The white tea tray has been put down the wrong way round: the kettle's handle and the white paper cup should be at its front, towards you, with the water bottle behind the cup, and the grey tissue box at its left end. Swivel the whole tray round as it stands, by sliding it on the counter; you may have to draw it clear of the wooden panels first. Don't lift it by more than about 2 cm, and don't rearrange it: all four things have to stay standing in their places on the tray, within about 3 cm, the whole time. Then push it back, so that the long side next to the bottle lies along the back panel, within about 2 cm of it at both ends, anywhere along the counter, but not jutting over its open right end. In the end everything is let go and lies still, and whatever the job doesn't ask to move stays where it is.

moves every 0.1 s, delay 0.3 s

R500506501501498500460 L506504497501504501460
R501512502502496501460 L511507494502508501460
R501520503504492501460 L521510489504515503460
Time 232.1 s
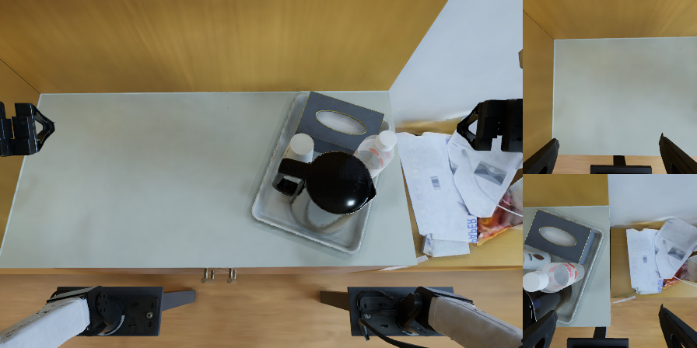C571 R583606304500588547600500499092 L407604303500587549600501499092

R500522502507488502460 L528509486508522504460
R497524501508485503460 L533511483508526504460
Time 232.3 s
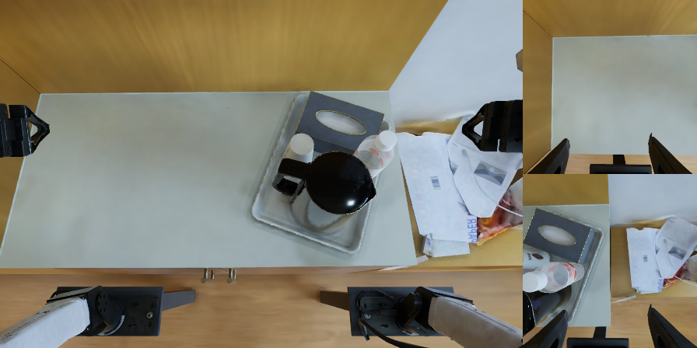C571 R583608304500589546600501500062 L408606302500588548600500499062

R496525501508483503478 L535513483508527504478
R495525502508483503500 L536515484508527504500
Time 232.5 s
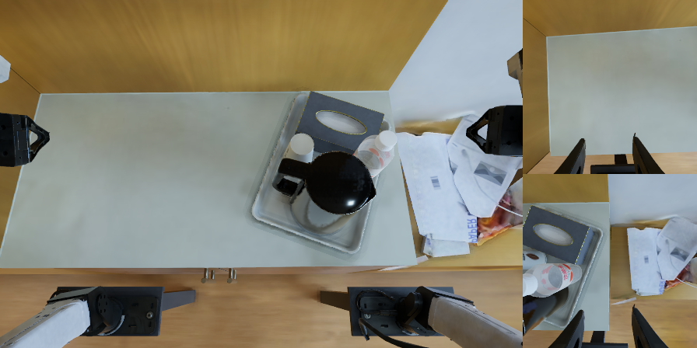C571 R584613305498588547600501502032 L411609300502587548600502492032

R494525503509482503500 L535516484508527504500
R494524504509482503500 L534517482507527504500
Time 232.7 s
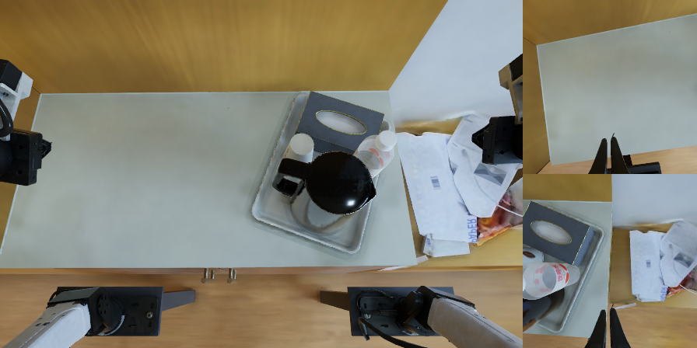C571 R585619305494587549600502507001 L415611297506586551598505480001

R494524504509482503500 L534517482507528503500
R494523504510482503500 L535518482507528503500
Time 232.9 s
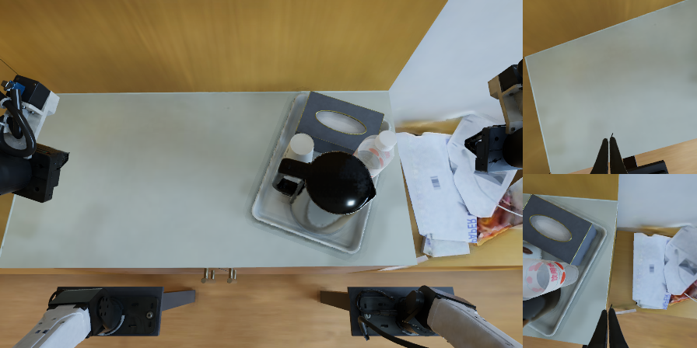C571 R585625306490586550599504514000 L421615294511584552594508467000

R494524504510482503500 L536519482508527503500
R494524505509482503500 L535520482507527503500
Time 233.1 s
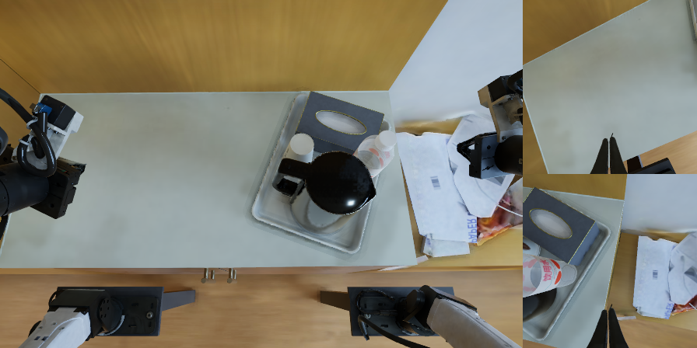C571 R586630306485584552598505521000 L426619291517583553589511455000

R494525506509483504500 L533521481507526503500
R495517505507487503500 L522513488505518503500
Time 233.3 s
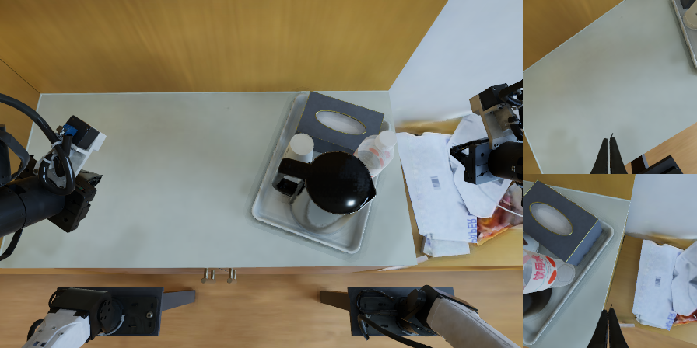C571 R586636307480582554596505527000 L431623288523582552581514443000

R495517504507487503500 L521514487505517503500
R496518507508486503500 L524516487507519503500
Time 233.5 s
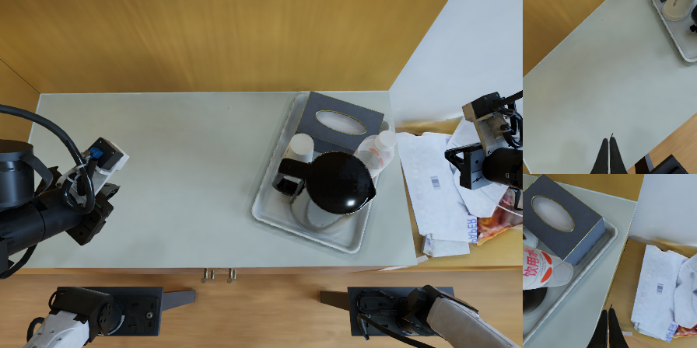C571 R586640307476580555594505534000 L437627285529581551572517433000

R496516505506488503500 L519515488505515503500
R495518504506488503500 L518517488505515503500
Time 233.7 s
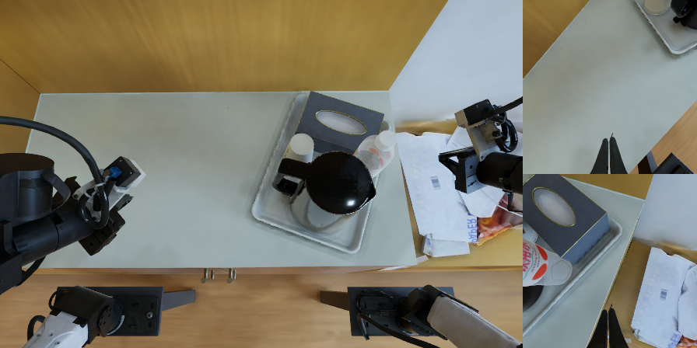C571 R585645308471578555592506540000 L441630282533580549565519426000

R496518507508488503500 L521519487507517503500
R497516506507489503500 L518517488506515503500
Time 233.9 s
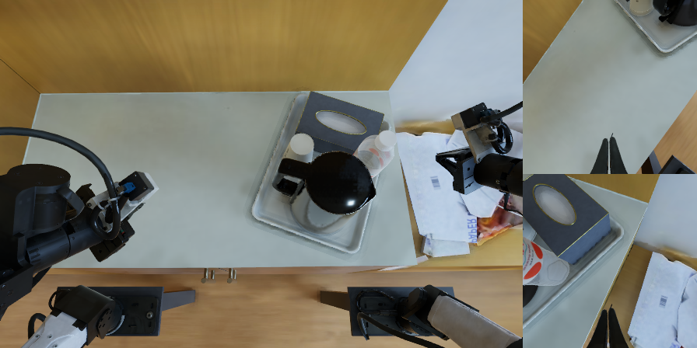C571 R585648309468577555589506544000 L445633279537580547556521420000

R496518505506489504500 L517519487506515503500
R497517507508488503500 L520521487506515503500
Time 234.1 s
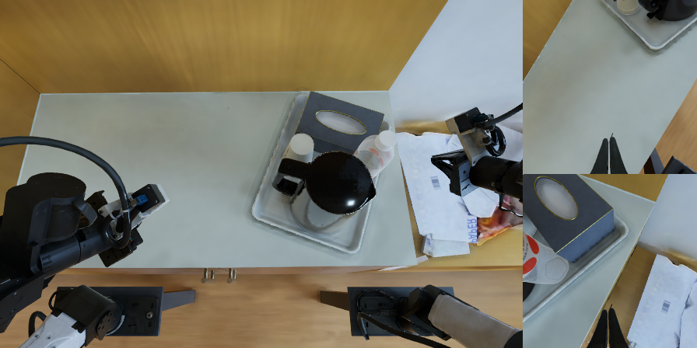C571 R585652309465576555587505549000 L448636277540579546550523416000

R496517506507489503500 L518521486505514503500
R495518506507489503500 L517523486505514503500
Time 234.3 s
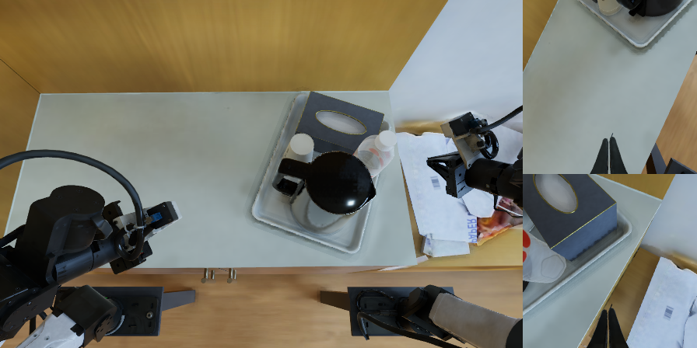C571 R585656310461574554585506553000 L451640275543579543541525412000

R496516508508489503500 L518524487506513502500
R496517509507489504500 L519528485506514503500
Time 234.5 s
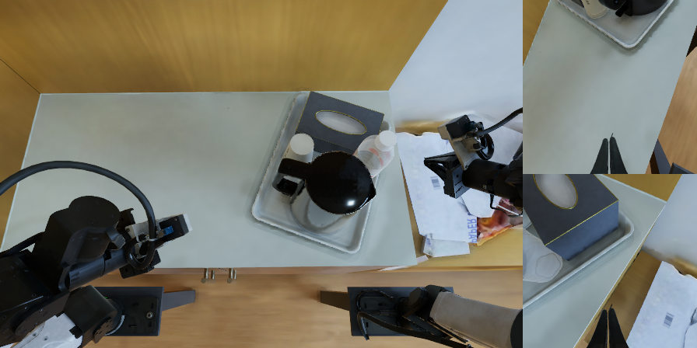C571 R585660311458573554582505557000 L455645272546579541532528410000

R495516511507490504500 L517530485505513503500
R495514514507491503500 L515531486504511503500
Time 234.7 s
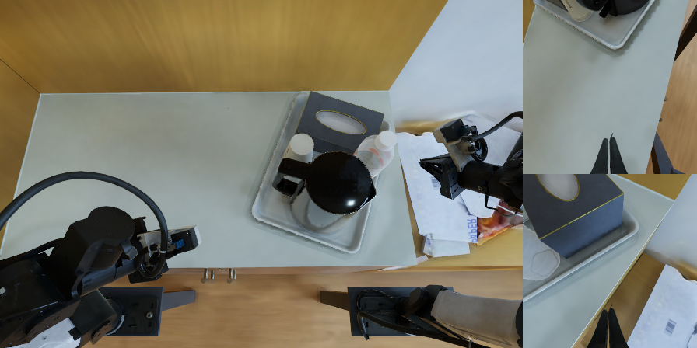C571 R585663312455572554579504561000 L458649269548579538525530408000

R495510515507492503500 L513530487503509504500
R495505513506493502500 L509523490502506504500
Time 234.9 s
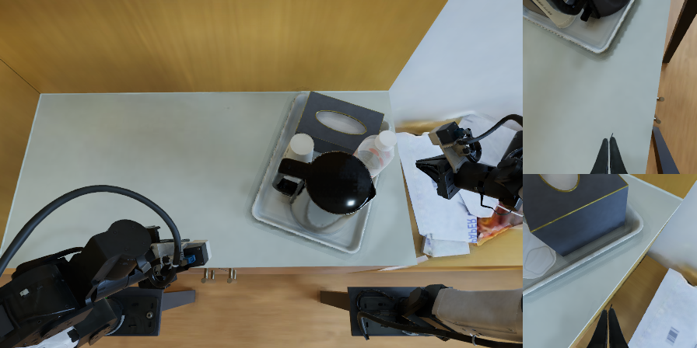C571 R585667313452570552577505564000 L462654266551579536516532407000

R495499515506495502500 L507519493501503503500
R495494518507496501500 L507516496501502501500
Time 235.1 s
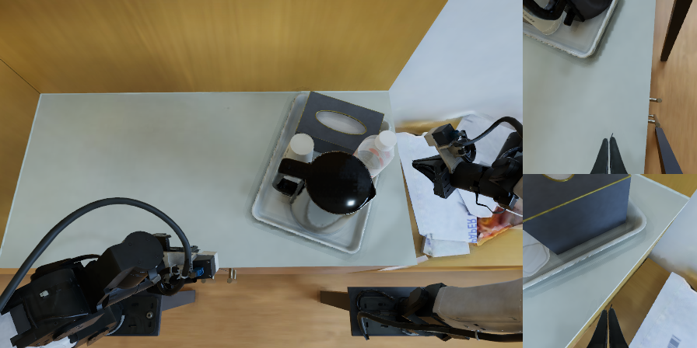C571 R585671314449569552575505566000 L465660264552579533508534406000

R496493519506496501500 L506515496
R497492518505497502500 L504513496501501501500
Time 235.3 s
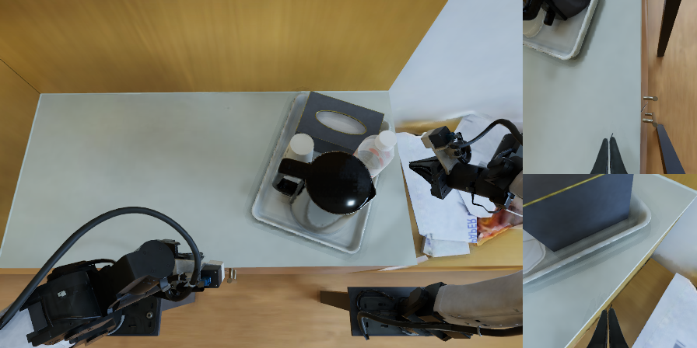C571 R585674315448569551573505568000 L466664261551580531503535406000

R498491519505498502500 L504510496
R499490517505498502500 L503506499
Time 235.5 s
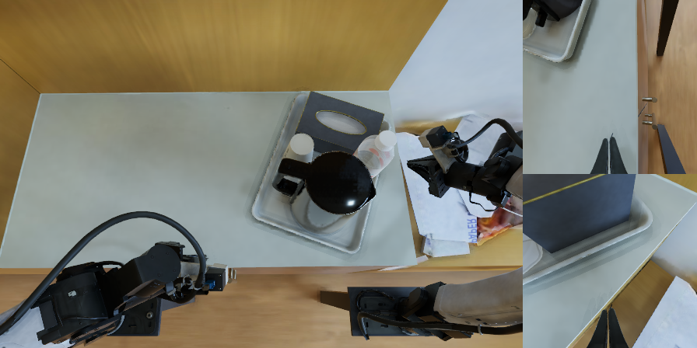C571 R584674316447568551572504569000 L467667261551580531501535406000

R498489516505498502500 L503505500500499501500
R498489516505498501500 L504505500
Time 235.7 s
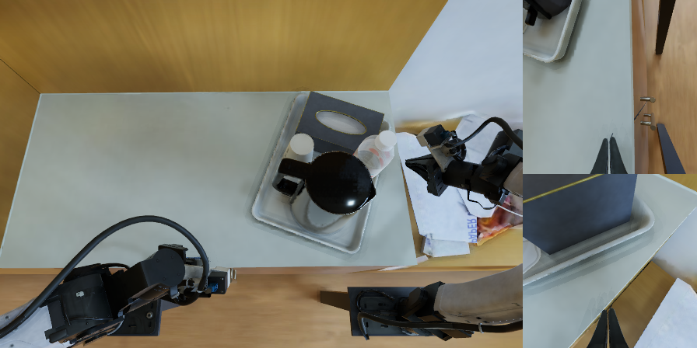C571 R583675317447568550572504570000 L468669260551580530500536407000

R498489516505499501500 L505506499499499501500
R498489517505499501500 L505505499
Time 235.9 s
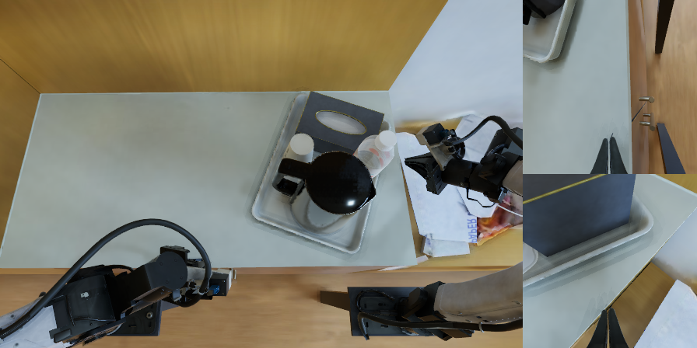C571 R583675318447568550571504570000 L468671259551581530499536407000

R499490516504499502500 L504505499500499501500
R500490515504499502500 L503502500
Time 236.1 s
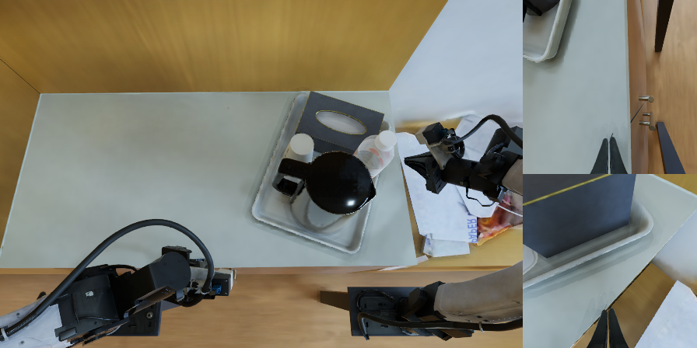C571 R583675318446568550571504570000 L469672259550582530498535406000

R500490513505499501500
R500490512505499501500 L502498501
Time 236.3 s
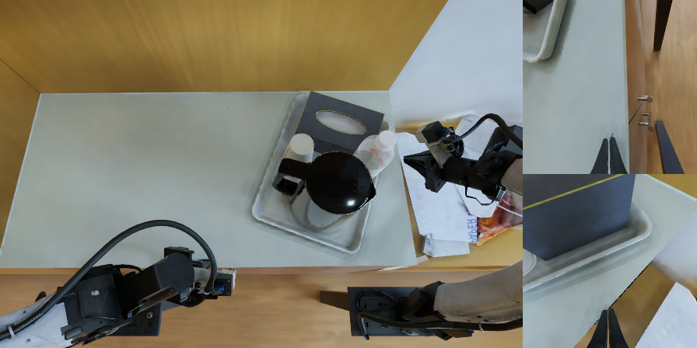C571 R583675319446568551571504570000 L469673259549582529498534406000

R499490512504499501500 L502498501
R499490511504498501500 L503498501
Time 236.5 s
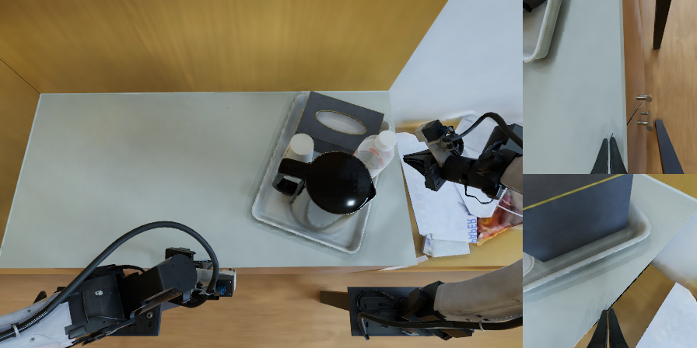C571 R583675319446568551571504570000 L469674258548583529498534406000

R499490511504498501500 L502498501
R500490511504499501500 L502498501
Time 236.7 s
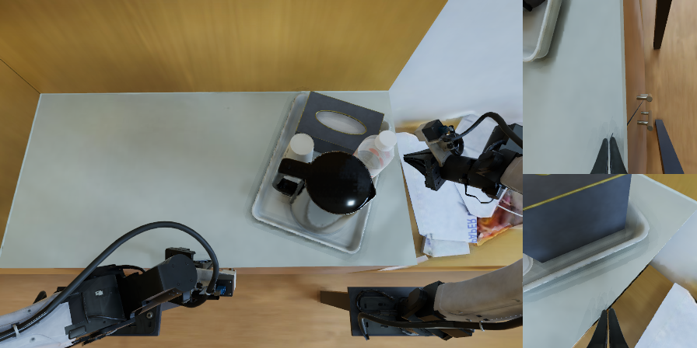C571 R583675320447567551571504570000 L469674258547583529498534406000

R500490511504499501500 L503498501
R500490510504499501500 L502498501
R500490511504498501500 L503498501
R500490510504498501500 L503498501
R500490511504498501500 L503498501
R500491510504499501500 L502498501
R500491510504499501500 L502498501
R499491510504499501500 L502498500
R499491510504498501500 L502499500
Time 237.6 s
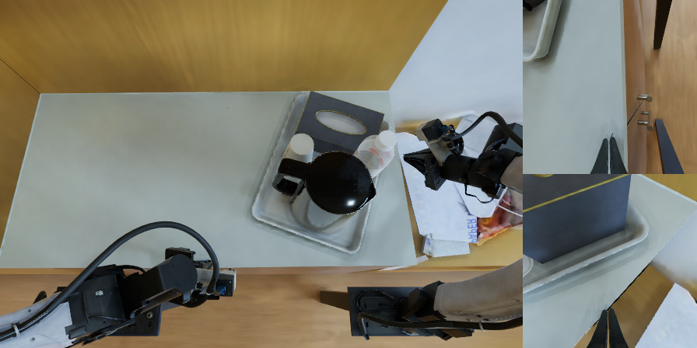C571 R583675320446567551571504570000 L469674258548583530498535406000

R499491510504498501500 L502498501
R499491510504498501500 L501498501
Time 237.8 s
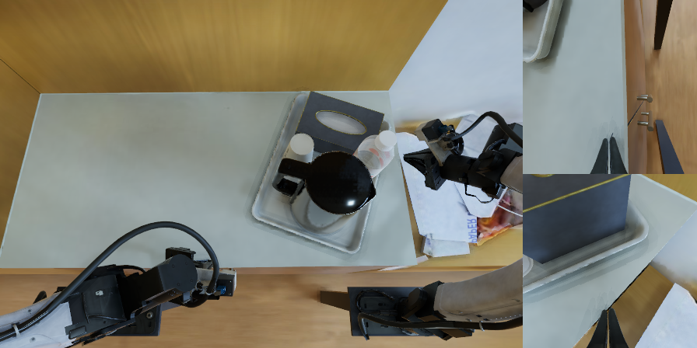C571 R583675320446567551571504570000 L469673259548583530498535406000

R499491510504499501500 L501498501
R494493519504496501500 L501499501
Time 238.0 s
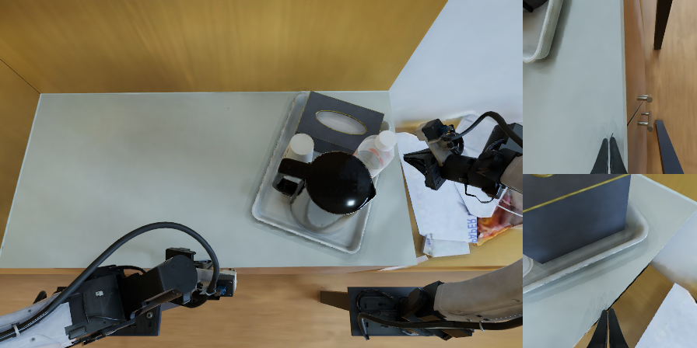C571 R583675320447567551571504570000 L469673258548583530498535406000

R489495526504494501500
R483497529504491502500
R479499527503491502500
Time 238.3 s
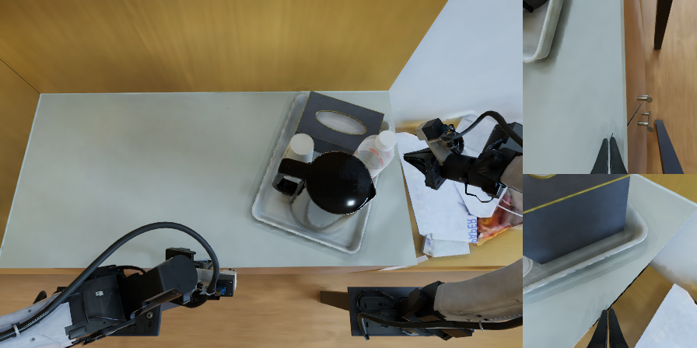C571 R583674321446567551571504570000 L469673258548583530498535406000

R480497523503491502500
R481496519503492502500
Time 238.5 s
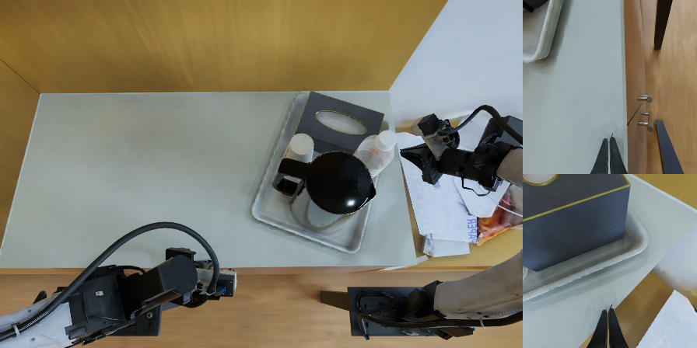C571 R581675324445567549568503573000 L469673258548583530498535406000

R484494514503494501500
R484493511503495501500
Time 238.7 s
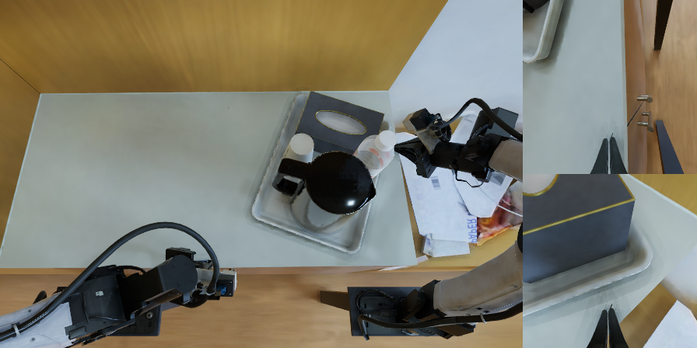C571 R577676328442567546565503576000 L469673258548583530498535406000

R485493511502496502500
R482492514503496502500
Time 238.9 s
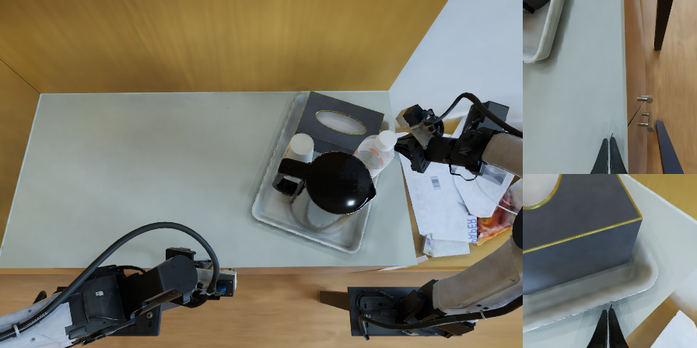C571 R575676330440567544562503579000 L470673258548582530498535406000

R477491518503496503500
R474490520504496504500
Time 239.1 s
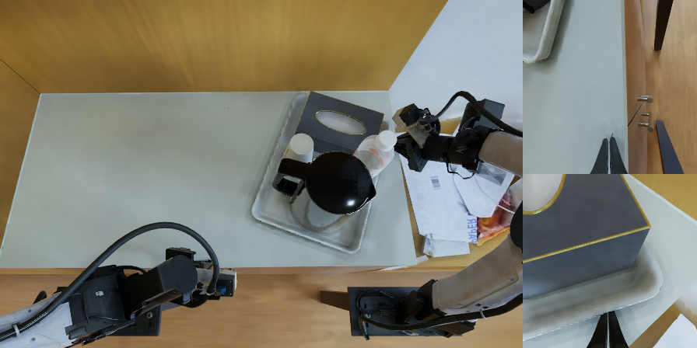C571 R574677330440567543561503579000 L470673259548582530498535406000

R470489522504495505500
R469489523503495505500
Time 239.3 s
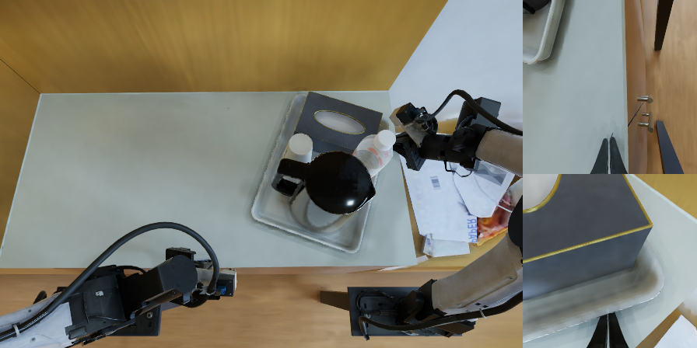C571 R572677331441568543560503580000 L470673259548582530499535406000

R465488524503495506500
R462489525504495506500
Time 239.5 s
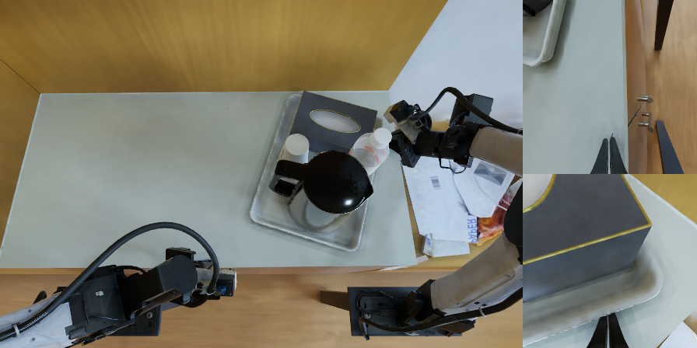C571 R569677333440568542559502581000 L470673259548582530499535406000

R460489524504495506500
R459489523503495506500
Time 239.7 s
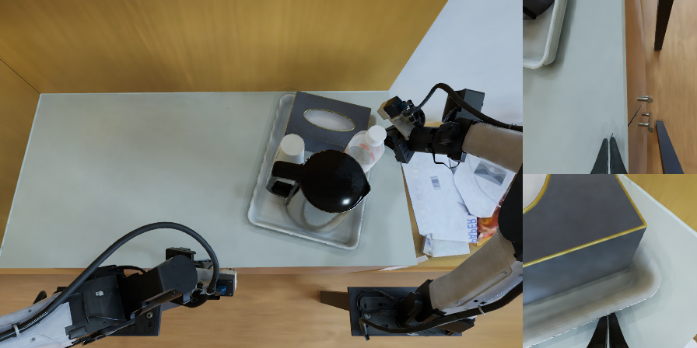C571 R566677336440568541558502581000 L470673259548582530499535406000

R458489521502495506500
R458489519502494506500
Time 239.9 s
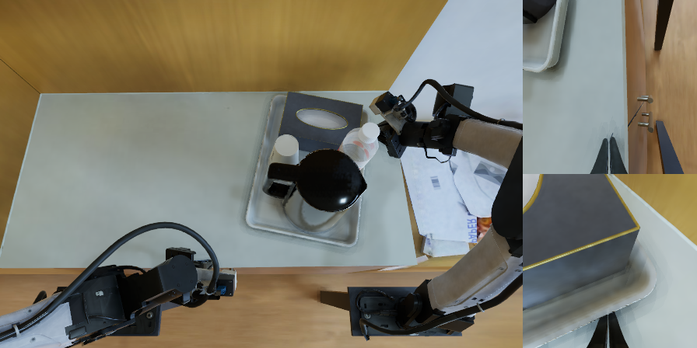C571 R562677339439567541557501582000 L470673259548582530499535406000

R457489518502494506500
R456489517502494506500
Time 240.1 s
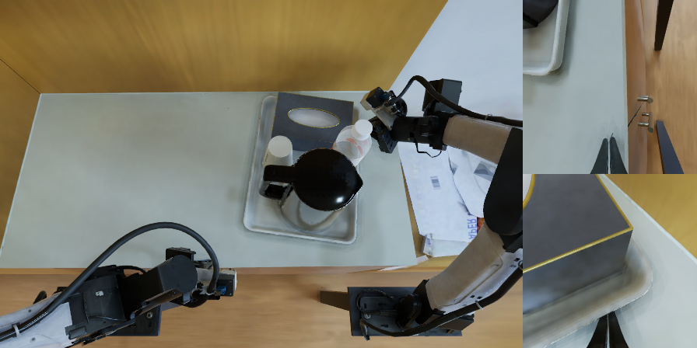C571 R557677342437567541555501583000 L470673259548582530499535406000

R455489516502494505500
R455490515502494505500
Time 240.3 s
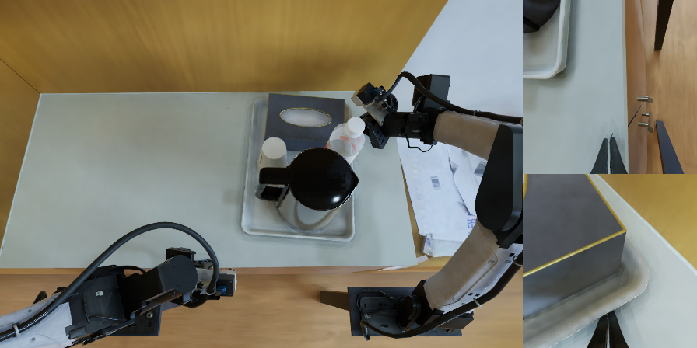C571 R552677345436566540554501584000 L470673259548582530499535406000

R454490513503494505500
R454490512503495506500
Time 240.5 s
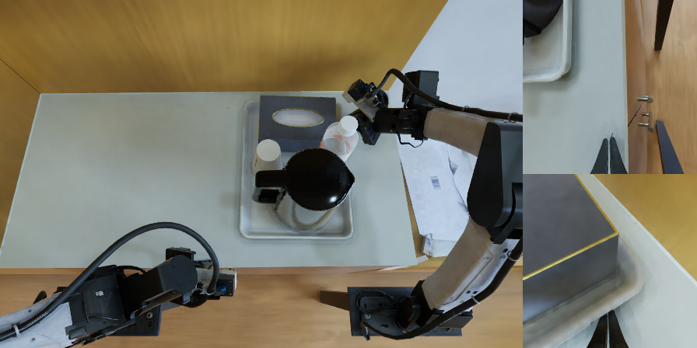C571 R547677347435566539552502585000 L470673259548582530499535406000

R454490510502495506500
R453490509501494505500
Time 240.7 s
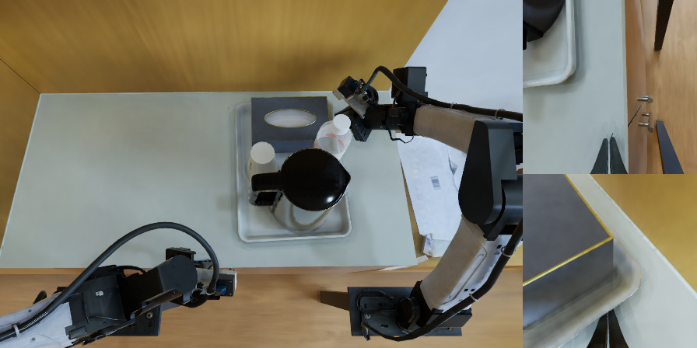C571 R541677349434565538551501586000 L470673259548582530499535406000

R453491507501494505500
R452490506502494505500
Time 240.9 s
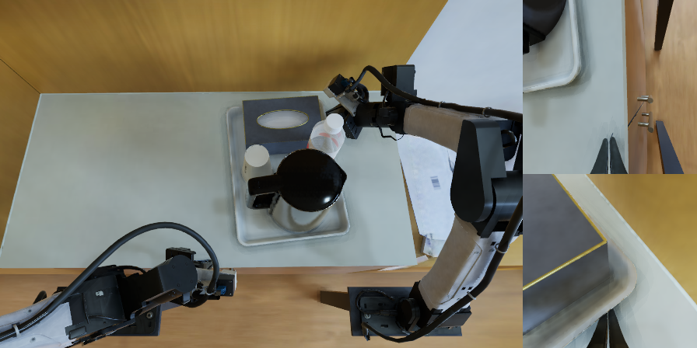C571 R536677350433564538549501587000 L470673259548582530499535406000

R452491504502494505500
R452491502501494505500
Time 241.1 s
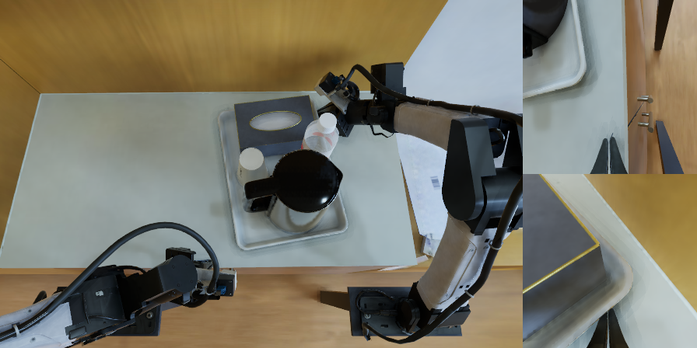C571 R531677352432564536548501588000 L470673259548582530499535406000

R451491501501493505500
R451491500501492505500
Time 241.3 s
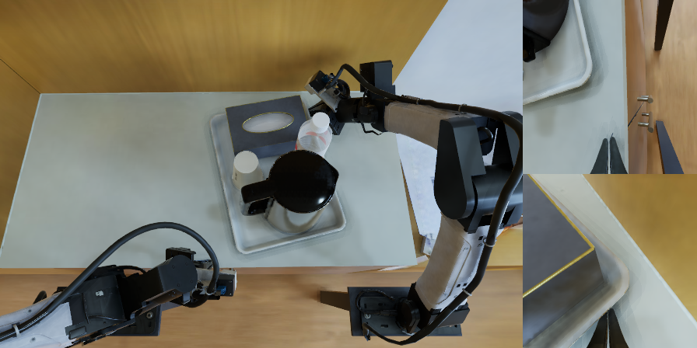C571 R525677353431563536547501588000 L470673259548582530499535406000

R451491498501492505500
R451492496501491504500
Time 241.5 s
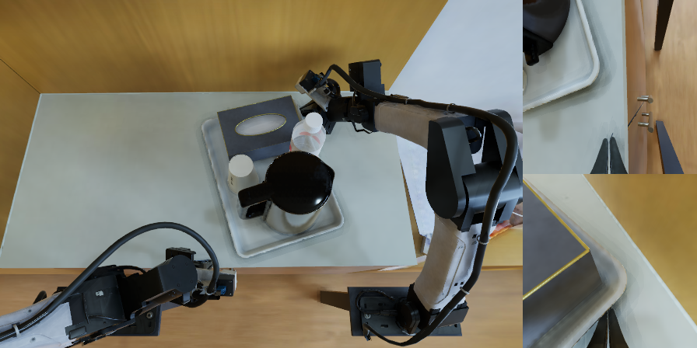C571 R520677353430563535545501589000 L470673259548582530499535406000

R451492494501491504500
R450492492501491504500
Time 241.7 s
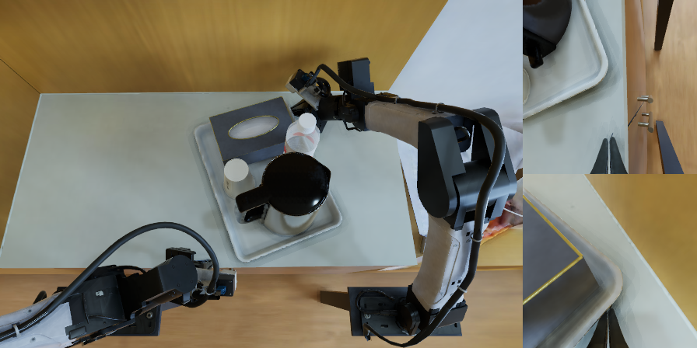C571 R514677353429562533543501590000 L470673259548582530499535406000

R452492490500490504500
R454492490500490504500
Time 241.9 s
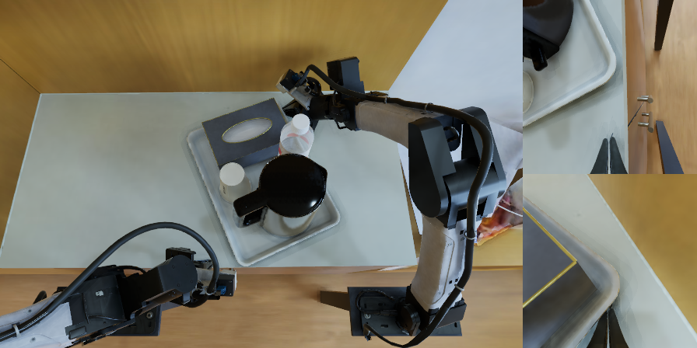C571 R508677353428562531541501591000 L470673259548582530499535406000

R458492490500490504500
R461492489500491504500
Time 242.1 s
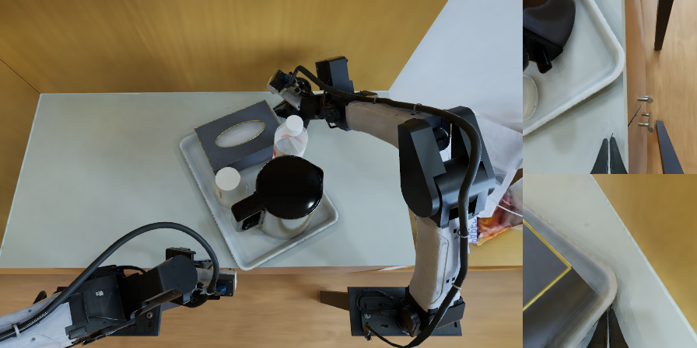C571 R501677353427562529538501593000 L470673259548582530499535406000

R466492489500491504500
R470492490500492504500
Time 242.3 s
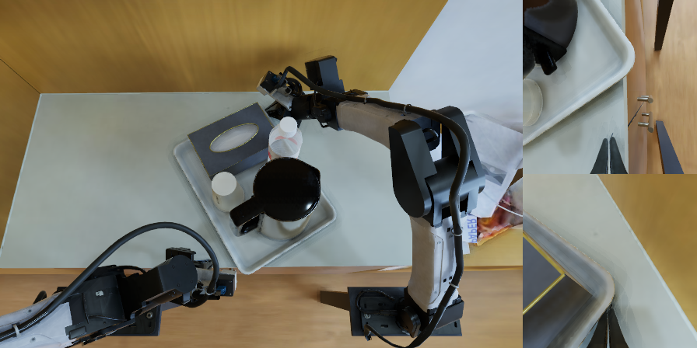C571 R498677352427562527535501594000 L470673259548582530499535406000

R484490498502495505500
R494489504503497505500
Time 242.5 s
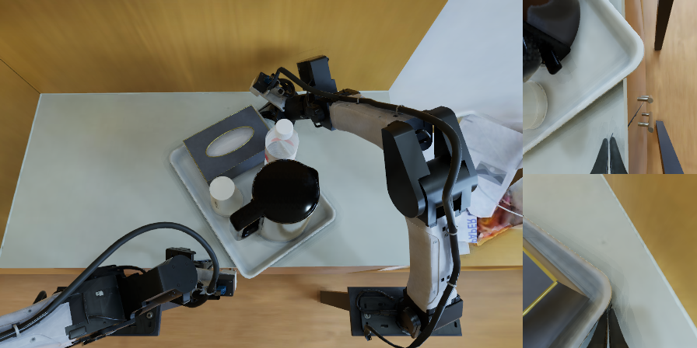C571 R494677351426562525533501594000 L470673259548582530499535406000

R498489506503498505500
R502489508503499505500
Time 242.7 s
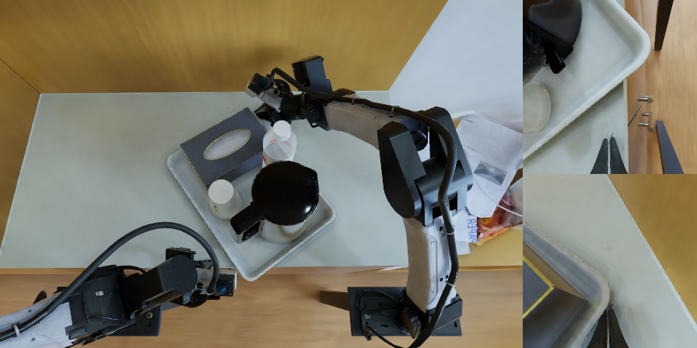C571 R492677351425562524531501595000 L470673259548582530499535406000

R504489509503500505500
R506490508502500504500
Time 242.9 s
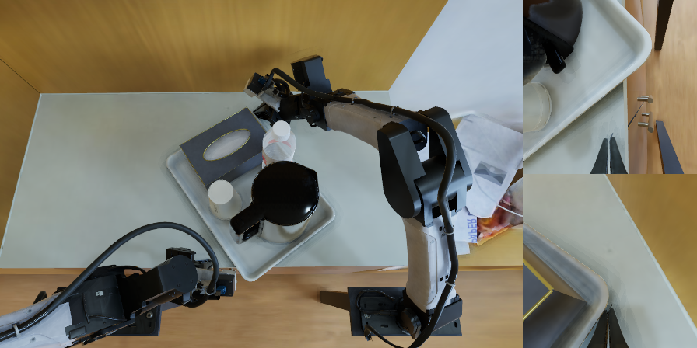C571 R492677351425561525531500595000 L470673259548582530499535406000

R508491508502501503500
R509492509502502503500
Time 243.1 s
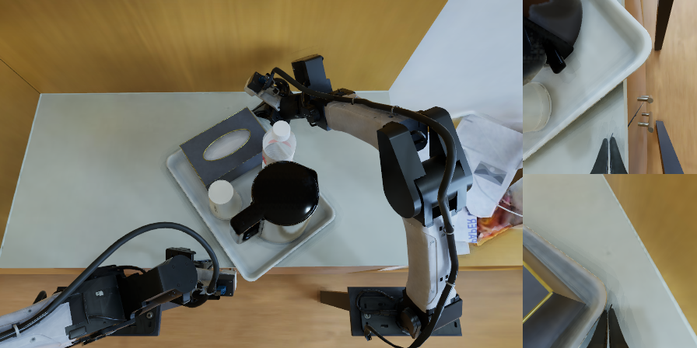C571 R491676352424560525531499595000 L470673259548582530499535406000

R509491509502502503500
R509492508502502503500
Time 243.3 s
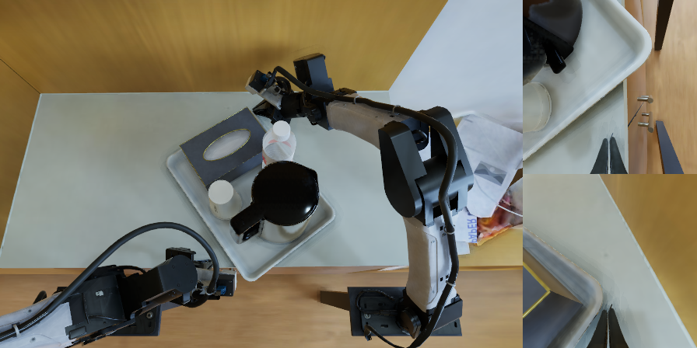C571 R492675352423559526531499595000 L470673259548582530499535406000

R508493506
R506494504
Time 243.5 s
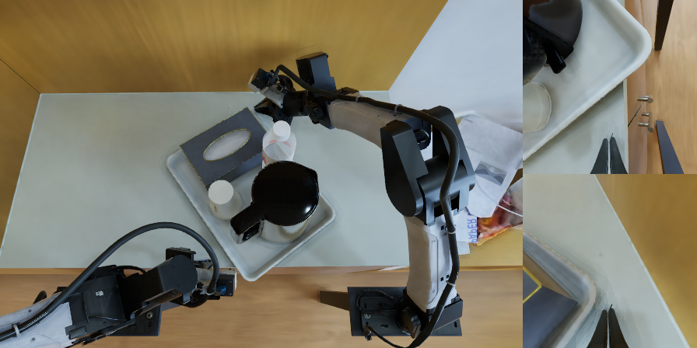C571 R493675354423558527532498595000 L470673259548582530499535406000

R504495501
R503495500
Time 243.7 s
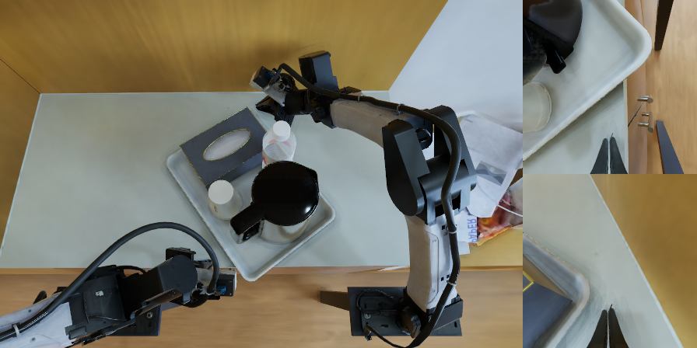C571 R494674355423557529533497594000 L470673259548582530499535406000

R503495500
R503495500
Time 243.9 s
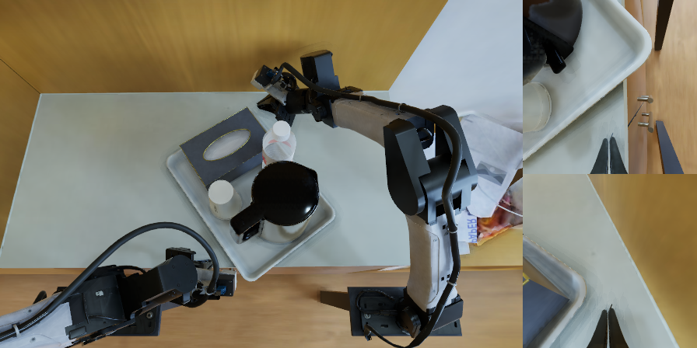C571 R495674355423557529533497594000 L470673259548582530499535406000

R503495501
R503495500
R503496500
R502496500
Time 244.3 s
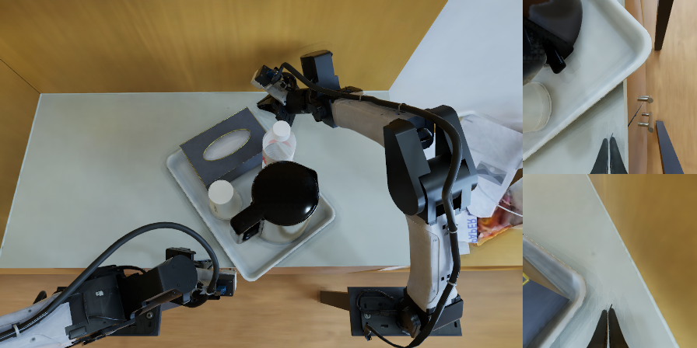C571 R495674355423557529533497594000 L470673259548582530499535406000

R502495500
R502495501
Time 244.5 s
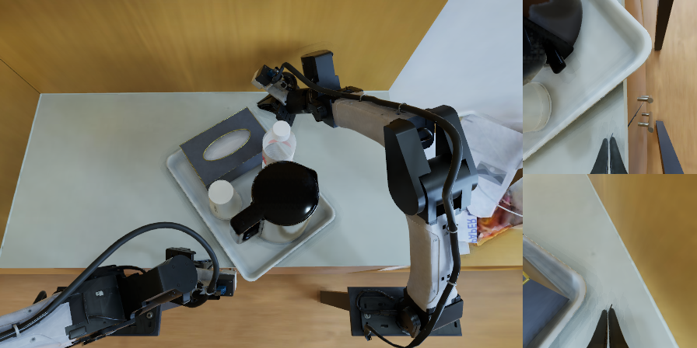C571 R495674355423557529533497594000 L470673259548582530499535406000

R502495501
R502495501
R510490500499502500500 L508501500500500499500
R518486499499504500500 L516501500501500498500
R530478497498508499500 L519502500501501498500
R535467497498510499500 L520500502
R530465500500509499500 L517498503501500498500
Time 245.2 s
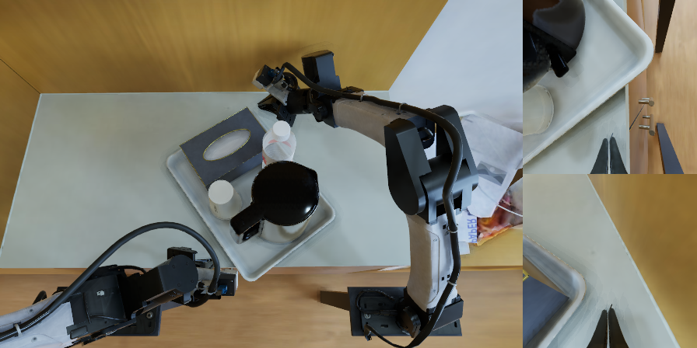C571 R496675355423557529534498594000 L471673259550581530499536407000

R530466499501510499500 L517493504502499497500
R533472494499512497500 L519488504502500496500
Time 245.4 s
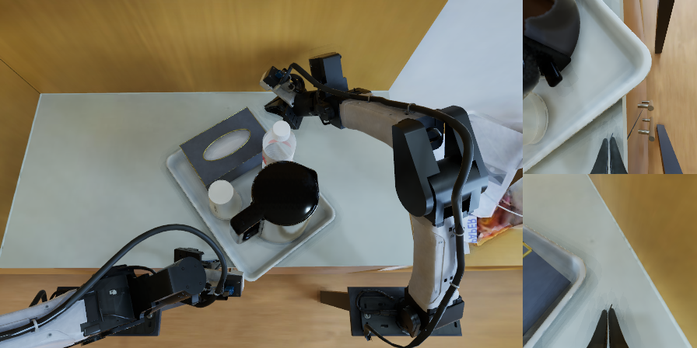C571 R501674354425559529537502593000 L474675259549582530498535406000

R537474491497513496500 L519488505502500496500
R539470492497514496500 L519487506502500496500
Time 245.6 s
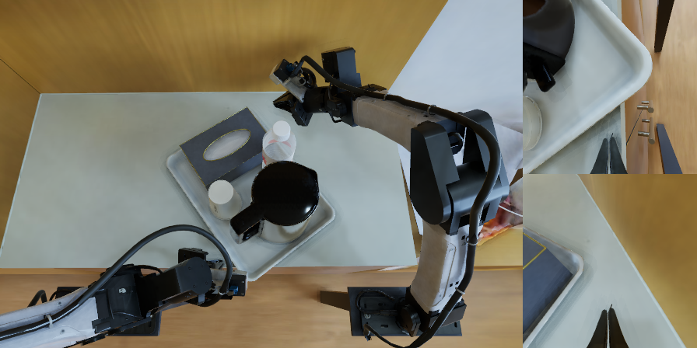C571 R506668354426559533541502591000 L475677259549582530498535406000

R540469491498515496500 L517487506501500497500
R539470490498515496500 L517487507
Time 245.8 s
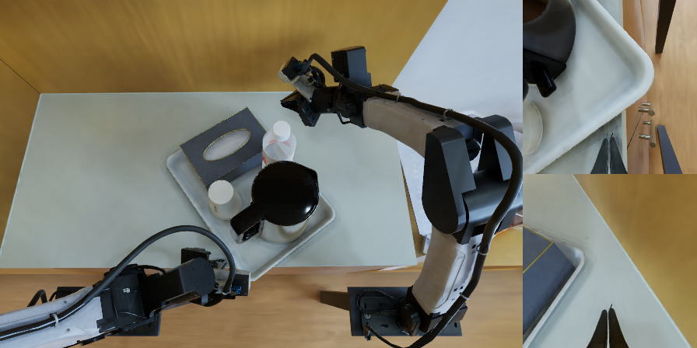C571 R511665352428561535546504589000 L476677259549582530498536407000

R538472488498515496540 L518486507501499497500
R538473487498515496540 L519486507501499496500
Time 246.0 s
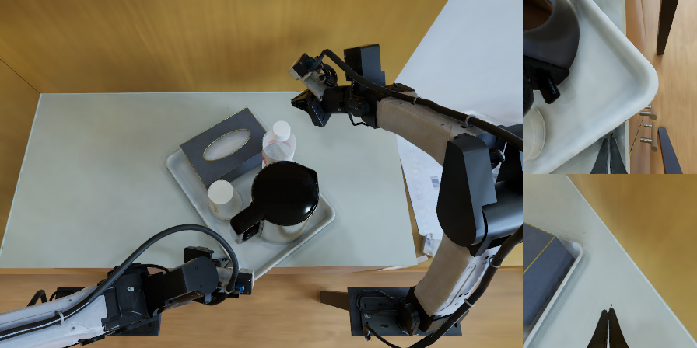C571 R517661350432563538552505585000 L478676260549581531499536407000

R537474486497515496540 L522483509502499495500
R537473485497515496540 L525481511502498494500
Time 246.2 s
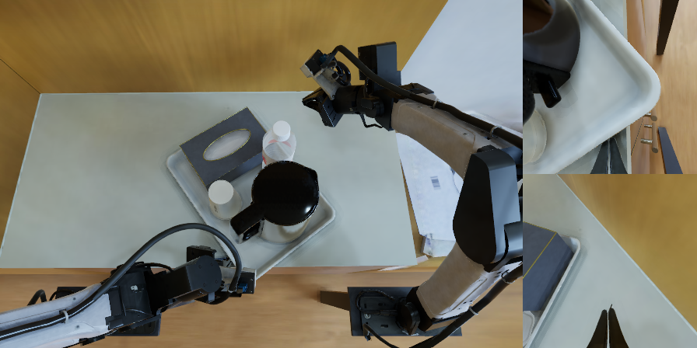C571 R522657347436565541558506581008 L479677260549582530498536407000

R537473484497516495540 L529480512503497493500
R537474484497516495524 L531479513503497492500
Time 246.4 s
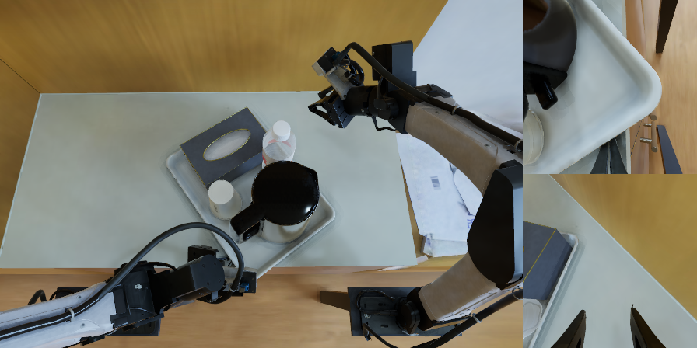C571 R528653345439567544563507577043 L479677260547583530498535406000

R537474483498516495508 L533478515504496492500
R537475482497516495500 L535479516504495492500
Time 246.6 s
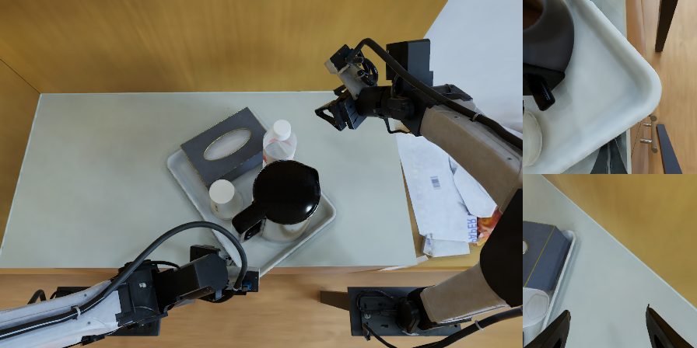C571 R533649342444569546569508572075 L480678260546583530498535406000

R537476481497516495500 L536479517504494492500
R536475482497516495500 L537478518505493492500
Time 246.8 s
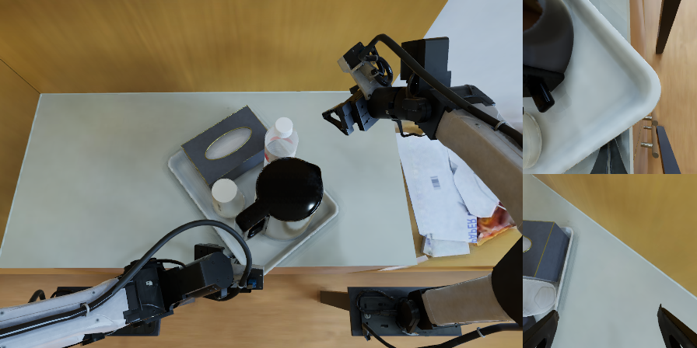C571 R538644339448571548574509567090 L482678261547583530499534406000

R536473482498516495500 L537479519505493492500
R535471483498516495500 L537479520505493492500
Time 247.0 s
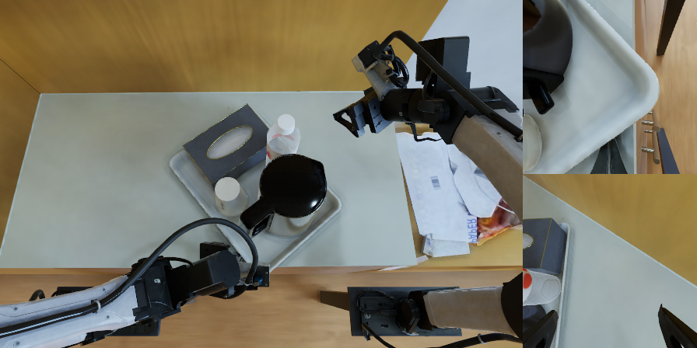C571 R544641335453573549579509561091 L485678262547583531501534406000

R535467484500516495500 L537479521505492492500
R534462486501516494500 L537479522505492492500
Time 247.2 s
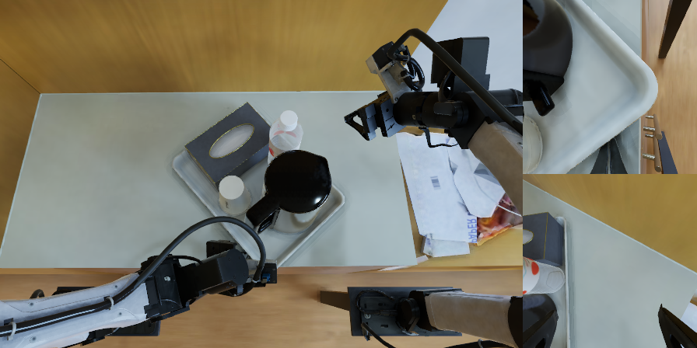C571 R549638331458576549583510555091 L489678263546583532503535406000

R534459487502516494500 L536480522506492492500
R534458486502516494500 L536480523506492492500
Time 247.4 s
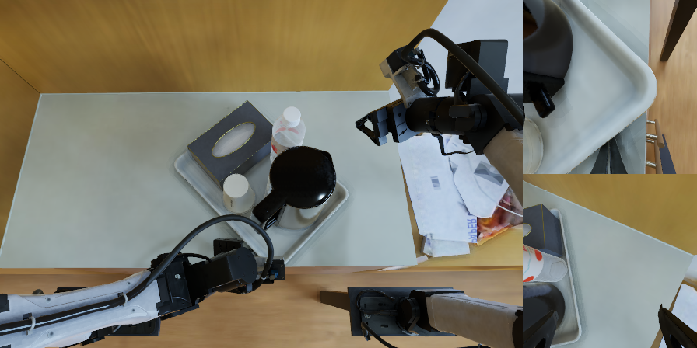C571 R554636326463580548587512548091 L492678265546582533505535406000

R534460484501516494500 L535480524506492492500
R533461484501516494500 L534480524506492492500
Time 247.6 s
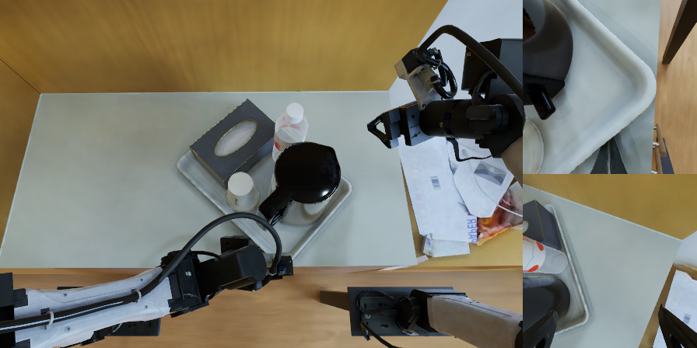C571 R559632322468582548591511541091 L496678266546582534508535407000

R533461483501516493500 L533480525506491492500
R533461482501516493500 L533479526506491492500
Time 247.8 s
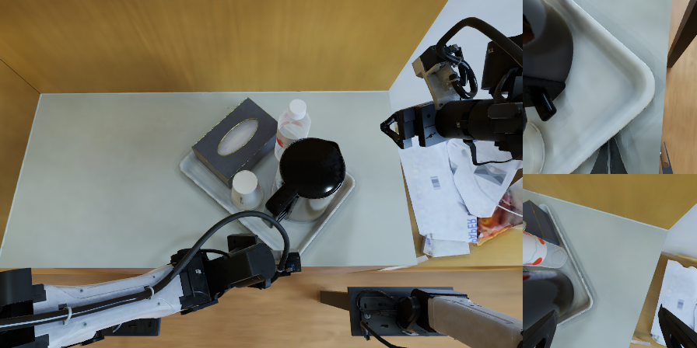C571 R563628319474584548594510533091 L500677268547581536510536407000

R533461481501516493500 L533480527506491493500
R532461481501516493500 L535480530506490493500
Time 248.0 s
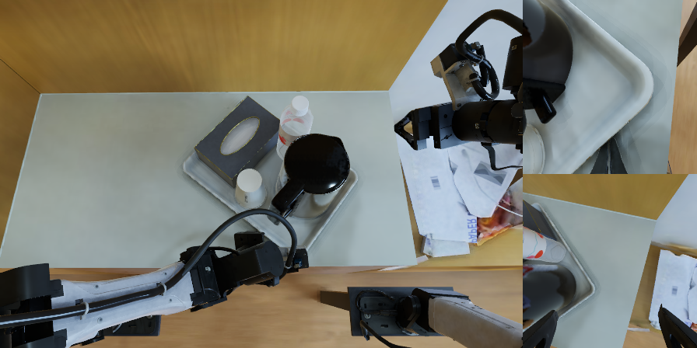C571 R568624315479585547596510526091 L503678269547580537512536407000

R531462480500516493500 L536480533507489492500
R526467484501513493500 L536481537507488492500
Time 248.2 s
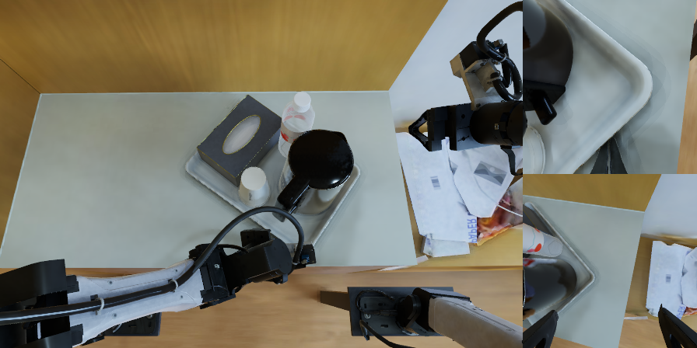C571 R572619311484587546598508519091 L507678271547580539515536408000

R522473489502511493500 L534481539507487493500
R516483494502507495500 L533481538507487493500
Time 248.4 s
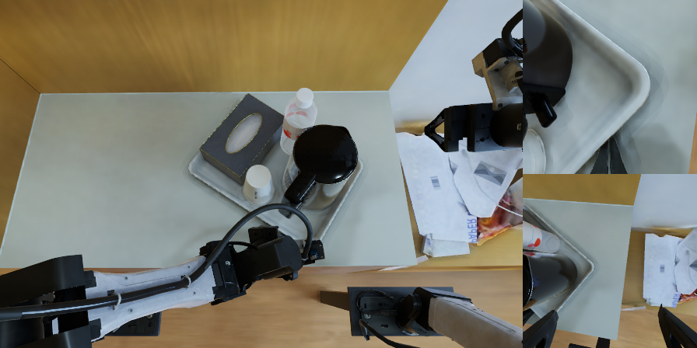C571 R576614308489588545599507511091 L511677273547579540517537409000

R512488497502505496500 L531481535507486493500
R508491499502503496500 L529482533507486493500
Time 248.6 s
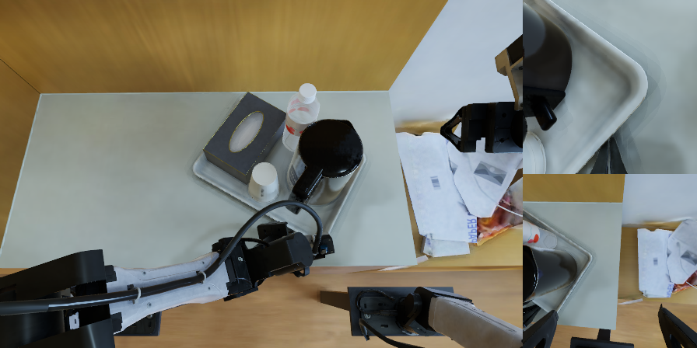C571 R579610305493589545600505505091 L516678275546578542521537409000

R506491499502502496500 L528482531507486493500
R506491499502502496500 L528482531507486494500
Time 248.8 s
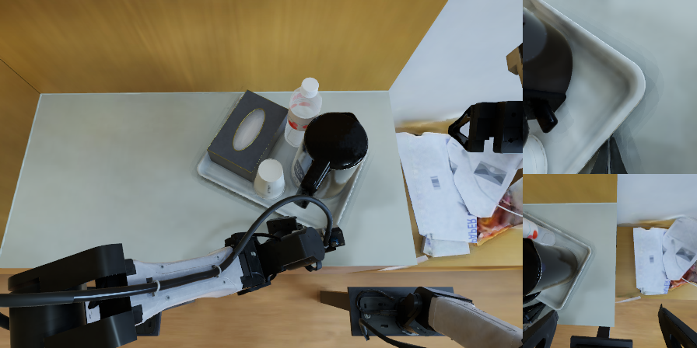C571 R581608304495589545600504502091 L521677279546576545525538411000

R505491500502502497500 L527482530507487494500
R505491500502502497500 L527482530507487494500
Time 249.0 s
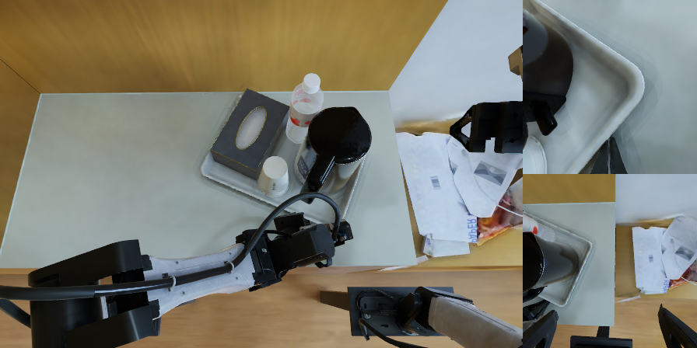C571 R581608304496589545600504502091 L524677281545575548529538412000

R505491500502502497500 L526482530507487494500
R505491500502502497500 L525482531507487494500
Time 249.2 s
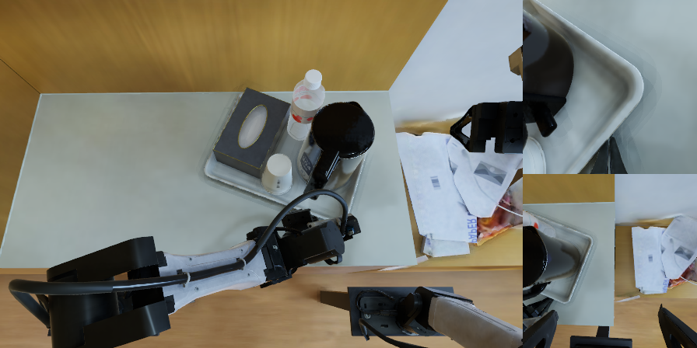C571 R581608304496589545600504501091 L528677283544575550533539414000

R505491500502501497500 L524483531507487494500
R505492500502501497500 L523483532508487494500
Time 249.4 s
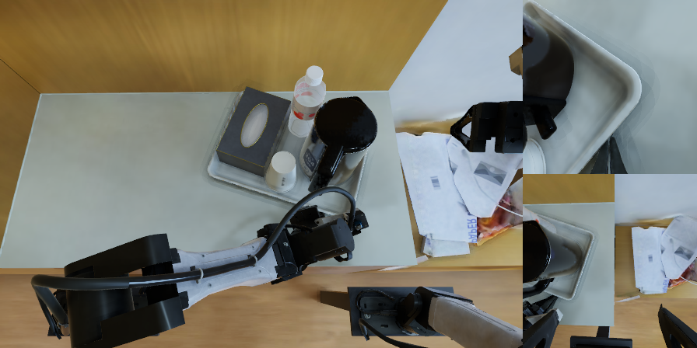C571 R581608304496589545600504501091 L532677286542574553537539416000

R505492500502501497500 L521483533508487494500
R505492500502501497500 L518483535508487494500
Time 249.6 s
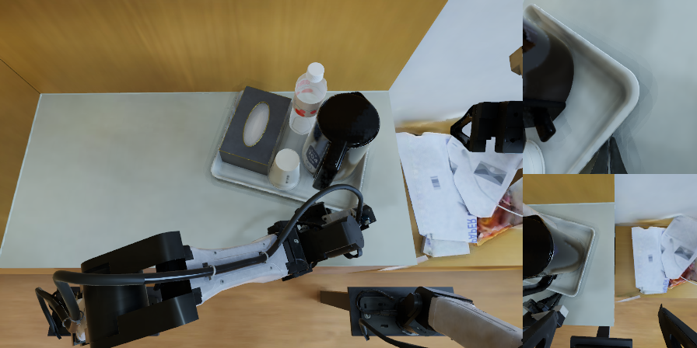C571 R581608304496589545600504501091 L535677288541573555541540418000

R505492499502502497500 L516484536507487495500
R505492499502502497500 L514484538507486495500
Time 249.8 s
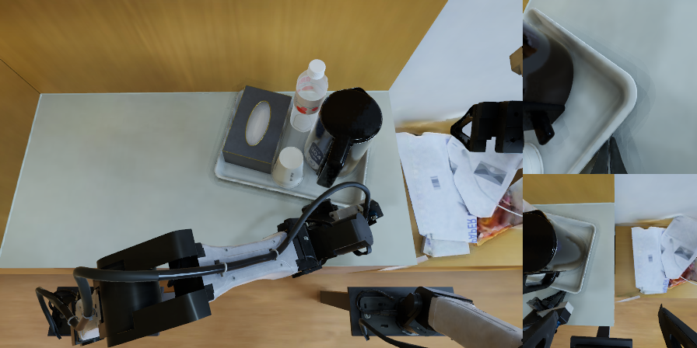C571 R581608304496589545600504501091 L539677290540571558544540420000

R505492500502501497500 L513483540507486495500
R505492500502501497500 L510483543508485495500
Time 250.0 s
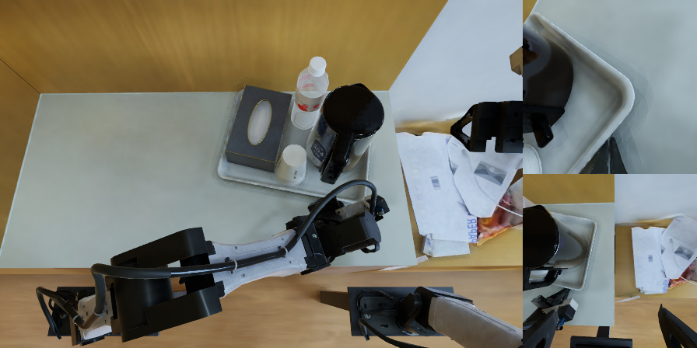C571 R581608304496589545600504501091 L542677293539570560547541422000

R505492499502501497500 L508484544508485495500
R505492499502501497500 L505484544508485495500
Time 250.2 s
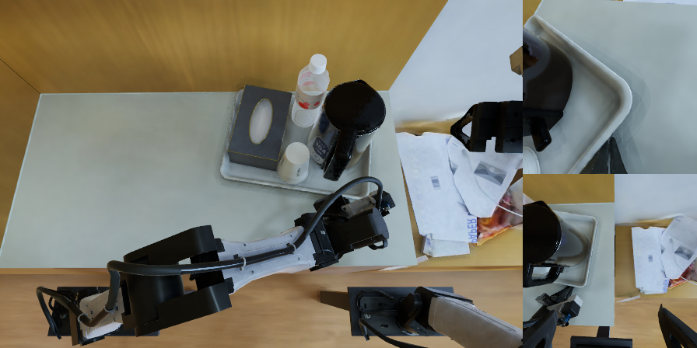C571 R581608304496589545600504501091 L545677295538569562550541424000

R505492500502501496500 L503484544508485495500
R505492500502502496500 L500485543508486496500
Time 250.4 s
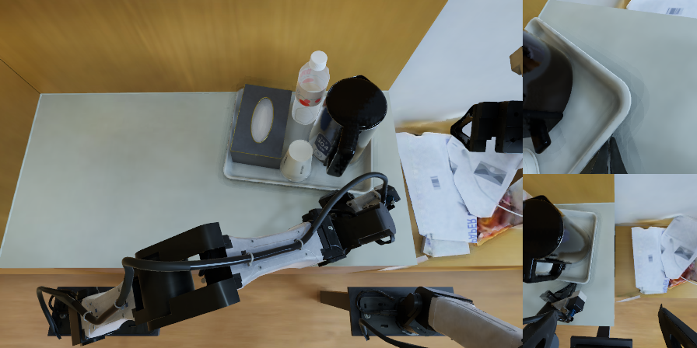C571 R581608304496589545600504501091 L548677298536568564553541426000

R505492500502501497500 L499484542508486497500
R505492500502501497500 L496485541507487498500
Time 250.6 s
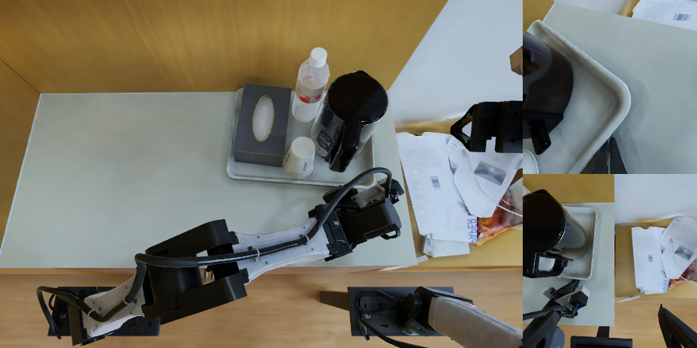C571 R581608304496589545600504501091 L550677301535567566557541429000

R505492500502501497500 L494485542507487498500
R505492500502501497500 L491485540506489498500
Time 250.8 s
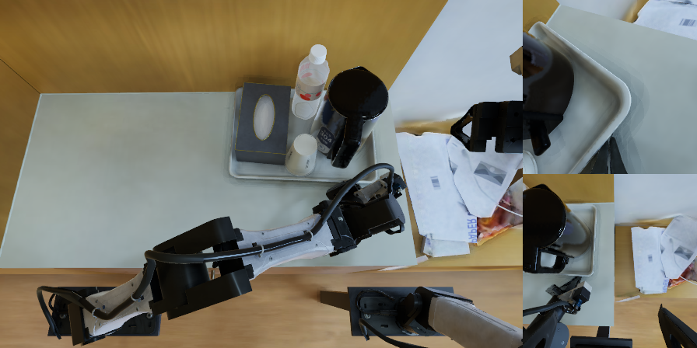C571 R581608304496589545600504501091 L552677304534566568559541431000

R505492500502501497500 L489485538506489498500
R505492500502501497500 L486480522506490498500
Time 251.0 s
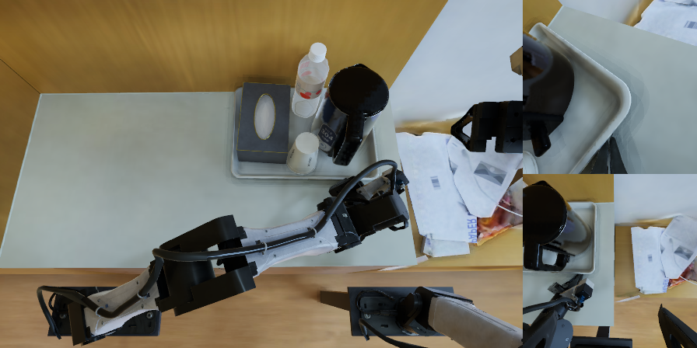C571 R581608304496589545600504501091 L553677306532565568560541432000

R505492500502501497500 L484474510506490498500
R505492500502501497500 L480469497506490498500
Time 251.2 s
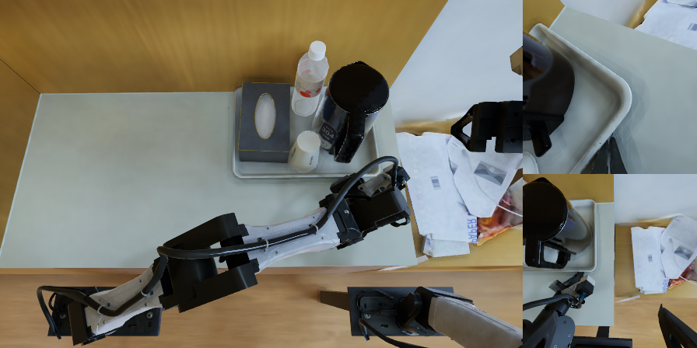C571 R581608304496589545600504501091 L554677307532565569561541433000

R504493499501501497500 L477464485506491499500
R504496499 L483461478506494497500
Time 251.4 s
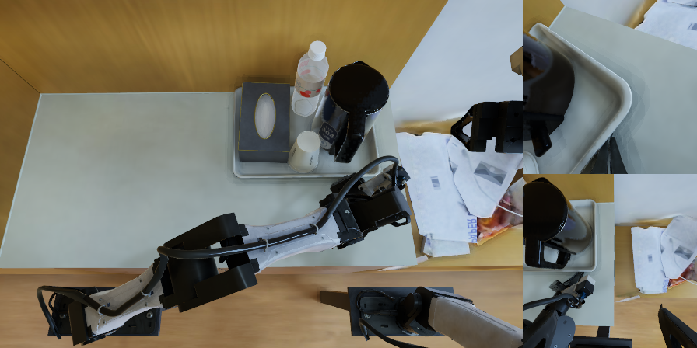C571 R581608304496589546600504501091 L554677307532565569562541433000

R502498500 L489455471505496495540
L490456470504498496540
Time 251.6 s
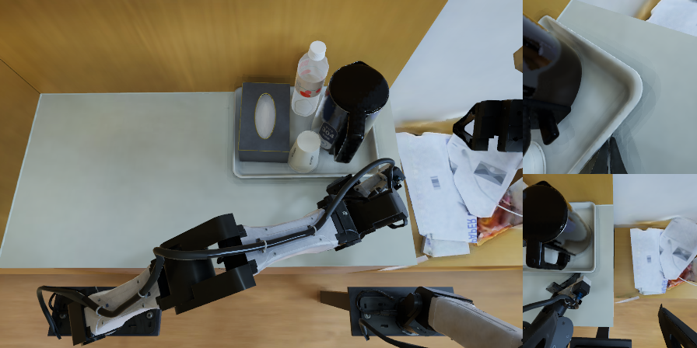C571 R582607304497589546600503500091 L549677307527565571564543436000

L489460474503498496540
L489464481503497496540
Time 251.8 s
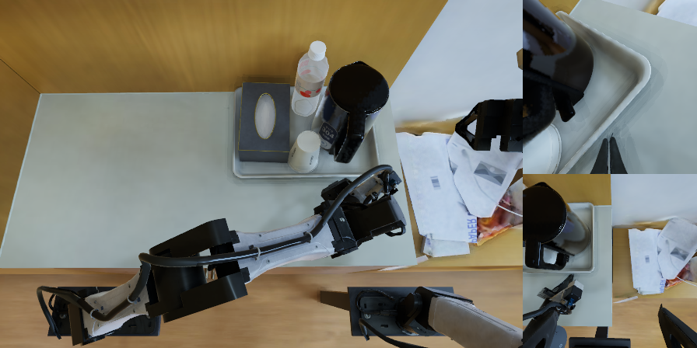C571 R582606304498588547600502500091 L546673303525563573565545439009

L492473489502497497540
L493475492502498497523
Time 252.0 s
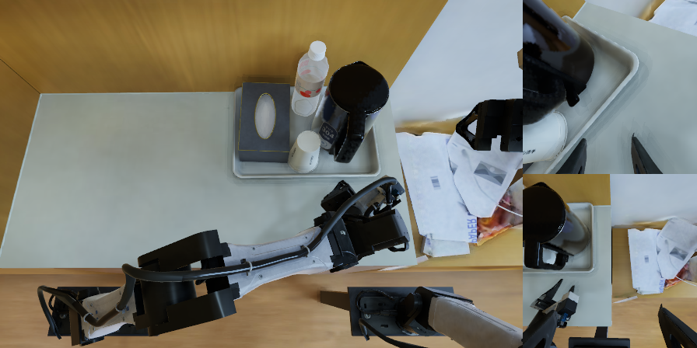C571 R582606304499588547600502500091 L545669297526563573565545439044

L493476492502498498508
L493474492502499498500
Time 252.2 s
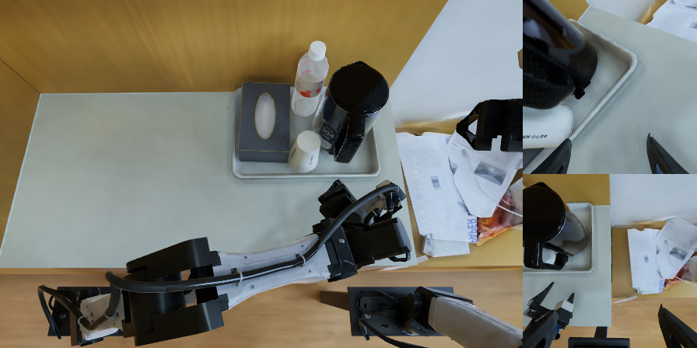C571 R582606304499588547600501500091 L544666294526562574566544439076

L495472492502499497500
L495474493502499497500
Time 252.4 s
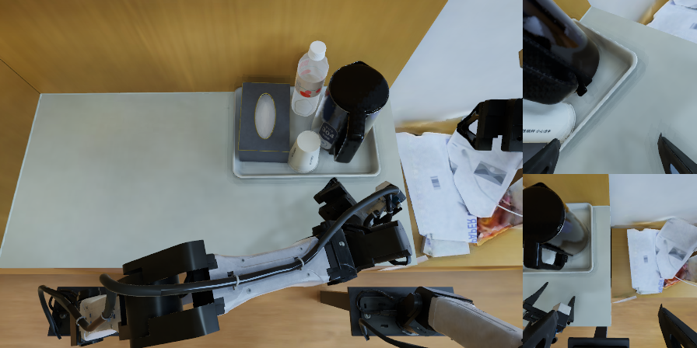C571 R583606304499588547600501499091 L543665293525562574566544440090

L495476493502499497500
L495477493502499498500
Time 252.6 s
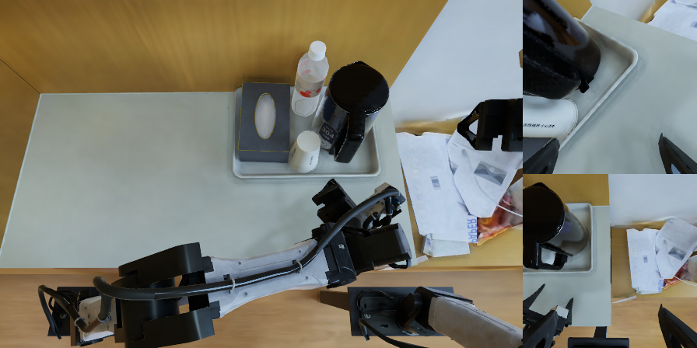C571 R583606304500588547600501499091 L542663292525562574566545440091

L494477493
L496478495502499498500
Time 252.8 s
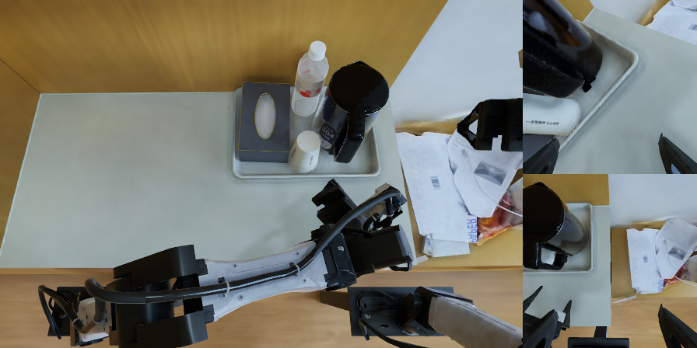C571 R583606304500589547600501499091 L542661291526562574567544440091

L497480497502499497500
L498482498502499498500
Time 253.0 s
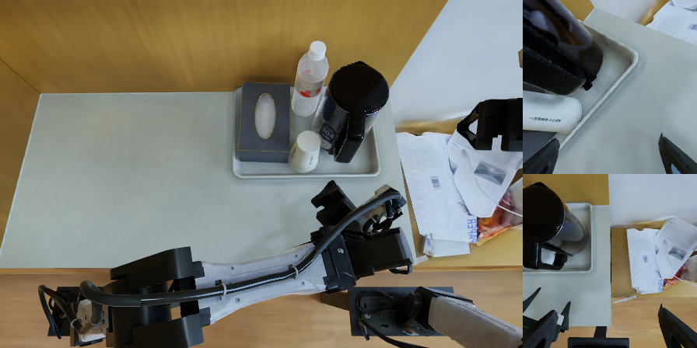C571 R583606304500589547600501499091 L541661290525562574567544440091

L498483498502499498500
L498483498502499498500
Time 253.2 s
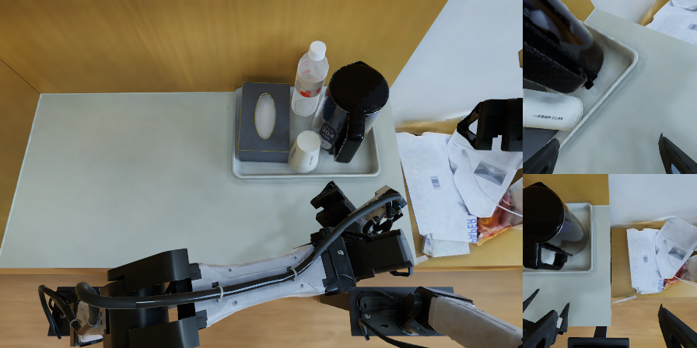C571 R583606304500589547600501499091 L541660290525562574567544440091

L499483498502500497500
L499483498502500498500
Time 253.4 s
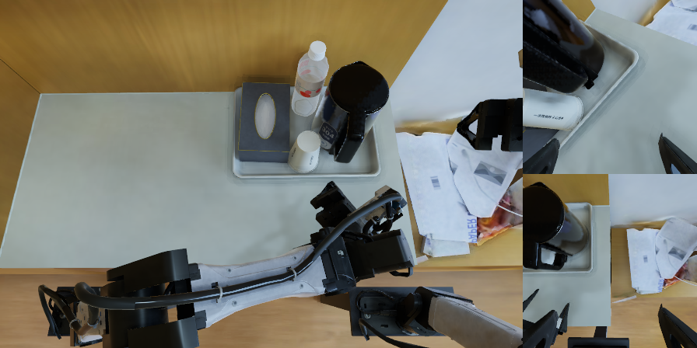C571 R583606304500589547600501499091 L541660290525562574567544440091

L499483498502500498500
L500482499502500497500
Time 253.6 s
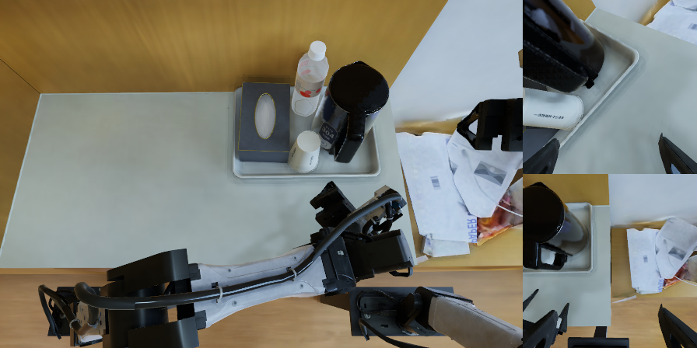C571 R583606304500589547600501499091 L540660290525562574567544440091

L500482499502500498500
L500482498502500498500
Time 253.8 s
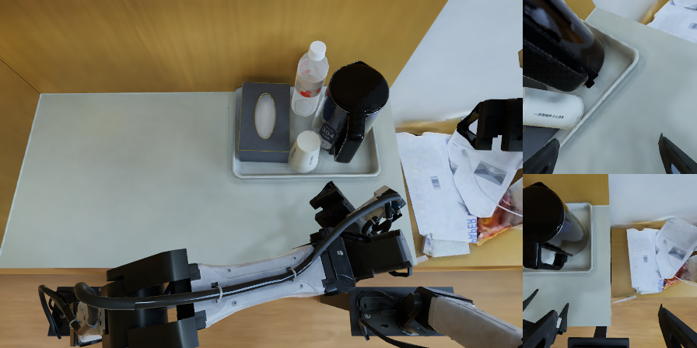C571 R583606304500589547600501499091 L540660290525562574567544440091

L500482498502500497500
L500482499502500497500
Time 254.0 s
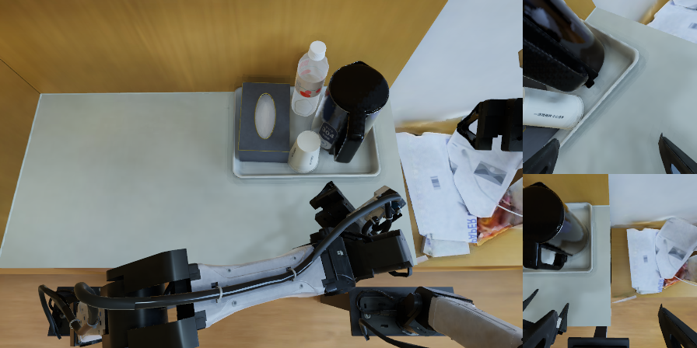C571 R583606304500589547600501499091 L540660290525562574567544440091

L500482499502500498500
L499483498502500498500
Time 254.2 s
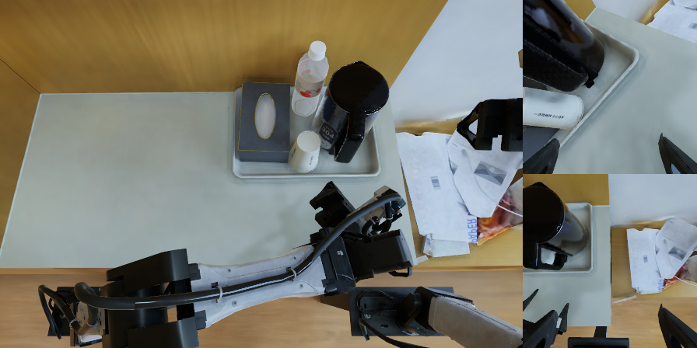C571 R583606304500589546600501499091 L540660290525562574567544440091

L500482498502500497500
L500482499502500497500
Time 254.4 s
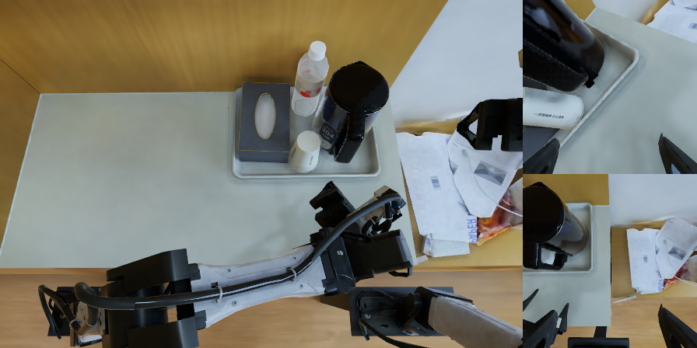C571 R583606304500589546600501499091 L540660290525562574567544440091

L500482499502500498500
L499482498502500498500
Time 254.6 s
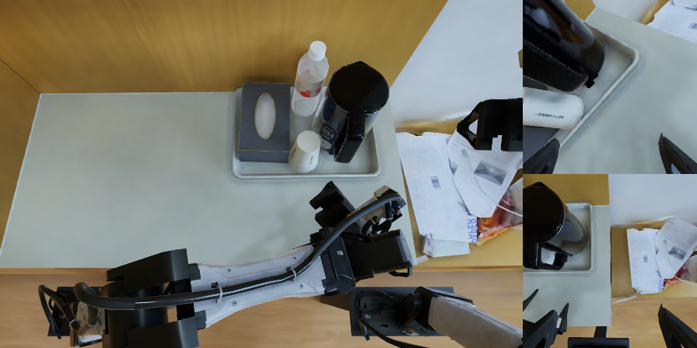C571 R583606304500589546600501499091 L540660290525562574567544440091

L500482498502500497500
L500482499502500497500
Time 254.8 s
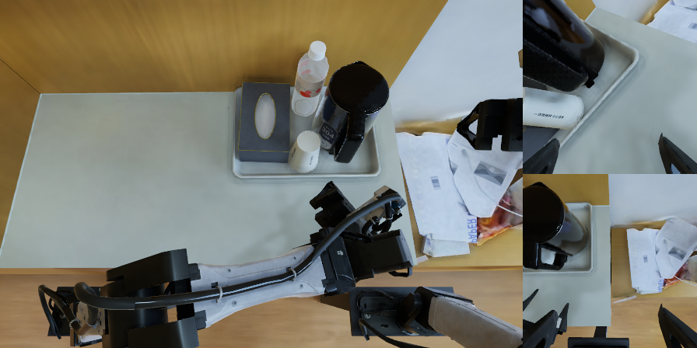C571 R583606304500589546600501499091 L540660290525562574567544440091

L499482499502500498500
L499482498502500498500
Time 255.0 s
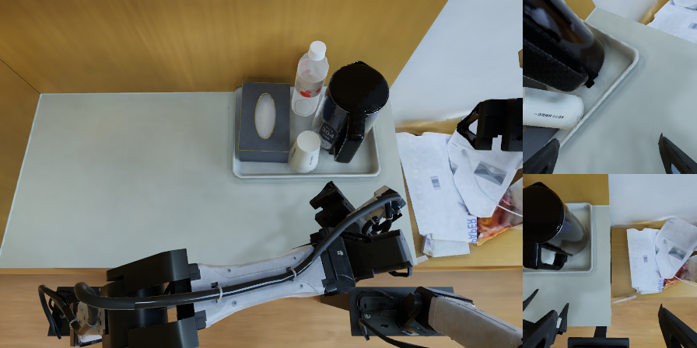C571 R583606304500589546600501499091 L540660290525562574567544440091

L500482498502500497500
done
